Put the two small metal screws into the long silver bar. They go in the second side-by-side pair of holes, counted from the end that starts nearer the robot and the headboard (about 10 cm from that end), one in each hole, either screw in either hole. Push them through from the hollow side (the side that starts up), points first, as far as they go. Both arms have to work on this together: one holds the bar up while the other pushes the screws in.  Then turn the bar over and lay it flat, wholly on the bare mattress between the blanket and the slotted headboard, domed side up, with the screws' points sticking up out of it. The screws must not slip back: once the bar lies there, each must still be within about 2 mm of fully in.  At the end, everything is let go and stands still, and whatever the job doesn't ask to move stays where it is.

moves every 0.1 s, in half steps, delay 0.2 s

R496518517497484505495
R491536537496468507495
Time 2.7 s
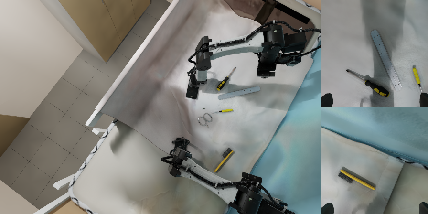C580 R596684193548587488477499403094 L626687328544590492481500402094

R486550551492456510492
R487544563491448506495
R489536565490444502492
R491536564492442502495
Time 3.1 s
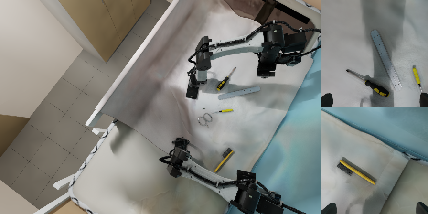C580 R593693198541591494492497400086 L626687328544590492481500402094

R491540564492442502492
R492542566495440503494
R490542568494440501492
R492542568496440501495
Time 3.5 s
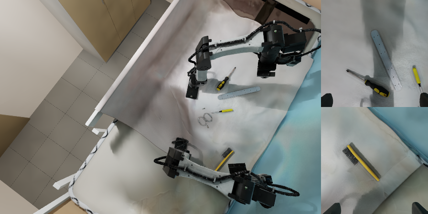C580 R591701207536593500519493402076 L626687328544590492481500402094

R490542568496440501492 L490524492500494502495
R490542566496442501494 L482550486500490506495
R488542567498442500492 L472566480501484506493
R487542565498442500495 L474558478501482498500
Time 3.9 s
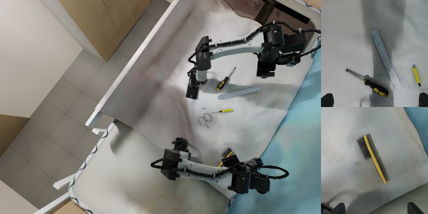C580 R589709216530595507547491412066 L625692328540592493482500402090

R487542565498442500492 L478550479502478491493
R488544567499442502494 L481550482501476489495
R486544567500442502492 L485552481501476489493
R485546565500442502495 L487554481501474489495
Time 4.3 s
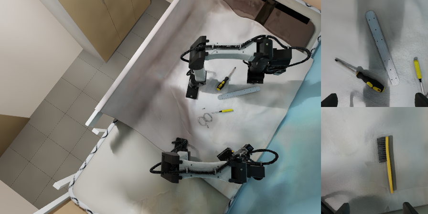C580 R587718225524596511570491429056 L618705323535593497488501401081

R485548565501444504492 L487554483501474487493
R485550565501442506494 L487554483501474485495
R486552567501442506492 L488554484500474484493
R483554566500442508495 L489554482500474482495
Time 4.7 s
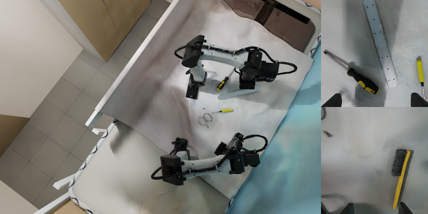C580 R585725233518597514587491452046 L613717319535594502496503400072

R481554566502444508492 L489554482500472482493
R481554564502444508494 L489554482499472480495
R481554564502444508492 L492552483499472478493
R479554565502444510495 L492554483498472476500
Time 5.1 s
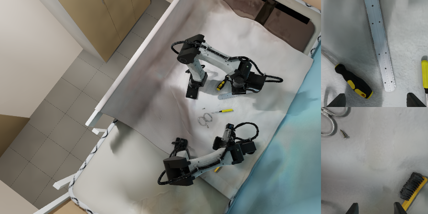C580 R583734242510598515597493478036 L608729316537593506503505400064

R480550561502446510492 L494548485498474474493
R479546555502452510494 L497540486496476474500
R479538547502458508500 L501528489494478477500
R479526532504472507500 L509510494495482479500
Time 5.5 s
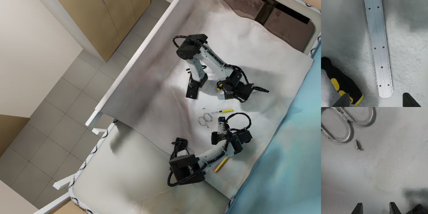C580 R582741249504599515600496501028 L604739313540591510510507401056

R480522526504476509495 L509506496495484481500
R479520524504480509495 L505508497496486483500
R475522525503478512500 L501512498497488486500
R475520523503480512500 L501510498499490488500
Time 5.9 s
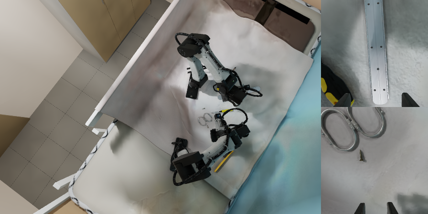C580 R582745254502599515599496516022 L604744311546588512516504401055

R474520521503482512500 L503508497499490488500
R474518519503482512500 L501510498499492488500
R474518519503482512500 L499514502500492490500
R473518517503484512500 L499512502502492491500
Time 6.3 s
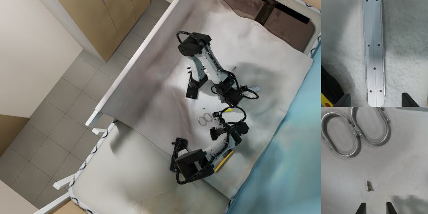C580 R582747256501599515597496523022 L603746310548587511519502402055

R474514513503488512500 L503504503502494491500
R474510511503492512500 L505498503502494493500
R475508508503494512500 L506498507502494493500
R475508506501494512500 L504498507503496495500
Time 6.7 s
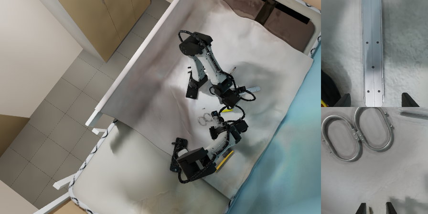C580 R582749258500599515596496528022 L602748309550586511520501402055

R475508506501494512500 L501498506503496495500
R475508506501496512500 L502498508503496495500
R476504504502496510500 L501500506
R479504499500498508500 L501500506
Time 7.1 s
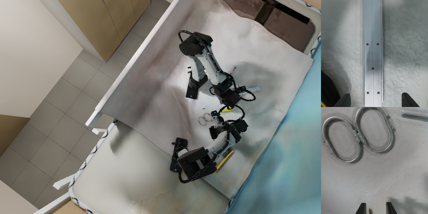C580 R581749259498599515595497530022 L603748309551585512522501402055

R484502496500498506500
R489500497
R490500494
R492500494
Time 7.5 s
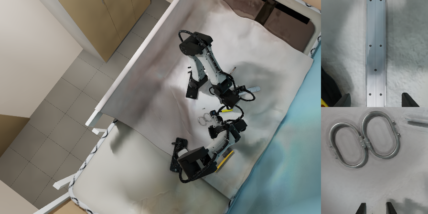C580 R580750259496599516595499531022 L603748310552585514523502403055

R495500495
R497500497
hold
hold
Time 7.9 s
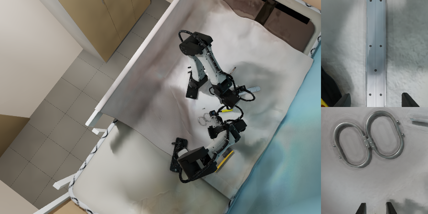C580 R579750259495599516595500531022 L603748310552584514523502403055

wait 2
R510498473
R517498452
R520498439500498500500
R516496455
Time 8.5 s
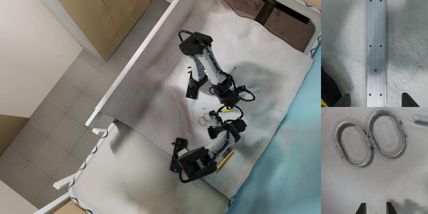C580 R579750258494599515595501532022 L603748310552584514523502403055

R510494465501494498500
R509494469501494498500
R510494467
R511492468
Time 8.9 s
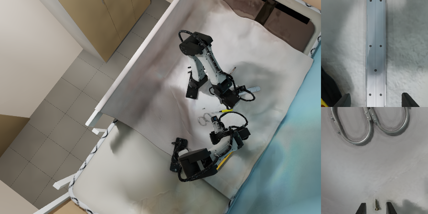C580 R581751250493599515595502532022 L603748310552584514523502403055

R508492473
R506492476
R507492478
R507492478501498498500
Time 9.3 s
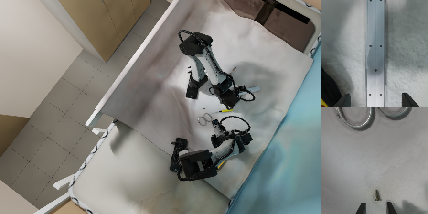C580 R582751246493599515594502533022 L603748310552584514523502403055

R507492480
R505492486
R504492491
R503492495
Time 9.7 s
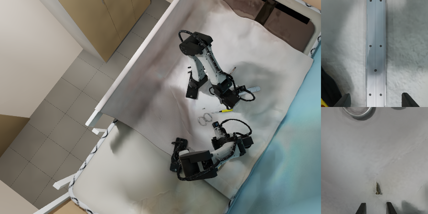C580 R583751243493599515594502534022 L603748310552584514523502403055

R503492495
R505492495
R505492495
R505492495
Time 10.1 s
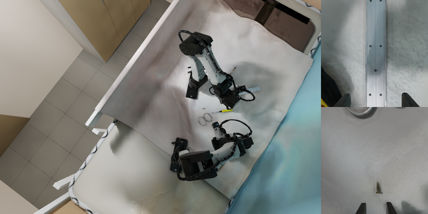C580 R583751243493599515594502535022 L603748310552584514523502403055

R504492499
R504494501
R504496501
R504498501
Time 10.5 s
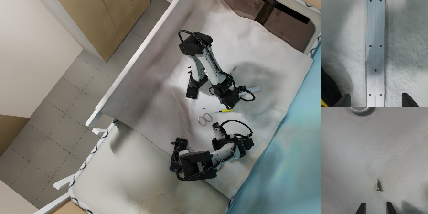C580 R583750243493599515594501534022 L603748310552584514523502403055

R504498501
R504498501
R502498501
hold
hold
hold
R504498501
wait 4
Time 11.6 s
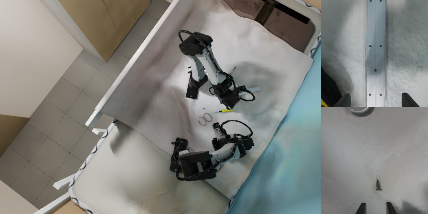C580 R583750243494599515594501534022 L603748310552584514523502403055

hold
R500516500500490500500 L496514499500502500494
R502530501500482500500 L494526500500502500494
R502544501500474500500 L492536500500500500495
R504556499500472502500 L497534497
R502554500499478502500 L500524494
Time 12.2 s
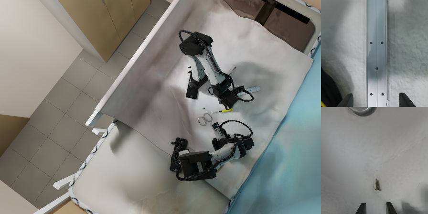C580 R584750243493599515592500539022 L602751311551585514521503402049

R503548495500484500500 L503522495
R504542493500490498500 L505520495
R503542489500492500500 L503520497
R501544489499494502500 L504520499
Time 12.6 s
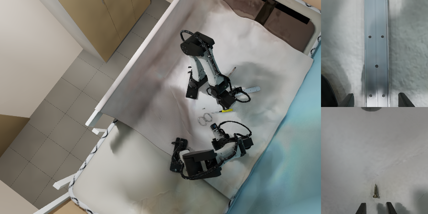C580 R584754242492599515588501547022 L601755310552585513521502402048

R500540492 L504514499
R499538494 L504514499
R497540495 L502516500
R497540495 L502516501
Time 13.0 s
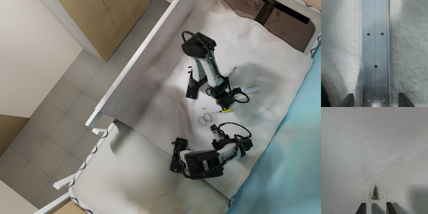C580 R585757241492599515587500549022 L601757310552585512521501402048

R495536495 L500512502
R495530495 L502506501
R495526495 L502504501
R493526496 L501506504
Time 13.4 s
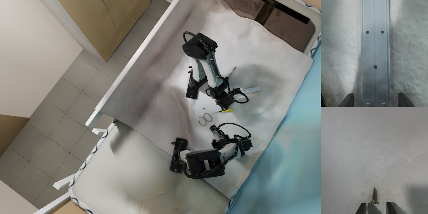C580 R585759241492599515587500549022 L601759310552585512521501402048

R493526496 L501506504
R493522496 L499504504
R497516497 L499504504
R497516497 L497504505
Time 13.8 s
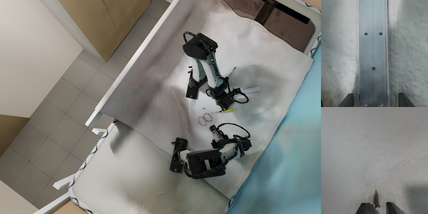C580 R585760241491599515587500549022 L602759309553584512522501402048

R497516497 L497504503
R497516497 L495504503
R497514497498500500479 L495504503501500504460
R497516497498500500479 L495504503501500504460
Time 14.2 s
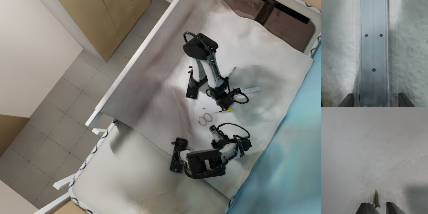C580 R585760241491599515587500549022 L602759310553584513522501403048

R488514493495500505493 L494504501501502504470
R486514493495500505500 L494504501501502504470
R486514493495500505500 L494504501501502504470
R486514493495500505500 L494504501
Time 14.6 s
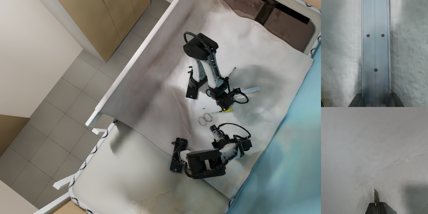C580 R586760242493598516587498550005 L602759310553584513523501403031

R486514493495500505496 L494504501
R486514493495500505496 L496504501
R486514493495500505496 L496504501
R486514493495500505496
R486514493495500505496
R486514493495500505496
R486514493495500505496
R486514493495500505496
R486514493495500505496
R486514493495500505496
R486484493496502501496
R488454493499504494496
R488436493498506492496
R490424492503512479496
R490424494507518469496
R492432494509524463496
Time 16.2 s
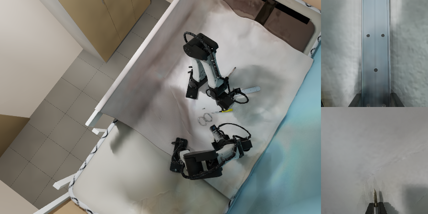C580 R586755242499598517587492549005 L602759310553584513522501403031

R495440495511526462496
R505458497516564482496
R514472499523598501496
R519482501529628516496
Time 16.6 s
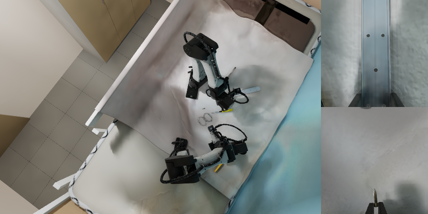C580 R583747241516596522589477538005 L602759310553584513522501403031

R516484500532642521496
R516484500533648525496
R516482500533652525496
R516482500535654524496
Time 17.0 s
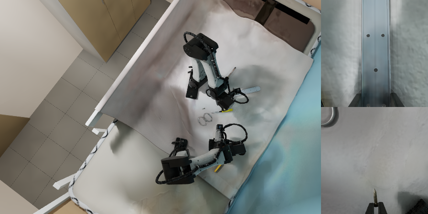C580 R583747241517596522597488478005 L602759310553584513522501403031

R516482500535654526496
R516482500535654526496
R517482502535654526496
R532470519533624527496
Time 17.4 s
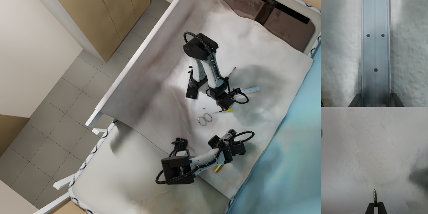C580 R583747241517596522559508420005 L602759310553584513522501403031

R544460536535594524496
R556448552537568524496
R558438560537554524496
R553438563537546526496
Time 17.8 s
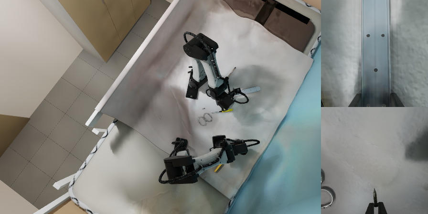C580 R588745244515595527510525404005 L602759310553584513522501403031

R544440561536542528496
R538442561535540533496 L498480500
R536442561533540535496 L498456500500502502490
R536442561532538537496 L501442498496512501490
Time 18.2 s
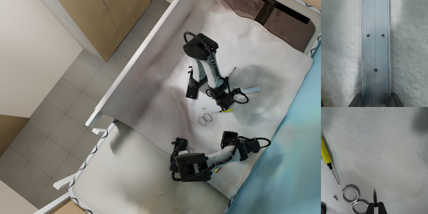C580 R596740252511592538489539408005 L602759310553584513522501403031

R534444562532538539496 L511430493493520498490
R532446562531536542496 L521432493492524494490
R530448563529536542496 L529432491493526487490
R528448563530534544496 L533434485492528483490
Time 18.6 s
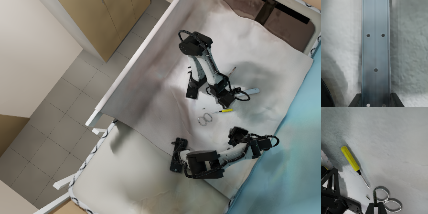C580 R604735260502586551464548420005 L599755310548587506515499401031

R528450561528534547496 L537432485490528478490
R526452564529532549496 L539432484491528473490
R527454566527530549496 L539434484493528471490
R525454568527528551496 L539436484494526468490
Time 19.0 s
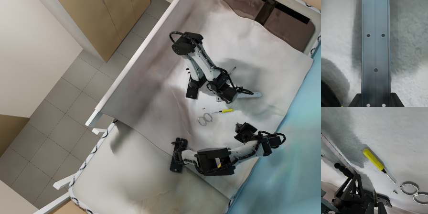C580 R612731268496579561443548434005 L600751310550587495501494400031

R523454568525526551496 L540438486494526468490
R522454571524524554496 L540438486494524467490
R519454569524524556496 L540440486493524465490
R516456574523524558496 L539440484494524460490
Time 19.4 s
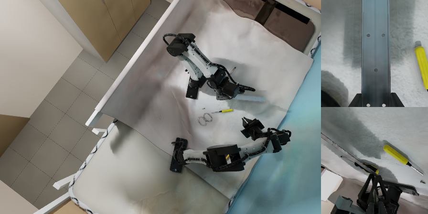C580 R619728276489570571425541448005 L601747309553584487486493401031

R513460575521522559496 L544438485494522458490
R503464561516516548496 L544440485493514463490
R490474558513510536496 L544442487492506467490
R478482553509506527496 L542446487493502471490
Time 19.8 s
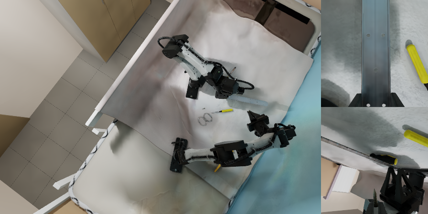C580 R625727285483559579413528460005 L602745308557580480474494404031

R481486554507504519496 L541448490491498473490
R484492553505502513496 L541448490491496473490
R491496546507502511496 L541448492491494473490
R493496539506502509496 L537450491490494476490
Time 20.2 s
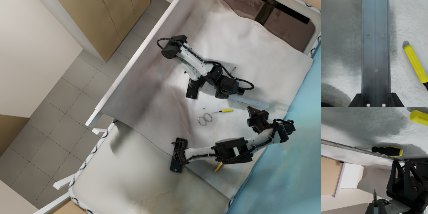C580 R623726290479556580410520462005 L602745308557579478471495404031

R497498536506502509496 L531456492492496477490
R494500534506502507496 L526464496494496483490
R493500537506502507496 L520472499497496488490
R492500535506500507496 L512482499499498494490
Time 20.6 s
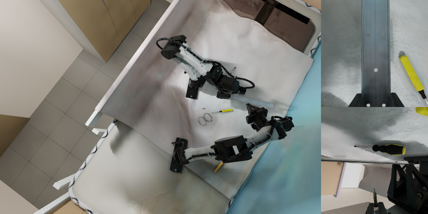C580 R623727293479555581409519464005 L605742307562574476471494405031

R495492530505500505496 L506486499
R496490526505500503496 L502492500
R497490521
R495490520
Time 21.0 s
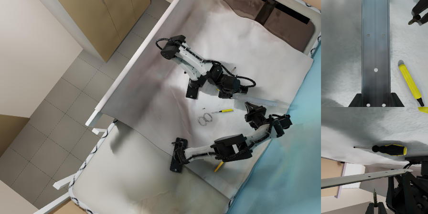C580 R622728295479555581408517464005 L607738306566571476472494404031

R492490518
R492490518
R494490516
R497492511
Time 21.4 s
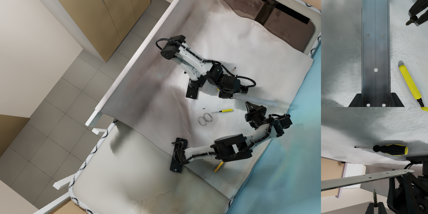C580 R622728296479554581408517465005 L607738307566571476472494404031

R501494504 L498504500
R502496501 L498504500
R502496501
R502496500 L498502499
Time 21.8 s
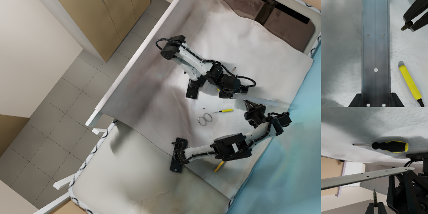C580 R621727298478553582408516464005 L607738307566571476472494404031

L497502497
L497502497
L498502499
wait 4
R502498500
R502498500
R505494511498502507496
R506492523495504514496
R504496532494504516496
R491508531489504523496
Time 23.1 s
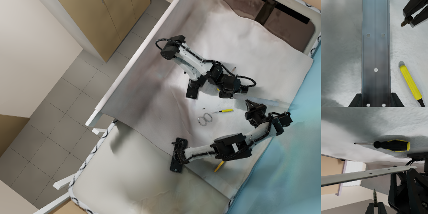C580 R624725299480553583408518465005 L607738307566571476472494404031

R485518524488504526496
R487518514489504521496
R489522507490504519496
R491524504491502515496
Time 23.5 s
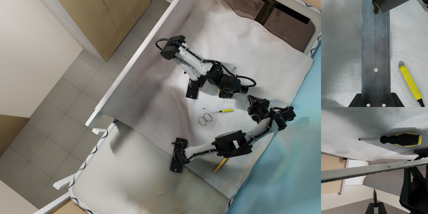C580 R624724305478552582407514466005 L607738307566571476472494404031

R494526508491502513496
R492528510491502513496
R492526510492502510496
R493522506492502508496
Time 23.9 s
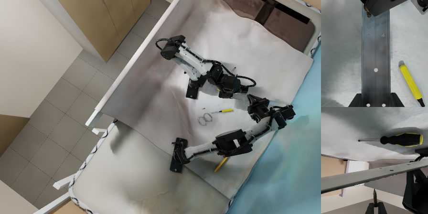C580 R625726306477552582407511466005 L607738307566571476472494404031

R496518501494502508496
R498518499493502506496
R498518499493502506496
R498516499493502506496
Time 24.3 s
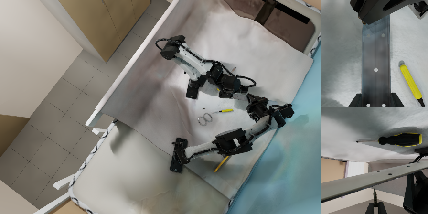C580 R624726307476552582406509466005 L607738307566571476472494404031

R498516499495502503496
R498512499
R498508499
R498508499
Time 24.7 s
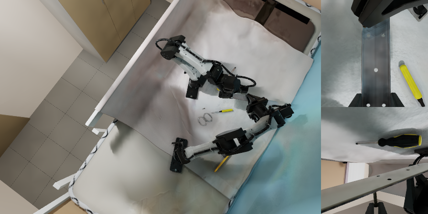C580 R624727307475553581406507467005 L607738307566571476472494404031

R500506498
R500504498
R498504499
R498504499
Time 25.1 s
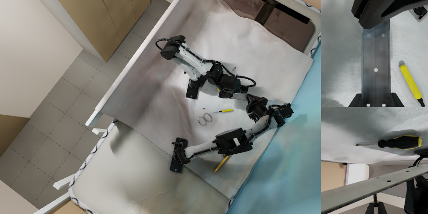C580 R624728307476554581406507467005 L607738307566571476472494404031

hold
hold
hold
hold
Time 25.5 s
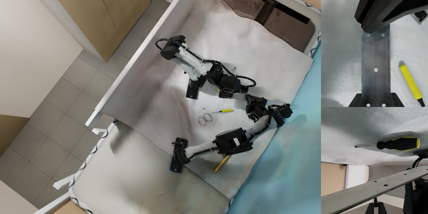C580 R624729307475554580406506467005 L607738307566571476472494404031

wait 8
R500500500
R498502500
R500506500
R502504500
R504504501
R504506499
R504508499
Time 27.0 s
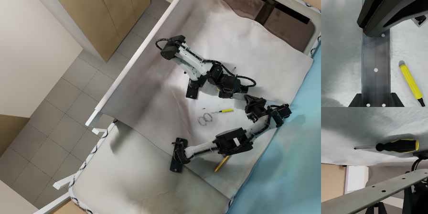C580 R623730307475554580406505467005 L607738307566571476472494404031

R504510499
R504508499
R504506499
R504504499
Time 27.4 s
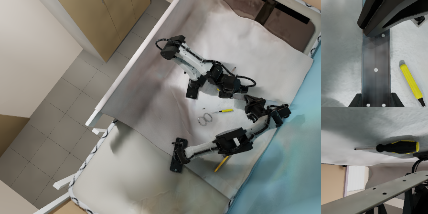C580 R623731307475554580406506467005 L607739307566572477472494404031

R503504497
R503504497
R503504497
R503504497
R503504497
R502504500
R502504500
R502504500
R502504500
R500504500
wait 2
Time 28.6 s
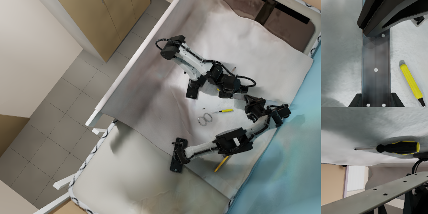C580 R623731307475554580406507467005 L607739307566572477472494404031

R500504500
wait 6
R500502500499500502514
R500502500499500502511
R500502500500500500508
R502490500
R502486500
R500486500
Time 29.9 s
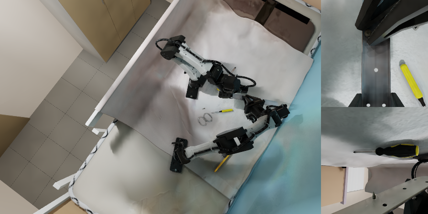C580 R623733307474554580406505466016 L607739307566572477472494404031

R499476502
R497464503
R499468502496500491500
R500470502492500483500
R499474502486502477500
R497474503483502471500
R497474503485502475500
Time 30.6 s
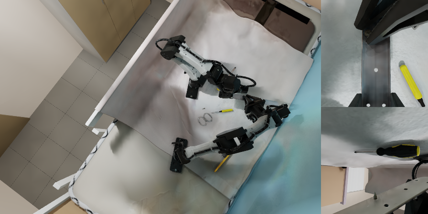C580 R624733307476556579406506466016 L607738307566571476472494404031

R499474502491502482500
R500476500497502486500
R500476498498502490500
R498474500498502492500
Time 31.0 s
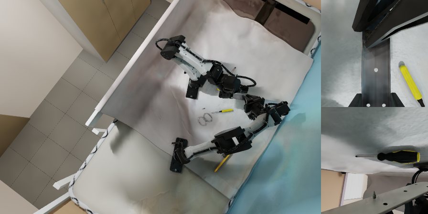C580 R624733307480562575407511466016 L607738307566571476472494404031

R498472500500502492500
R498474500500502494500
R497480503
R499490502
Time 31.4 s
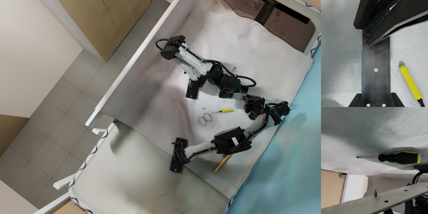C580 R624731307482563575407514466016 L607738307566571476472494404031

hold
R500506502
R500506500
R500506500
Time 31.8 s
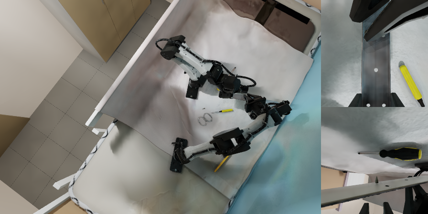C580 R623729307483563576407515467016 L607738307566571476472494404031

R500506500
R500504500
hold
R500504500
R500504500
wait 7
R500504500500500500485
R500504500500498500485
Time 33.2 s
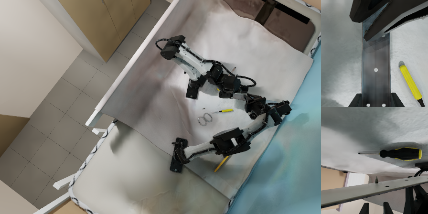C580 R623729307483563576407515467016 L607738307566571476472494404031

hold
hold
hold
hold
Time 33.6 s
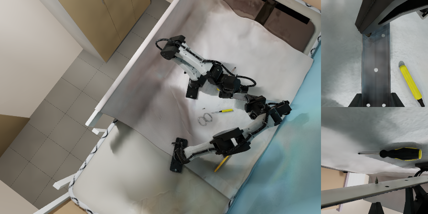C580 R623729307483563576407515467000 L607738307566571476472494404031

R502506500
R502512500
R504514499
R503518497
R503522497
R505522497
R505526497
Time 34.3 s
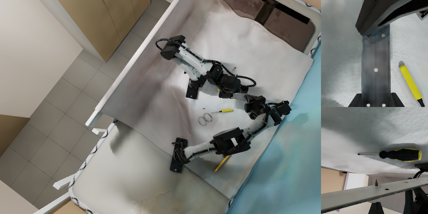C580 R623730307483563575407515466000 L607738307566571476472494404031

R507526496
R507526494
R507524494
R507526494
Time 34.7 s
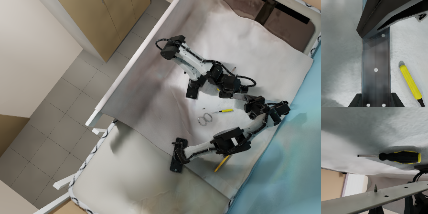C580 R623732307482564575407515466000 L607738307566571476472494404031

R507526494
R507524496
R505518497
R505516497
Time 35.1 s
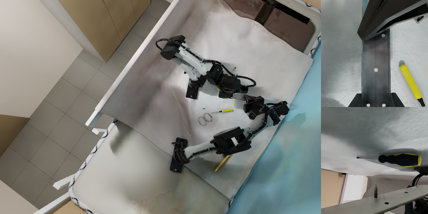C580 R624733307482563575407515466000 L607739307566572476472494404031

R505516497
R505516495
R503516497
R503514497 L501496498
R505512497 L503496497
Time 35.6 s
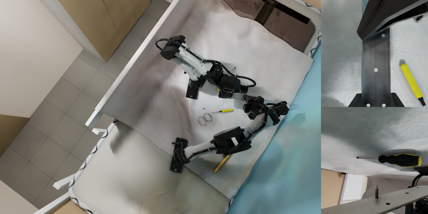C580 R623734307482563576407515465000 L607739307565572477472494404031

R505510495 L505494497
R500500500500500500500 L505494497
L505494497
L505492497
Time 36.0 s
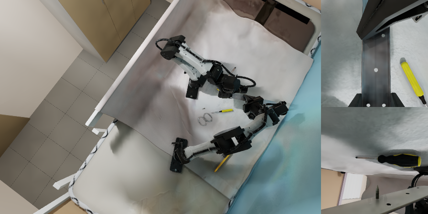C580 R623735308481562576408515465000 L606739307565573477472494404031

L505494497
R502504500 L505494497
R501508498 L505494497
R503512497 L505494497
R503516497 L505494497
R503514497 L505494497
R503512495 L505494497
R503510495 L505492497
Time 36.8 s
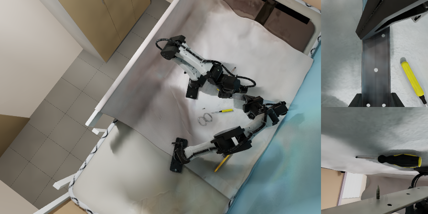C580 R623735308481561577408515465000 L606740307564573477472495404031

R503510495 L505492497
R503510495 L505494497
R501512496 L505494497
R501510496 L503494497
R501510496 L503494497
R501508496 L503492497
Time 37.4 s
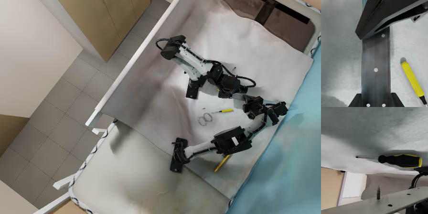C580 R623735308481561577408516465000 L606740307564573477472495404031

R501508498 L503492497
R506490474498500500514 L503492497
R512472450496500501507 L503494497
R516458432 L504494499
R501462411489494497500 L504498507
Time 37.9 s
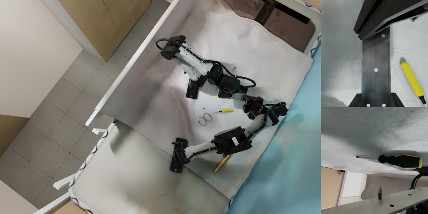C580 R624735307481560578408517464007 L606739306564573476471493404031

R488474396481488490506 L495506514507496502490
R476482421482486494506 L491512515507496504490
R452488448476478487507 L501504537508490506490
R432486476475470482500 L508498556505488511490
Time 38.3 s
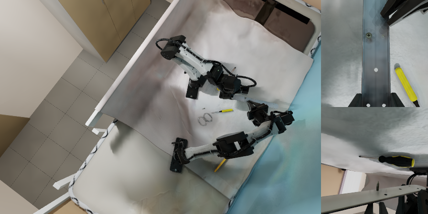C580 R627734294482565574410519461011 L608737306567570474471492405031

R416484492478464477500 L512500571504486516490
R402474504479458472500 L504504567501494520490
R403456510482456467500 L495512553499502523490
R414446511485456463500 L490520544496506526490
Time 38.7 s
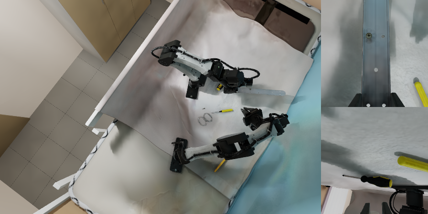C580 R619744289476577560417516447014 L615731318575565487488494401031

R422450509486456462506 L489522540494508524490
R428460508486456462506 L491518537491508521490
R435464510488454462500 L486520512490512519490
R439464511488452462500 L480524486488518517490
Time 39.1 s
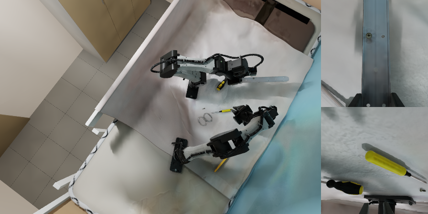C580 R606745289474586544433517428019 L618729331574567494497495400031

R445462512491452463500 L476528469488520517490
R447460511493452465500 L476528469488518517490
R449462511493452465500 L475528473488514517490
R449462511494450467500 L475530475488512519490
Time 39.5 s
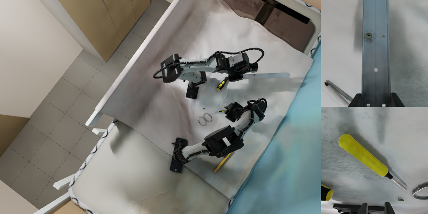C580 R596749289475593528454514412019 L618729332574567493495495400031

R450462513496450466500 L476528479490510517490
R450462513496450468500 L480522484491508515490
R451462512496450468500 L485514491494504510490
R454464514496450468500 L490508494498502507490
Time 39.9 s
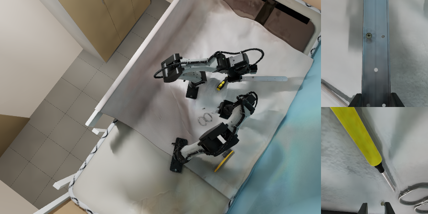C580 R587752289479597514479510403019 L617731330570570487491491401031

R470458512502464475500 L495504497
R474458511502468477500
R476456512504470476500
R472458513502468477500
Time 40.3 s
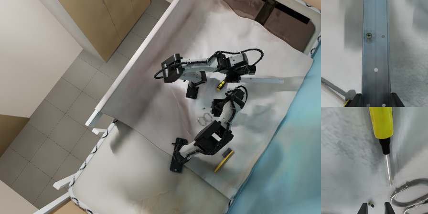C580 R581754289485599504500504400019 L615732330568572485490489401031

R477454516506476482500
R483454516508480484500
R487454514508482484500
R481454515508482484500
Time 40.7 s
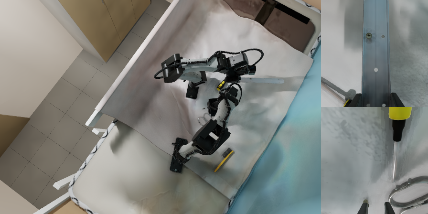C580 R577755289490599499512500401019 L615732330568572485490489401031

R478454518509480485500
R480454517509480485500
R482454517509482485500
R487452516509486487500
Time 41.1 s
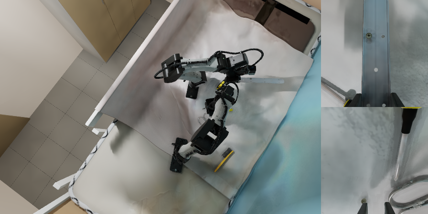C580 R574756289494600495521497402019 L615732330568572485490489401031

R492450516512492489500
R496450516514494490500
R496450516514496490500
R496448516513496493500
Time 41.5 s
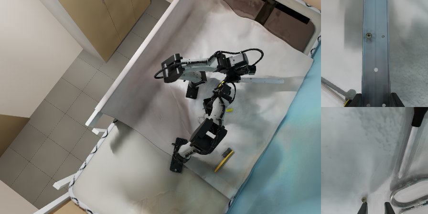C580 R573757289496600494525495403019 L615732330568572485490489401031

R496448516513496493500
R495452514513498493500
R497462511509498496500
R497478505
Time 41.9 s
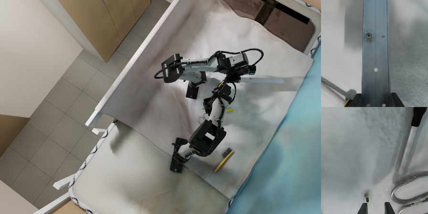C580 R573753290499600498527498404019 L615732330568572485490489401031

R498492500
hold
hold
hold
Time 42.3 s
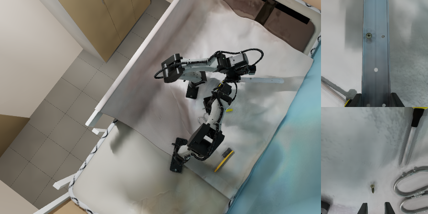C580 R573750291500600500527500404019 L615732330568572486490489401031

R498502499
R498504499
hold
hold
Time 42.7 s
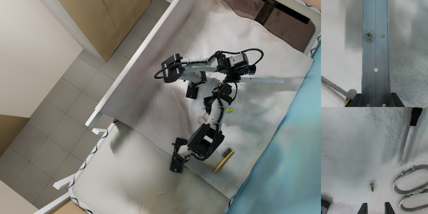C580 R573750291500600500527500404019 L615732330568572486490489401031

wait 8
R501516504
R504530507500496500500
R504544509
R505552511500494500500
R503544512502494500500
R499538511504494499500
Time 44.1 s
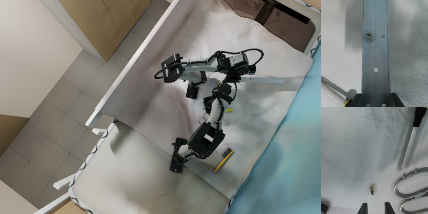C580 R573753291499600499528499404019 L615732330568572486490489401031

R494532508503496497500
R491530506
R491530506
R496524507
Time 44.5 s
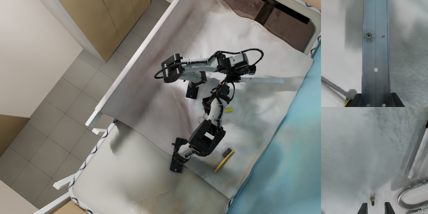C580 R572757291499600498530499405019 L615732330568572486490489401031

R499526504
R499528504
R499530502
R499526502
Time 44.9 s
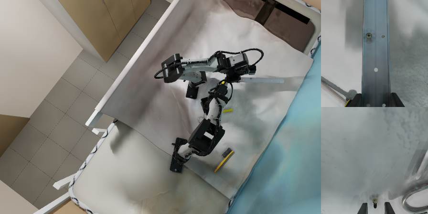C580 R571759291499600499531499405019 L615732330568572486490489401031

R501522504
R501516506
R501516504
R501516504
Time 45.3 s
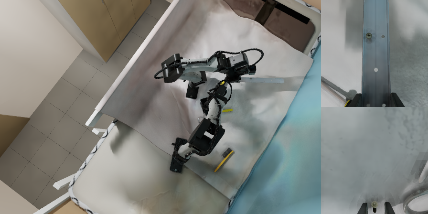C580 R571760291499600499531499405019 L615732330568572486490489401031

R501516504
R501516504
R501516504
R501516504502502500481
R501516504502502500481
R501516504502502500494
R500516502
R500516500
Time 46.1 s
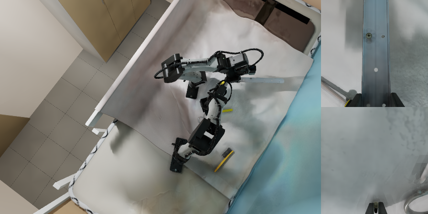C580 R571760291499600499531499405005 L615732330568572486490489401031

R500516500
R500500500
R500484500
R500484500500462500496
R501484504502422500496
R500484502502388500496
R500484502502370500496
R500484502502360500496
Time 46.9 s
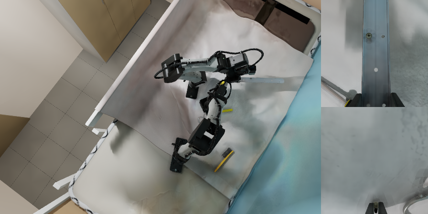C580 R571760291499600499548499412005 L615732330568572486490489401031

R500484502502356500496
R500484502502354500496
R502484501502354500496
R502484501502352500496
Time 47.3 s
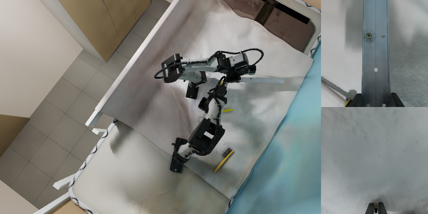C580 R570760291499600499591500458005 L615732330568572486490489401031

R502484501502352500496
R502484501502352500496
R502484501502352500496
R502492501502376500496
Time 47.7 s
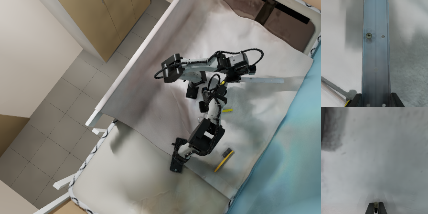C580 R570760291499600498594502533005 L615732330568572486490489401031

R502500501502400500496
R502504501501434498496
R502506501501460498496
R502506500500478498515
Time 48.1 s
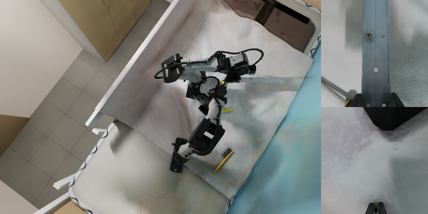C580 R570760291499600498569502573005 L615732330568572486490489401031

R502506500500486500515
R502506500500492500512
R502506500500494500500
R502506500
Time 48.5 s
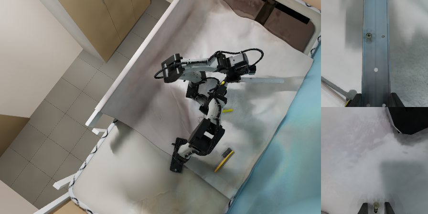C580 R570760291499600499560501580019 L615732330568572486490489401031

R502506500
R502486500
R502466500
R502454500
R502444500
R499450496500544500500
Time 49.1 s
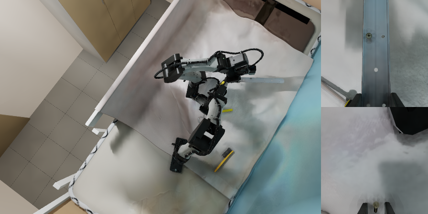C580 R571760291499600499559501580019 L615732330568572486490489401031

R498460492500590500500
R496466491500630500500
R499466494500652498500
R499466496501664498500
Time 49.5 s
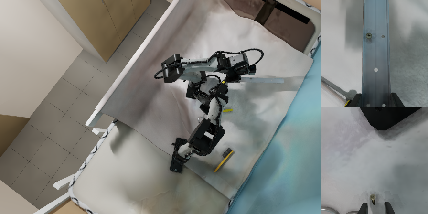C580 R571757292499600498580502560019 L615732330568572486490489401031

R499466496501668498500
R500466498501672498500
R500466498501672498500
R501466498501674498500
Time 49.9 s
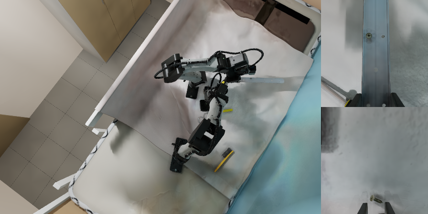C580 R571757292499600498599501487019 L615732330568572486490489401031

R502466500503674495500
R502466500503674495500
R502466500503674495500
R500466500503674495500
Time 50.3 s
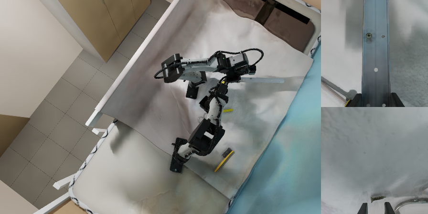C580 R571757292498600498558499419019 L615732330568572486490489401031

R500466502503674497500
R497462503501638487500
R493458506497604478500
R493456506492574469500
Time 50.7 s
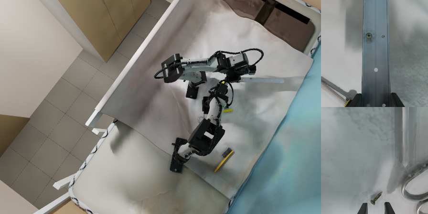C580 R571757292499600498483498401019 L615732330568572486490489401031

R499454502491562463500
R508460492491546471500
R515464486493532479500
R518468483495520487500
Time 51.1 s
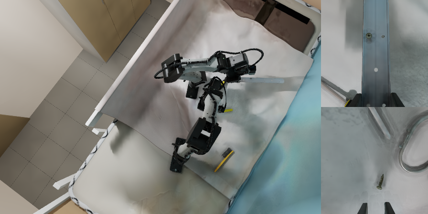C580 R567755295509599494455499411019 L615732330568572486490489401031

R515472484495512489500
R513472484496508491500
R511472485496506493500
R509476487497504495500
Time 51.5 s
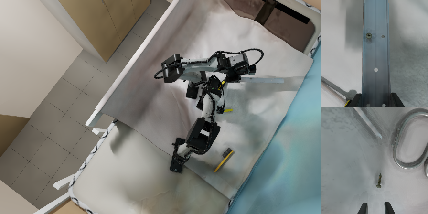C580 R569754294512599492449499414019 L615732330568572486490489401031

R506478492
R505484495
R503492497
hold
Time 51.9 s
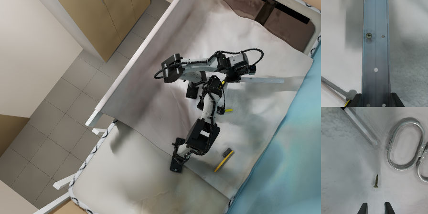C580 R569751293514598490448499415019 L615732330568572486490489401031

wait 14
R504514501502502500500
R510526498502506500500
R512538497502508500500
R511546493500510500500
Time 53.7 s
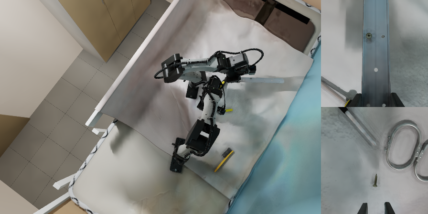C580 R570751293515598491448500415019 L615732330568572486490489401031

R508544492498510500500
R503544497498508500500
R498546499498508500500
R495548497496508501500
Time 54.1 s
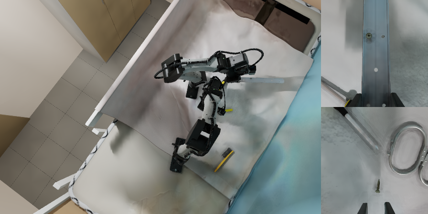C580 R571753293515598492446501416019 L615732330568572486490489401031

R493546498496506501500
R495544497496506501500
R495544495496504501500
R495544495
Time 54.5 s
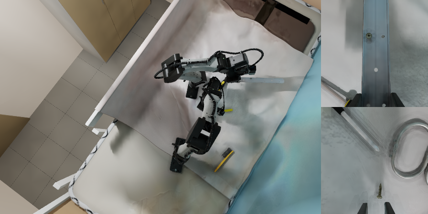C580 R571756293515598491444501417019 L615732330568572486490489401031

R494538493
R495534495
R494530493
R494528493
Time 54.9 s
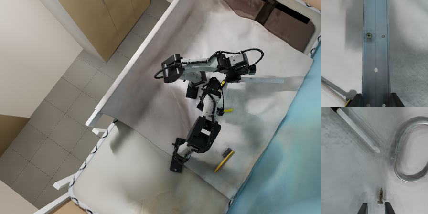C580 R571758293515598491444501417019 L615732330568572486490489401031

R494528493
R494528491497504503500
R494524493
R495514497
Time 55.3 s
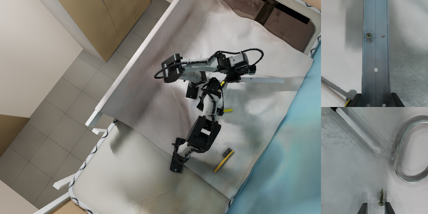C580 R571760293515598491443501418019 L615732330568572486490489401031

R495514497
R495514497498500500482
R495514497498500500481
R495514495497500503494
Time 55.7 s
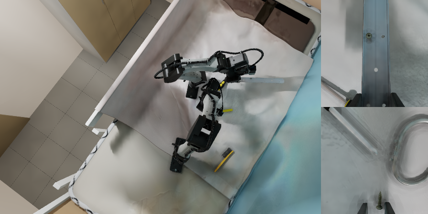C580 R571760293515598491442501418007 L615732330568572486490489401031

R495514495
R495514495
R495514495
R495514495
R495514495
R495514495
R495514495
R495514495
R495514495
R495514495
R495514495
R499484494499500504496
R505454495502502508496
R509426494502504510496
R505426497504502509496
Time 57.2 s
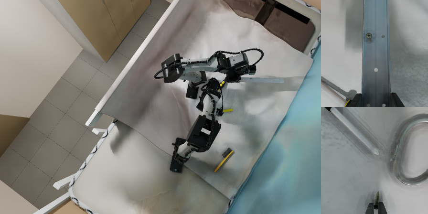C580 R571760293515598491442501418006 L615732330568572486490489401031

R525418492515508517496
R537414483523512525496
R533420485522510523496
R537416493531508523496
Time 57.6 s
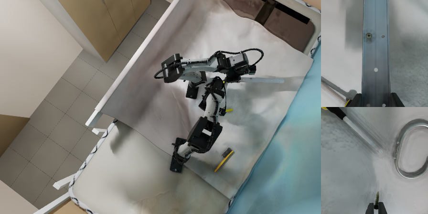C580 R574755294510599493439501421006 L615732330568572486490489401031

R536416495535508526496
R543410500544508528496
R557404496551512524496
R555402499555508521496 L493506481502504500490
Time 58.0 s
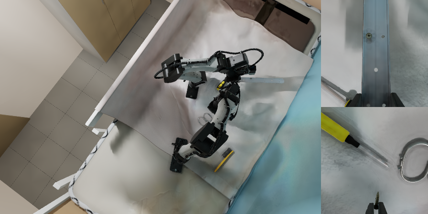C580 R585747291498600507429503430006 L615732330568572486490489401031

R550400504559506520496 L486510462502508501490
R554400509561502520496 L479518450503510503490
R558404508563500519496 L474524453503506503490
R533426510547496515496 L478528479503498505490
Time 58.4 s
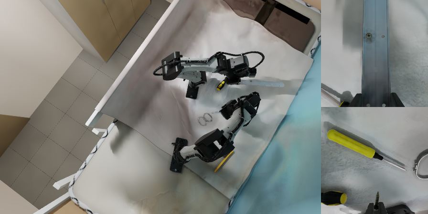C580 R597739289491595530421512440006 L615732323567572481482490402031

R533446510546494519496 L479532481503496505490
R537454507548492525496 L478534477505496505490
R556448509556494525496 L474534463505500503490
R568442500560498524496 L476532461504500501490
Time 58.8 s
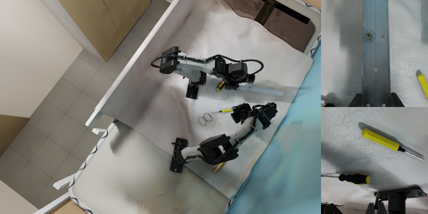C580 R606732289485586550418517445006 L612734316566572478477491403031

R563440505563500521496 L480528468503496497490
R551440514562500518496 L485526473502494493490
R527444518551498514496 L495518487502492493490
R507454529539498509496 L505512503502486493490
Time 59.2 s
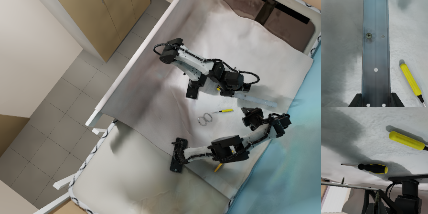C580 R620730287480570569414521454006 L606737306562573473468492406031

R497462538532496506496 L510506514500486494490
R496470540528498503496 L508508515501488496490
R499478539523500502496 L505512513503490497490
R498484540519500501496 L505512513503492497490
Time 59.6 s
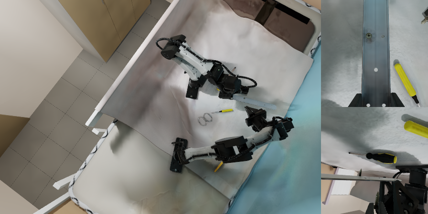C580 R622728290479561576413523457006 L606737305564572473469492405031

R497482538519498501496 L503512514503492497490
R499482535518498500496 L502510510502494500490
R500482533519500501496 L501502506
R500486533517500502496 L502498501
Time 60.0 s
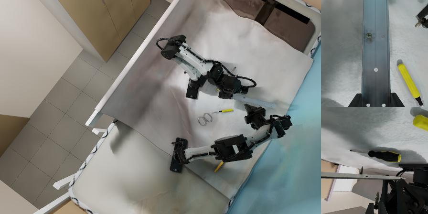C580 R622730293479559578412524458006 L606739306565572476472494404031

R499480529516498500496
R499478523516498500496
R499478519515498501496
R498478515515498501496
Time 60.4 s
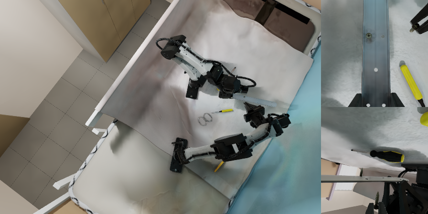C580 R622731296479558579412524459006 L607739307566572477474494404031

R498476515515496501496
R495476514515496501496
R497478513513496501496
R498482509508498500496
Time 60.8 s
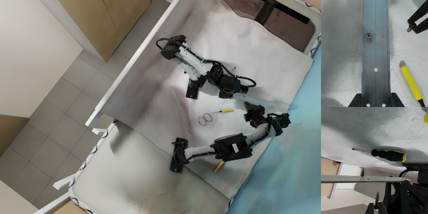C580 R622730296479556580412524460006 L607739307566572477474494404031

R500488506506498499496
R501490504
R502494501
R504496501
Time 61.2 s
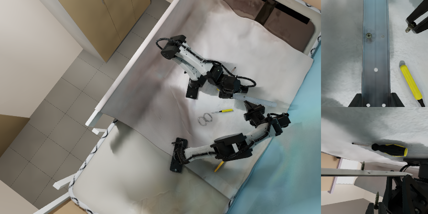C580 R621729297477553582412525460006 L607739307566572477473494404031

R504496501
R504496501
hold
hold
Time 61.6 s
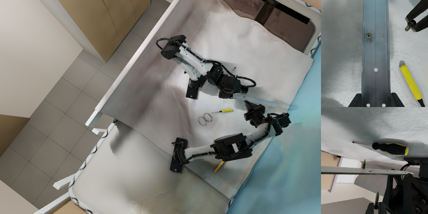C580 R621728298478552582412525460006 L607739307566572477473494404031

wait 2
R502504508504500507496
R504504516508500515496
R503506514506500515496
R499510513503502514496
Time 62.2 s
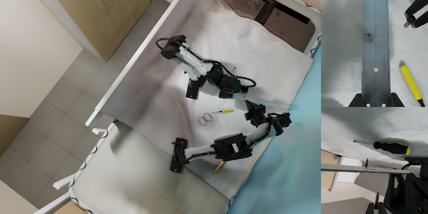C580 R622728299477551583412526460006 L607739307566572477473494404031

R497510511503502512496
R497510513502502510496
R499514515502502510496
R501518514502502510496
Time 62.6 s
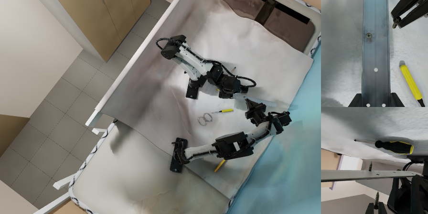C580 R623729301476549584411524460006 L607739307566572477473494404031

R502514510500502508496
R501510504500502506496
hold
hold
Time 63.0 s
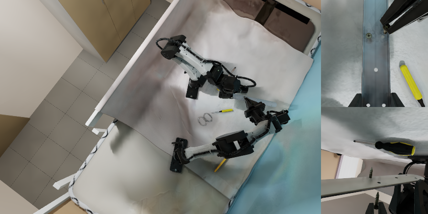C580 R623731302475548584411522460006 L607739307566572477473494404031

hold
R500504502
R499506502
R499510502
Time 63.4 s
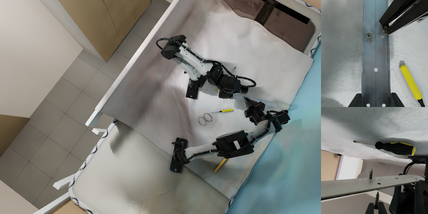C580 R623731302475548584411522461006 L607739307566572477473494404031

R498514500
R498518499
R497522497
R497524497
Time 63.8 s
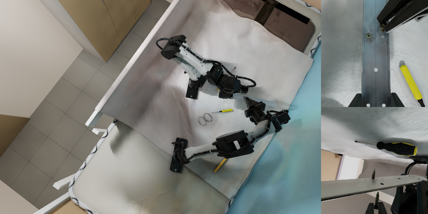C580 R624731303476548584411523461006 L607739307566572477473494404031

R497524495
R495522495
R494522493
R494522493
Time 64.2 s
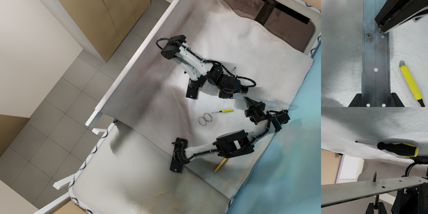C580 R624731303475547585411523461006 L607739307566572477473494404031

R494522493
R494522493498500507496
R492520494498500507496
R492518492
R494514493
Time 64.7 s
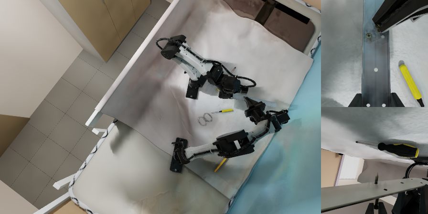C580 R624732303475546585411523461006 L607739307565572477473493404031

R496512493 L505496503
R499508494 L507494502
R499508494 L507494502
R499508496 L507494502
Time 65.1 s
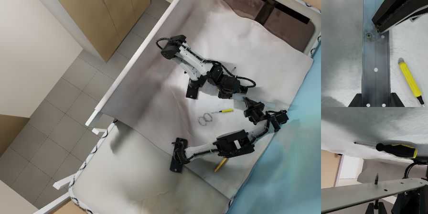C580 R623733303474546585410522461006 L606740306564573476472493404031

R499506496 L507494502
R497506497 L507494502
R497506497 L506492500
R498506499 L506492500
R498504499 L506492500
R498504499 L506492500
R499504496 L506492500
R499504496 L506492500
R498504499 L506492500
R498504499 L506492500
R498504499 L506492500
R499504496 L506492500
R500504498 L506492500
R502500500 L506492500
R504496501 L506492500
R504494501 L506492500
R504494501 L506492499
R502486501 L506492499
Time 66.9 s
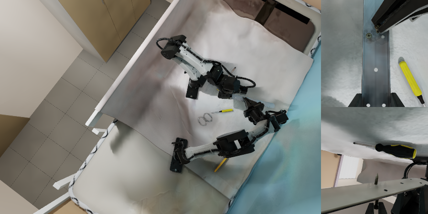C580 R623733303474546585410521461006 L606740307564573476472494404031

R503478503 L506492499
R503472503 L504492499
R503466503 L504494499
R500464502 L502496500
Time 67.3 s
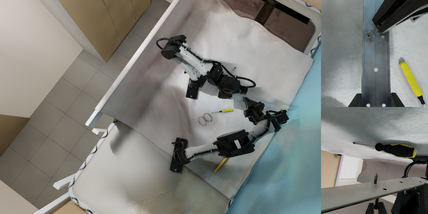C580 R623732303474546585410520461006 L606739307565572477473494404031

R503456505 L495500495
R501458506 L495502495
R500456508505500497496 L493504496
R500460508507500496496 L491506496
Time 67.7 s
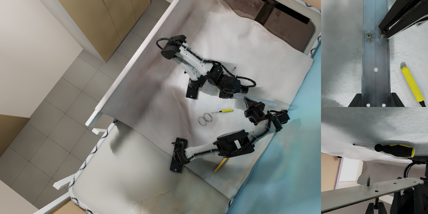C580 R624732302474549583410519461006 L608738307567571478474495404031

R500460508507500496496 L491506496
R500460508507500496496 L491506496
R500460508507500496496 L491506498
R500460508507500496496 L491506498
R500462508507500496496 L491506498
R500464508507500496496 L491508498
R500468508507498494496 L492510500
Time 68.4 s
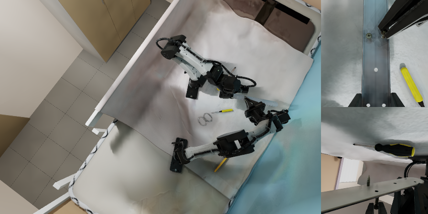C580 R624731302474549583410518461006 L608738307568570477474494404031

R500470508507498494496 L492510500
R500472508507498494496 L492510500
R498476507507498494496 L492514500503502505490
R498478507507498494496 L492516502503502505490
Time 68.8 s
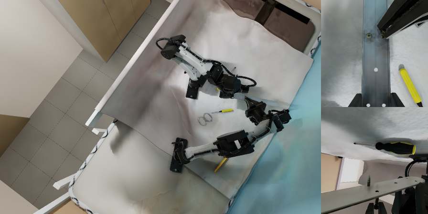C580 R624730302474549583409518462006 L608737307568569477474494404031

R498480507507498496496 L492516502503502505490
R500490506 L493514504
R506508499 L493514504
R511518495 L495514505
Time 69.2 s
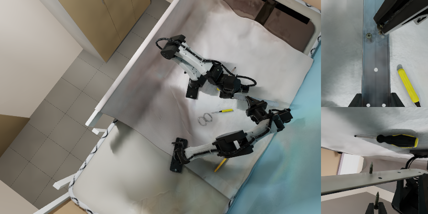C580 R622725304474546585411521461006 L608737306568569476473493404031

R511520495 L495512505
R511520495 L497510505
R511518495 L497510505
R510518498 L497510503
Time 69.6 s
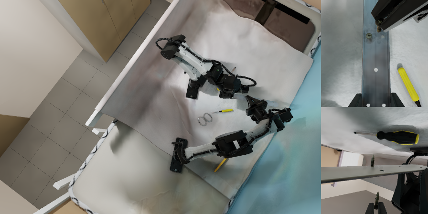C580 R622725304474546585411521461006 L607737306567570476473493404031

R508518498 L499506502
R506518499
R504518499
R504516499
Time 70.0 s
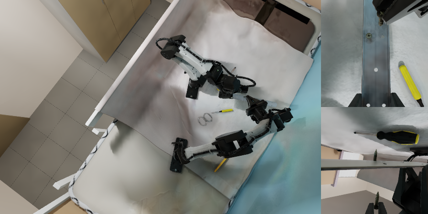C580 R622725304474546585411521461006 L607738307566571477473493404031

R504514499
R502508500
R502506500
hold
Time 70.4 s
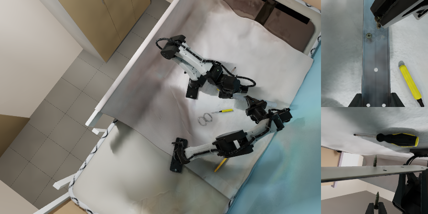C580 R623727304473546585410521461006 L607738307566571477473494404031

hold
hold
hold
R498498490500500498496 L500498500499500496490
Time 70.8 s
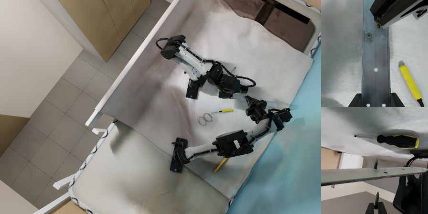C580 R623727304474547584410521461006 L607738307566571477473494404031

R496498484499500496496
R493496479499500494496 L500500500499498494490
R492494475498500492496 L502500500498498492490
R493486473500498490496 L502498500498498490490
R494472475501498485496 L506494500495496489490
R494466475502498485496 L508492500495496489490
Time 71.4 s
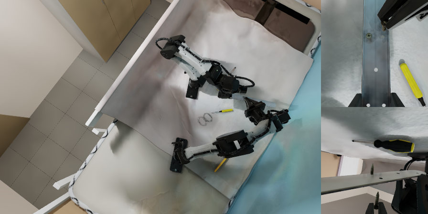C580 R623730302474549583410519461006 L606740307567571477472494404031

R489466480503498487496 L510490498496496491490
R488462486503498489496 L509488496496496491490
R489458490503498489496 L511486495496498491490
R492458492503498489496 L510488498496496493490
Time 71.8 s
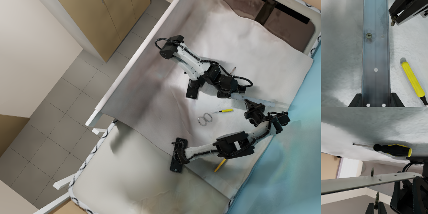C580 R623732300475549583410520461006 L605740307568570477472495404031

R492458492503498489496 L508492500497496495490
R492458492503498489496 L504496501
R492462492504498491496
R492476494
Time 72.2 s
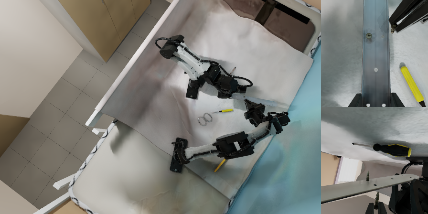C580 R623729300476549583411523460006 L607739307570567477473494404031

R493494496
R493508498498500507496
R494510500498500507496
R498508500
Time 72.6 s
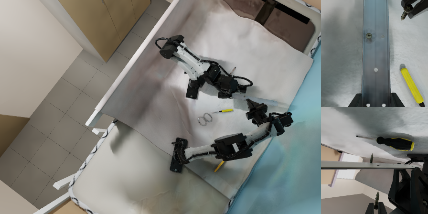C580 R622725299477549584413528460006 L607739307571567477474494404031

R500506500
R500506500
R500506502
R502506501
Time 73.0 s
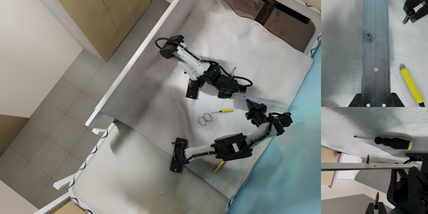C580 R622725299476549584412526460006 L607739307571567477474494404031

R502506501
R502506501
R502504501
R502504501
R502504501
R502504501
R502504501
R502504501
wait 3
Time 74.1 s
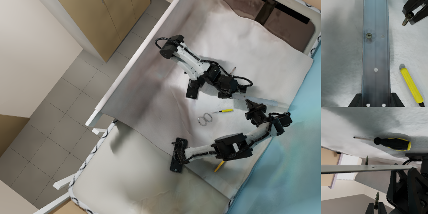C580 R622726299476549584412525460006 L607739307571567477474494404031

R502496501
hold
hold
hold
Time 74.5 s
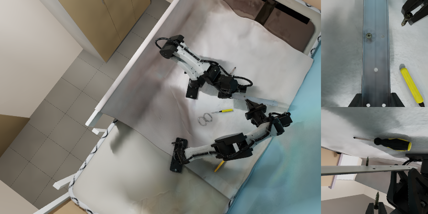C580 R622726299476549584412526460006 L607739307571567477474494404031

hold
R500504508
R499506515
R501508520502500500496
R502506518
R505508519
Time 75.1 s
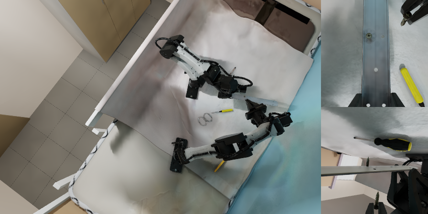C580 R622726299476549584412524460006 L607739307571567477474494404031

R503512522
R502518524
R502518524
R499514521
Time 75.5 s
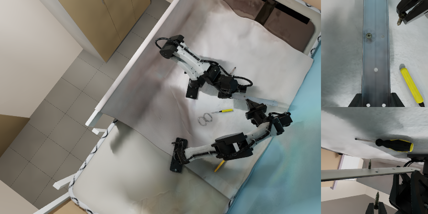C580 R623727300477549584411524461006 L607739307571567477474494404031

R498510515
R497506513
R497506513
R497506513
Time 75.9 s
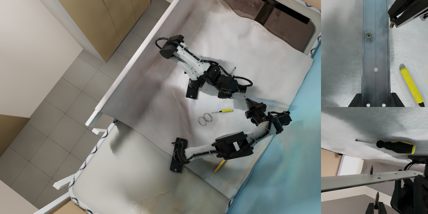C580 R623728301477549584411525461005 L607739307571567477474494404031

R495506512
R496508507
R498506500
R500500500
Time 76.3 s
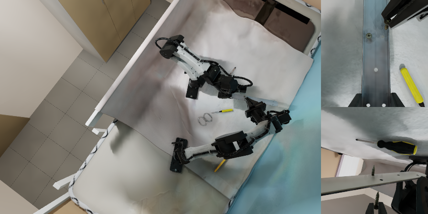C580 R623729302477549584412525461006 L607739307571567477474494404031

hold
hold
hold
R498502500
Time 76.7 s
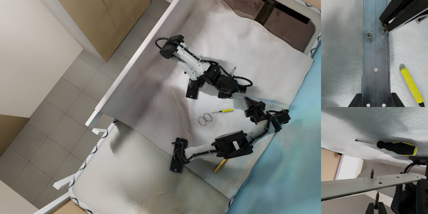C580 R623730302477549584412525461006 L607739307571567477474494404031

R499506502
R499504502
hold
hold
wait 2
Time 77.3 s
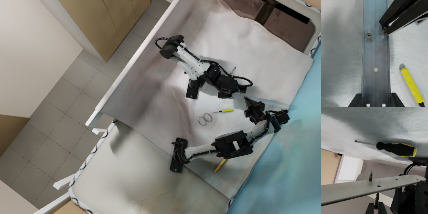C580 R623730302477549584411525461006 L607739307571567477474494404031

R498500500
R498502500
R500504500
R502506500
R502508500
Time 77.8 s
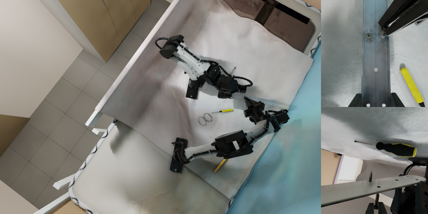C580 R623731303477549584412525461006 L607739307571567477474494404031

R501510498
R503512497
R503514497
R503512497
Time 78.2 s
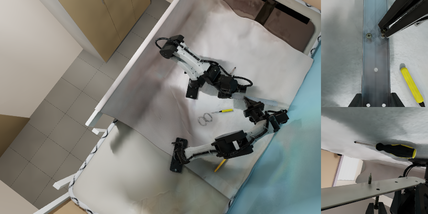C580 R623731303477549584412525461006 L607739307571567477474494404031

R503512497
R503508497
R503508497
R503508497
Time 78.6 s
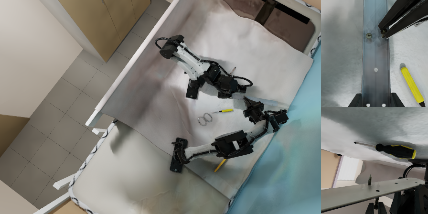C580 R623732303477549584412526461006 L607739307570567477474494404031

R503508497
R503508497
R503506497
R503504497 L501496498
R503502497 L501496498
L503496497
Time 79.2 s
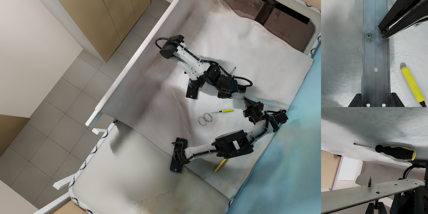C580 R623733303476549584411525461006 L607739307570568477474494404031

L503496497
L503494497
L503494497
L503494497
L503494497
L503494497
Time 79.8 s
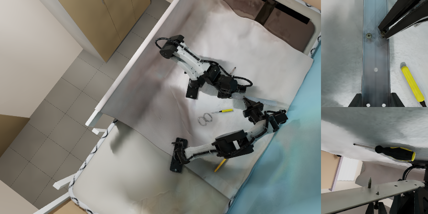C580 R623733303476549584412525460006 L607739307570567477474495404031

L503494497
L503494497
L503494497
L503494497
L503494497
L503494497
L503494497
L501494498
L501494498
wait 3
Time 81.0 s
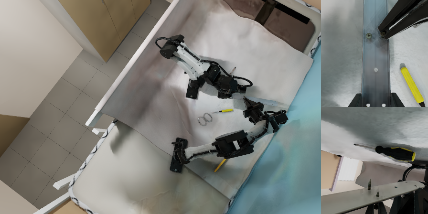C580 R623733302477549584412525461006 L607739307571567477474494404031

R500498502500500500514
R500498502500500500511
R500498502502500500508
hold
hold
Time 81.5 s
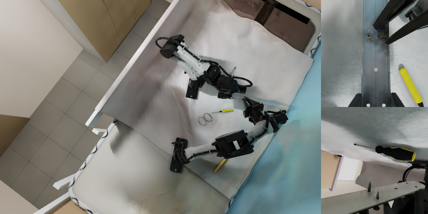C580 R623733302477549584412525461016 L607739306571566476473494404031

hold
R499490502
R497484503
R497482503490504502500
R495482505479510505500
R496480507469516508500
R489484505462520512500 L499504504
R490484500469516510500 L499504502
R491482496477512506500 L499504502
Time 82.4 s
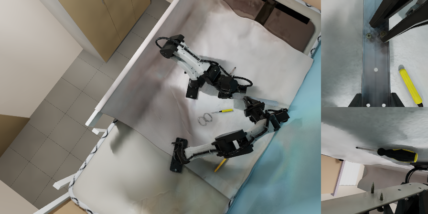C580 R624733304479555581410520463016 L607738307571566476474494404031

R492480492484508504500 L499504502
R492478492488506503500 L499504502
R492478492492504502500 L499504502
R492478494492504500500 L499504502
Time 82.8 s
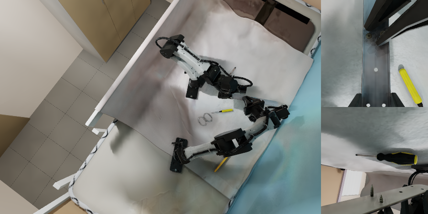C580 R624733304480560577408516464016 L607738306571566476473494404031

R493478496 L499504502
R493478496 L499504502
R494480500 L499504502
R496484501 L499504502
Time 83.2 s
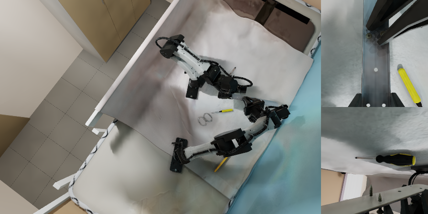C580 R623733303481563575407513465016 L607738306571566476473493404031

R499492502 L499504502
L499504502
L499504502
L499504502
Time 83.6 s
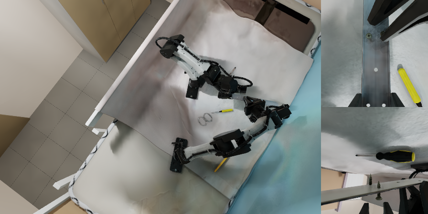C580 R623730303482564575407514466016 L607738306571566476473493404031

L499504502
L499504502
L499504502
L499504502
L499504502
L499504502
L499504502
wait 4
R498502500502500501485
R498502500502500501485
hold
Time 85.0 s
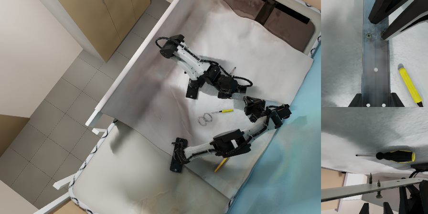C580 R623730303482564575407514466005 L607738306571567476473494404031

hold
hold
R500504500
R501510498
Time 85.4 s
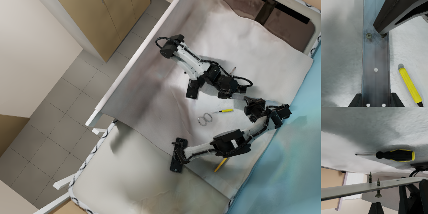C580 R623730303482563576407514465000 L607738306571567476473494404031

R501514498
R503516497
R506518499
R507520496
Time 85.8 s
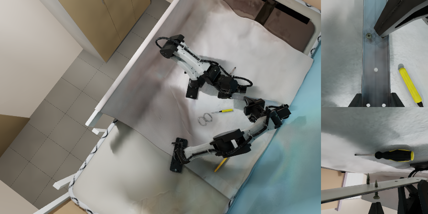C580 R622731303481563576407513465000 L607738306571567476473494404031

R507524496
R509524496
R509524496
R511524495
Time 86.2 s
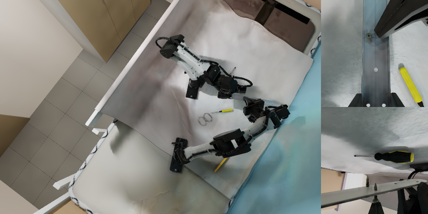C580 R622732303481563576407513465000 L607739307571567476473494404031

R511528495
R511530493
R511532493
R509532494
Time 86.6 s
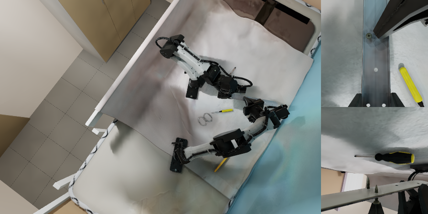C580 R622732303481562576407514465000 L607739307570567476473494404031

R509528494
R509528494
R509528494
R509528494
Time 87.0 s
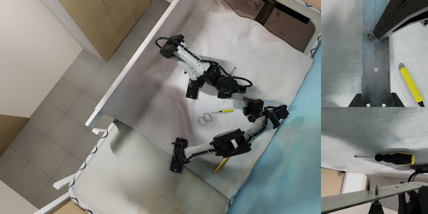C580 R622733303481562576407514465000 L607739307570567476473494404031

R507528496
R505524497
R505516495 L502496500
R505512495 L503494497
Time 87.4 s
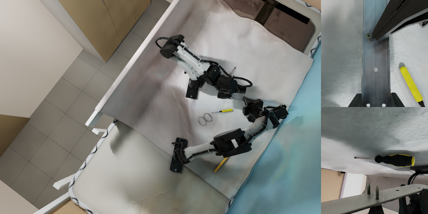C580 R622735304480561576407514465000 L606739307570568477473494404031

R507510494 L505492497
R507510494 L505492497
R500500500500500500500 L505492497
L505490497
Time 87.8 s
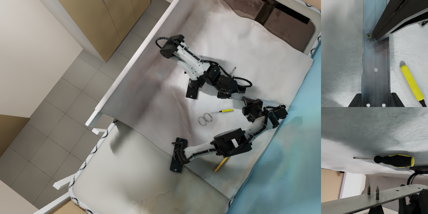C580 R622735304480561576408514464000 L606740307570568477473495404031

L505490497
L505490497
R506482476500500500514 L505490497
R513466452500500500507 L505490497
R517452436 L505490497
R509450421501504498500 L506490499
R495448421505504495507 L502494501
R482448428508502492507
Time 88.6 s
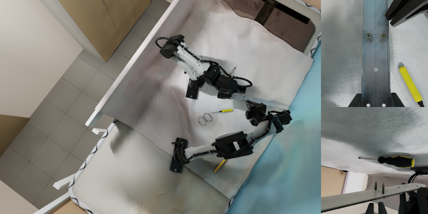C580 R628733295484561577407517467005 L607739306571567476473494404031

R471432435516506480509 L493490489484500504490
R467414440522510466505 L487482474471500507490
R466408453527514452507 L482474461457500511490
R483406463531516443505 L476472452448502515490
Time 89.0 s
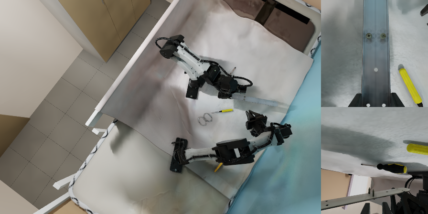C580 R625736281489562578405517473016 L607738306571565474474490404031

R494410468532516436507 L472476447445504520490
R501414469532516438505 L470476446444506522490
R500416467530516437507 L471474443444506524490
R498414466529514435505 L471470443444508524490
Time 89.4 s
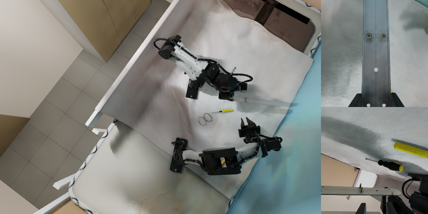C580 R619732271510555583409539485025 L605733300569560460476467409031

R495412464527512434508 L473464441444510524490
R495408464524510432506 L473460441442510525490
R493408463522510431508 L473458441442512525490
R490410461519508429505 L472456439445514526490
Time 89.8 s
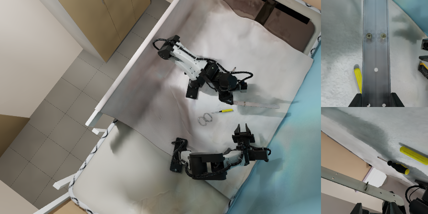C580 R616730263530544585420560498034 L602729294563555445480443420031

R486410460517506428507 L470456439445516528490
R485410458515504426505 L469458440448518530490
R483410457510504425508 L468460438449520533490
R479410456506502424505 L468462438451522535490
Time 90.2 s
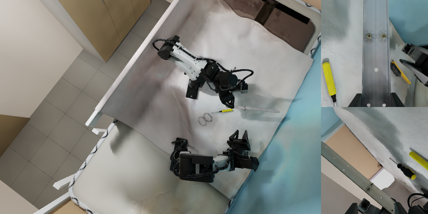C580 R614727254547530583437577508043 L599723287555545430484423438031

R475410457502502423508 L466462436453524536490
R473410457497500422505 L464460437453526536490
R478418477497496437500 L462460437456528538490
R484424496496492451500 L459460436458532537490
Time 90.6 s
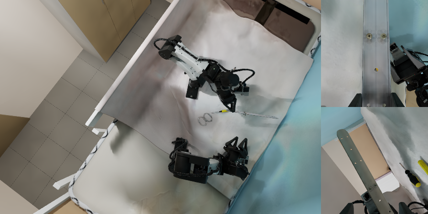C580 R611724244559515579459590514052 L598718280545536418495410457031

R488434511498488466500 L458462438462532536490
R488446511498490476500 L459464444467532533490
R490456511500492482500 L461468452472530528490
R492464508499494486500 L467476467480524519490
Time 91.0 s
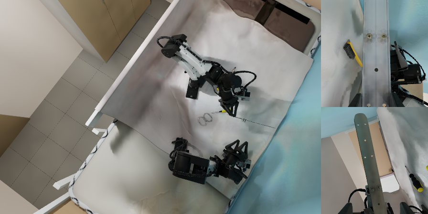C580 R610719242560507580472595513052 L595713273532527409507404474031

R495474505500496490500 L468478471483522516490
R499486504 L469480475485522514490
R502494501 L470482472487522516490
L471484474487522516490
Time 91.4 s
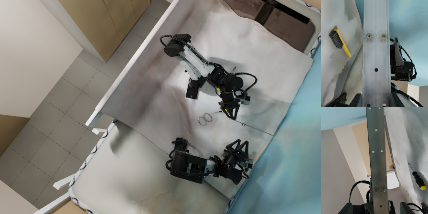C580 R609715243558503581478597512052 L593710269525521405514403481031

L471484474489522515490
L471480474489522513490
L472482478490520509490
L475486483493516506490
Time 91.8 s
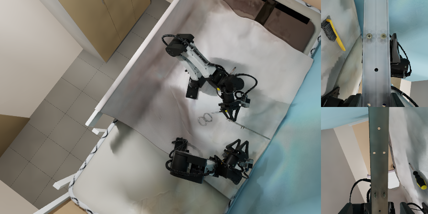C580 R609715243558503581478597512052 L593710267519519404520403484031

L476488487495514503490
L479494489497514503490
L479494491497514503490
L479496491499514502490
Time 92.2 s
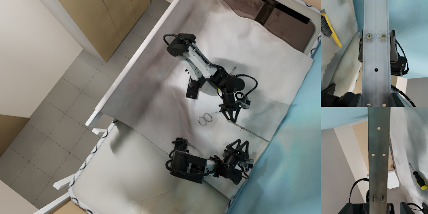C580 R609714243558503581478597512052 L592709266517518403521403486031

L482496492499510502490
L486498495498508500490
L493500498
hold
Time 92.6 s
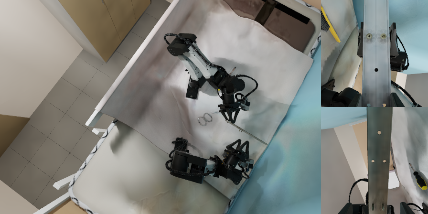C580 R609714243558503581479597512053 L590708265512516402521403486031

L502504501
L502504501
L502504501
L502504501
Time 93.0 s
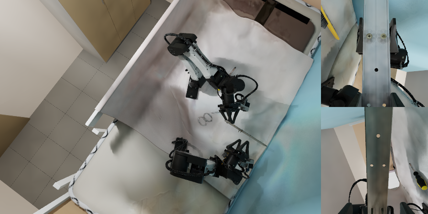C580 R609714243558503581478597512053 L589707264510516402521403487031

L502504501
L502504501
L502504501
L502504501
L500504500
L500504500
L500504500
L502504501
L502504501
L500504500
L500504500
L500504500
R509502510 L502504501
R518504522 L502504501
R515504521 L500504502
R518500522500500498496 L500504500
R519496518 L500504500
R520494522500502494500
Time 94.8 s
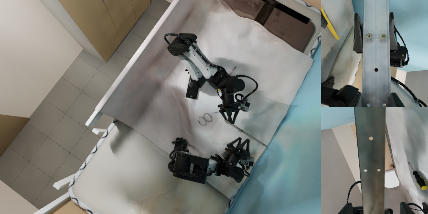C580 R611716246557504582475596512051 L589707264510516402521403487031

R515492517500502492500
R512488514500502492495
R514484513500502490495
R515486517500502490500
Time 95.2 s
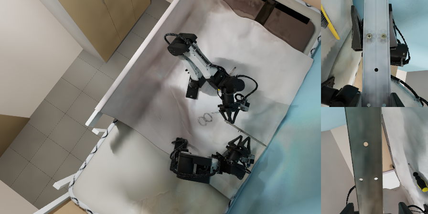C580 R613717248557505582474596512048 L589708264510516402521403486031

R515488517500500490500
R512488516500502490500
R509486510500502490500
R506484507499502488500
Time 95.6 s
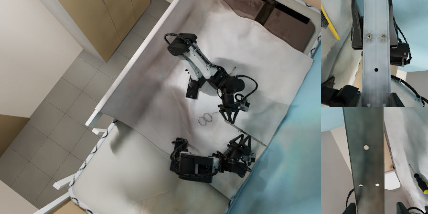C580 R615717250557505582473596512045 L589708264511516402522403486031

R505484505499500488500
R503486505500500490500
R501486506500500490500
R501486506500500490500
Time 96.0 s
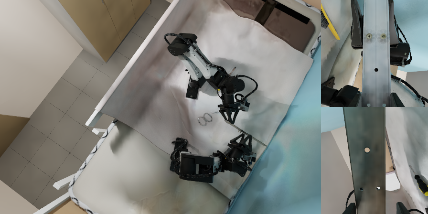C580 R615717250558505581474596512045 L589708264511516402522403486031

R501488504500500492500
R500492502
hold
hold
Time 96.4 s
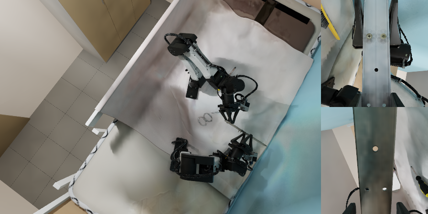C580 R615715251558503581478597512045 L589708264511516402522403486031

hold
hold
hold
hold
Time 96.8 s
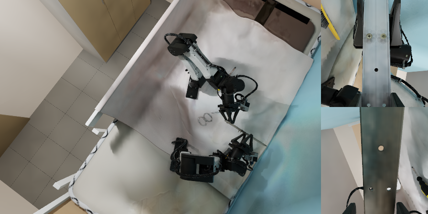C580 R616715251558502581479597512045 L589708264511516402522403486031

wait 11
R500504500500500500460
R500504500500500500460
R498502500500500500470
R498500500500500500470
R498500500500500500470
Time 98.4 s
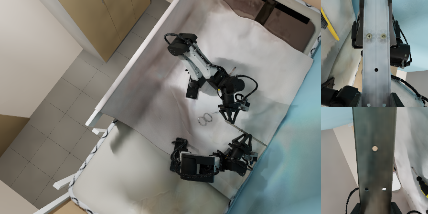C580 R616715251558503581478597512031 L589708264511516402521403487031

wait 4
L498502500502500501528
L498502500502500501528
L498502500502500501524
hold
hold
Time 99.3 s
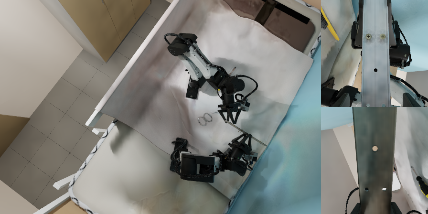C580 R615716251558503581478597512031 L589708264511516402521403487058

hold
R489498474491514498490 L507498513
R479498450483528496490 L514496523
R470498427474540494490 L516494533
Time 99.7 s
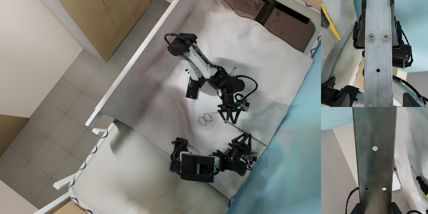C580 R615716251558503581477597512031 L589709265511517402522404485058

R471500415468546494490 L513490536
R472518412466548502490 L504488534498508499500
R472532412464546511490 L502486533496510499500
R468542413463544517490 L495486520496512499500
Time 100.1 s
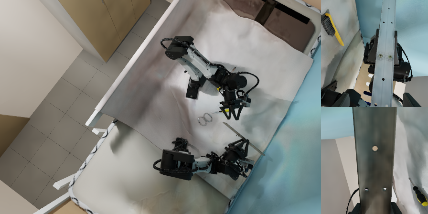C580 R609711241574507567487599504031 L594710271515518403523404486058

R464546412462544520490 L490486509496512499500
R460546413460540522490 L485486499498512499500
R457542412458538523490 L489486499498508499500
R455536412457536525490 L494486500498506499500
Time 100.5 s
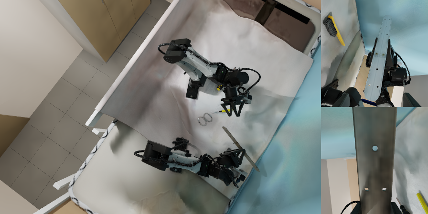C580 R604714228587520545482598491031 L595709273513517402523404486058

R452524415456532523490 L494488500498506499500
R449518418455528526490 L496488499
R446518417455526528490 L498494500
R459514444467516523490
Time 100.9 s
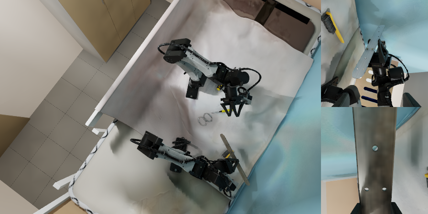C580 R597719214590537521467592478031 L594708273511516402522403486058

R458512447467512523490
R453510442467512525490
R462500448470510520490
R459500442469508524490
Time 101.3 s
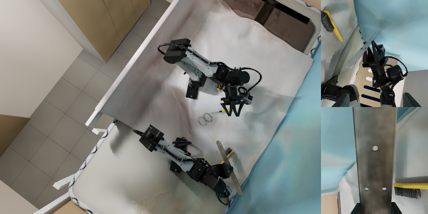C580 R591724204586551505453583469031 L593707273510516402521403487058

R456504441470506528490
R462504448475506525490
R459506444474504529490
R454508441475502533490
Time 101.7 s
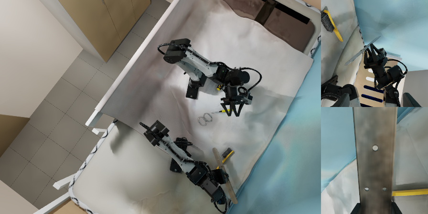C580 R585725194579561490440572464031 L593707273510516402521403487058

R459500444478502528490
R456502439479502532490
R454506439478500536490
R459500444481498532490
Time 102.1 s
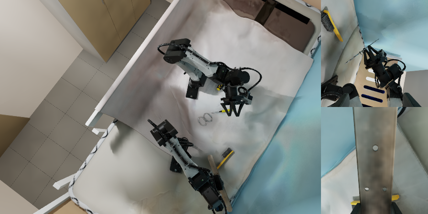C580 R579729185568572483429558461031 L594707273510516402521403487058

R456502439482498533490
R451506436485496539490
R454504441488496536490
R452508440491494537490
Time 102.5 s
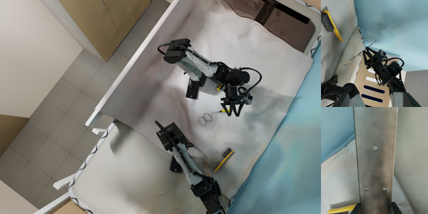C580 R573732176554581476419542459031 L594707273510516402521403487058

R448512439493492539490
R449512443497494536490
R447520443499492537490
R445526444501490537490
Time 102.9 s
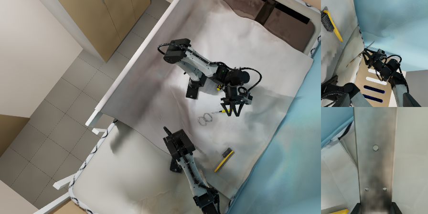C580 R567735166538589474413525458031 L594707273510516402521403487058

R443532444505490538490
R442542449507488535490
R445548452506488532490
R445554454505488530490
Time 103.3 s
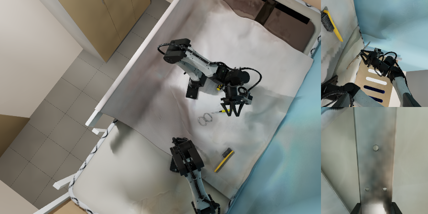C580 R560742158523595478411511455031 L594707273510516402521403487058

R461538458501490520490
R475528465497492511490
R489522472493494506490
R493524479494496501490
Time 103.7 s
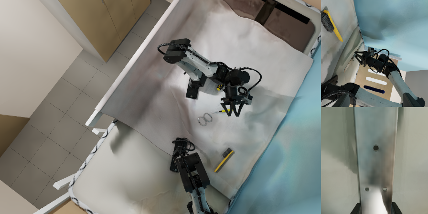C580 R554751154512598484412503452031 L594707273510516402521403487058

R491532490
R491534498
R491530498
R491524498
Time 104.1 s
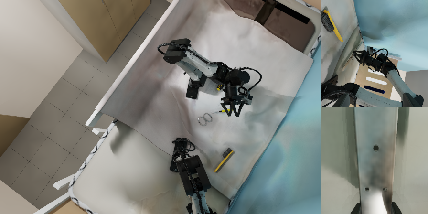C580 R554755152512597481413501451031 L594707273510516402521403487058

R491520498
R490518500
R490518500
R490516500
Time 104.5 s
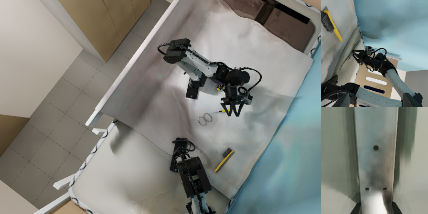C580 R554757152512597480413501451031 L594707273510516402521403487058

R490516500
R490516500504500501517
R490516500504500501517
R490516500504500501516
R493512504
R493512506
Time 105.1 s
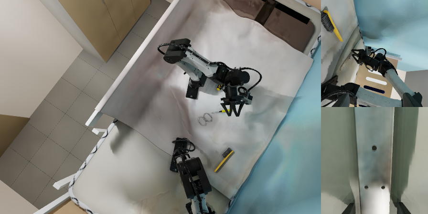C580 R553757151513597480413501451047 L594707273510516402521403487058

R493512506
R495512505
R493492506
R493470506
R493448506
R495428503
R496422507
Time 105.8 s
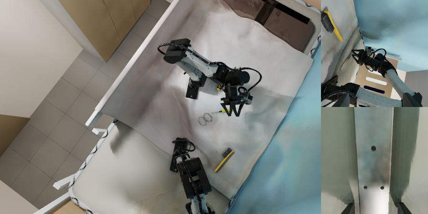C580 R553756151513597480413501451047 L594707273510516402521403486058

R493428514
R491440521505500503500
R491450521507500504500
R491454521507500502500
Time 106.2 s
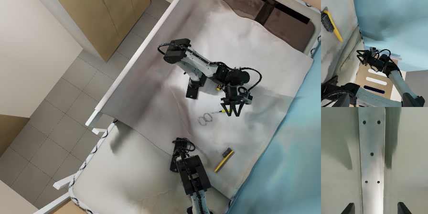C580 R554748149513597479413501451047 L594707273510516402521403486058

R494454516
R494456516
R494454516
R493454514
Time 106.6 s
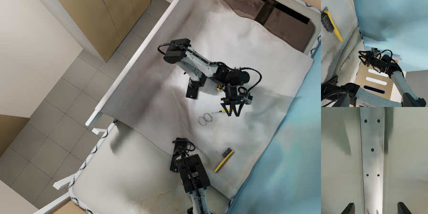C580 R554745149512597480413501451047 L594707273510516402521403486058

R493458514
R493464514
R493470514
R495472514
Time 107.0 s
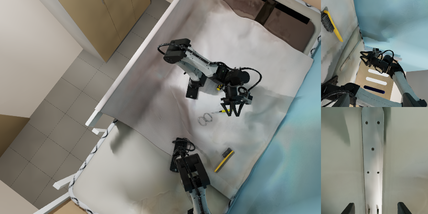C580 R554742149512597480413501451047 L594707273510516402521403486058

R495472512
R497476511
R495486512
R497498511
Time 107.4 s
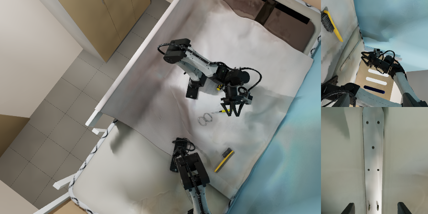C580 R553739150512597479413501451047 L594707273510516402521403486058

R498502507
hold
hold
hold
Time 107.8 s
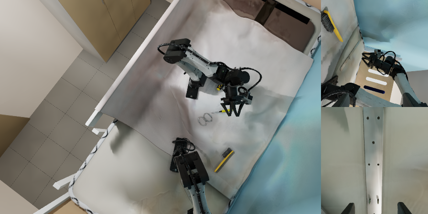C580 R553739151512598482413501451047 L594707273510516402521403486058

hold
hold
hold
hold
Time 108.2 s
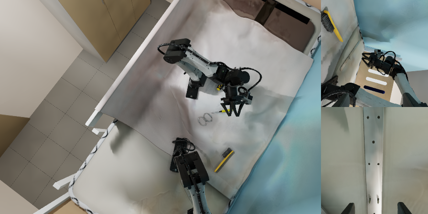C580 R553739151512598482413501451047 L594707273510516402521403486058

hold
hold
hold
hold
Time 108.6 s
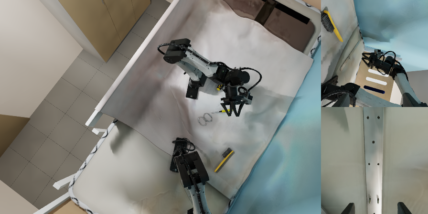C580 R553739151512598482413501451047 L594707273510516402521403486058

hold
hold
hold
hold
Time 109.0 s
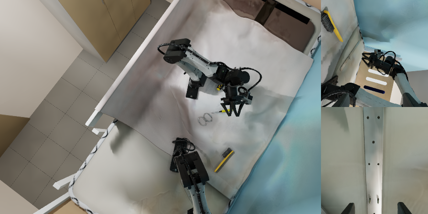C580 R553739151512598482413501451047 L594707273510516402521403486058

done
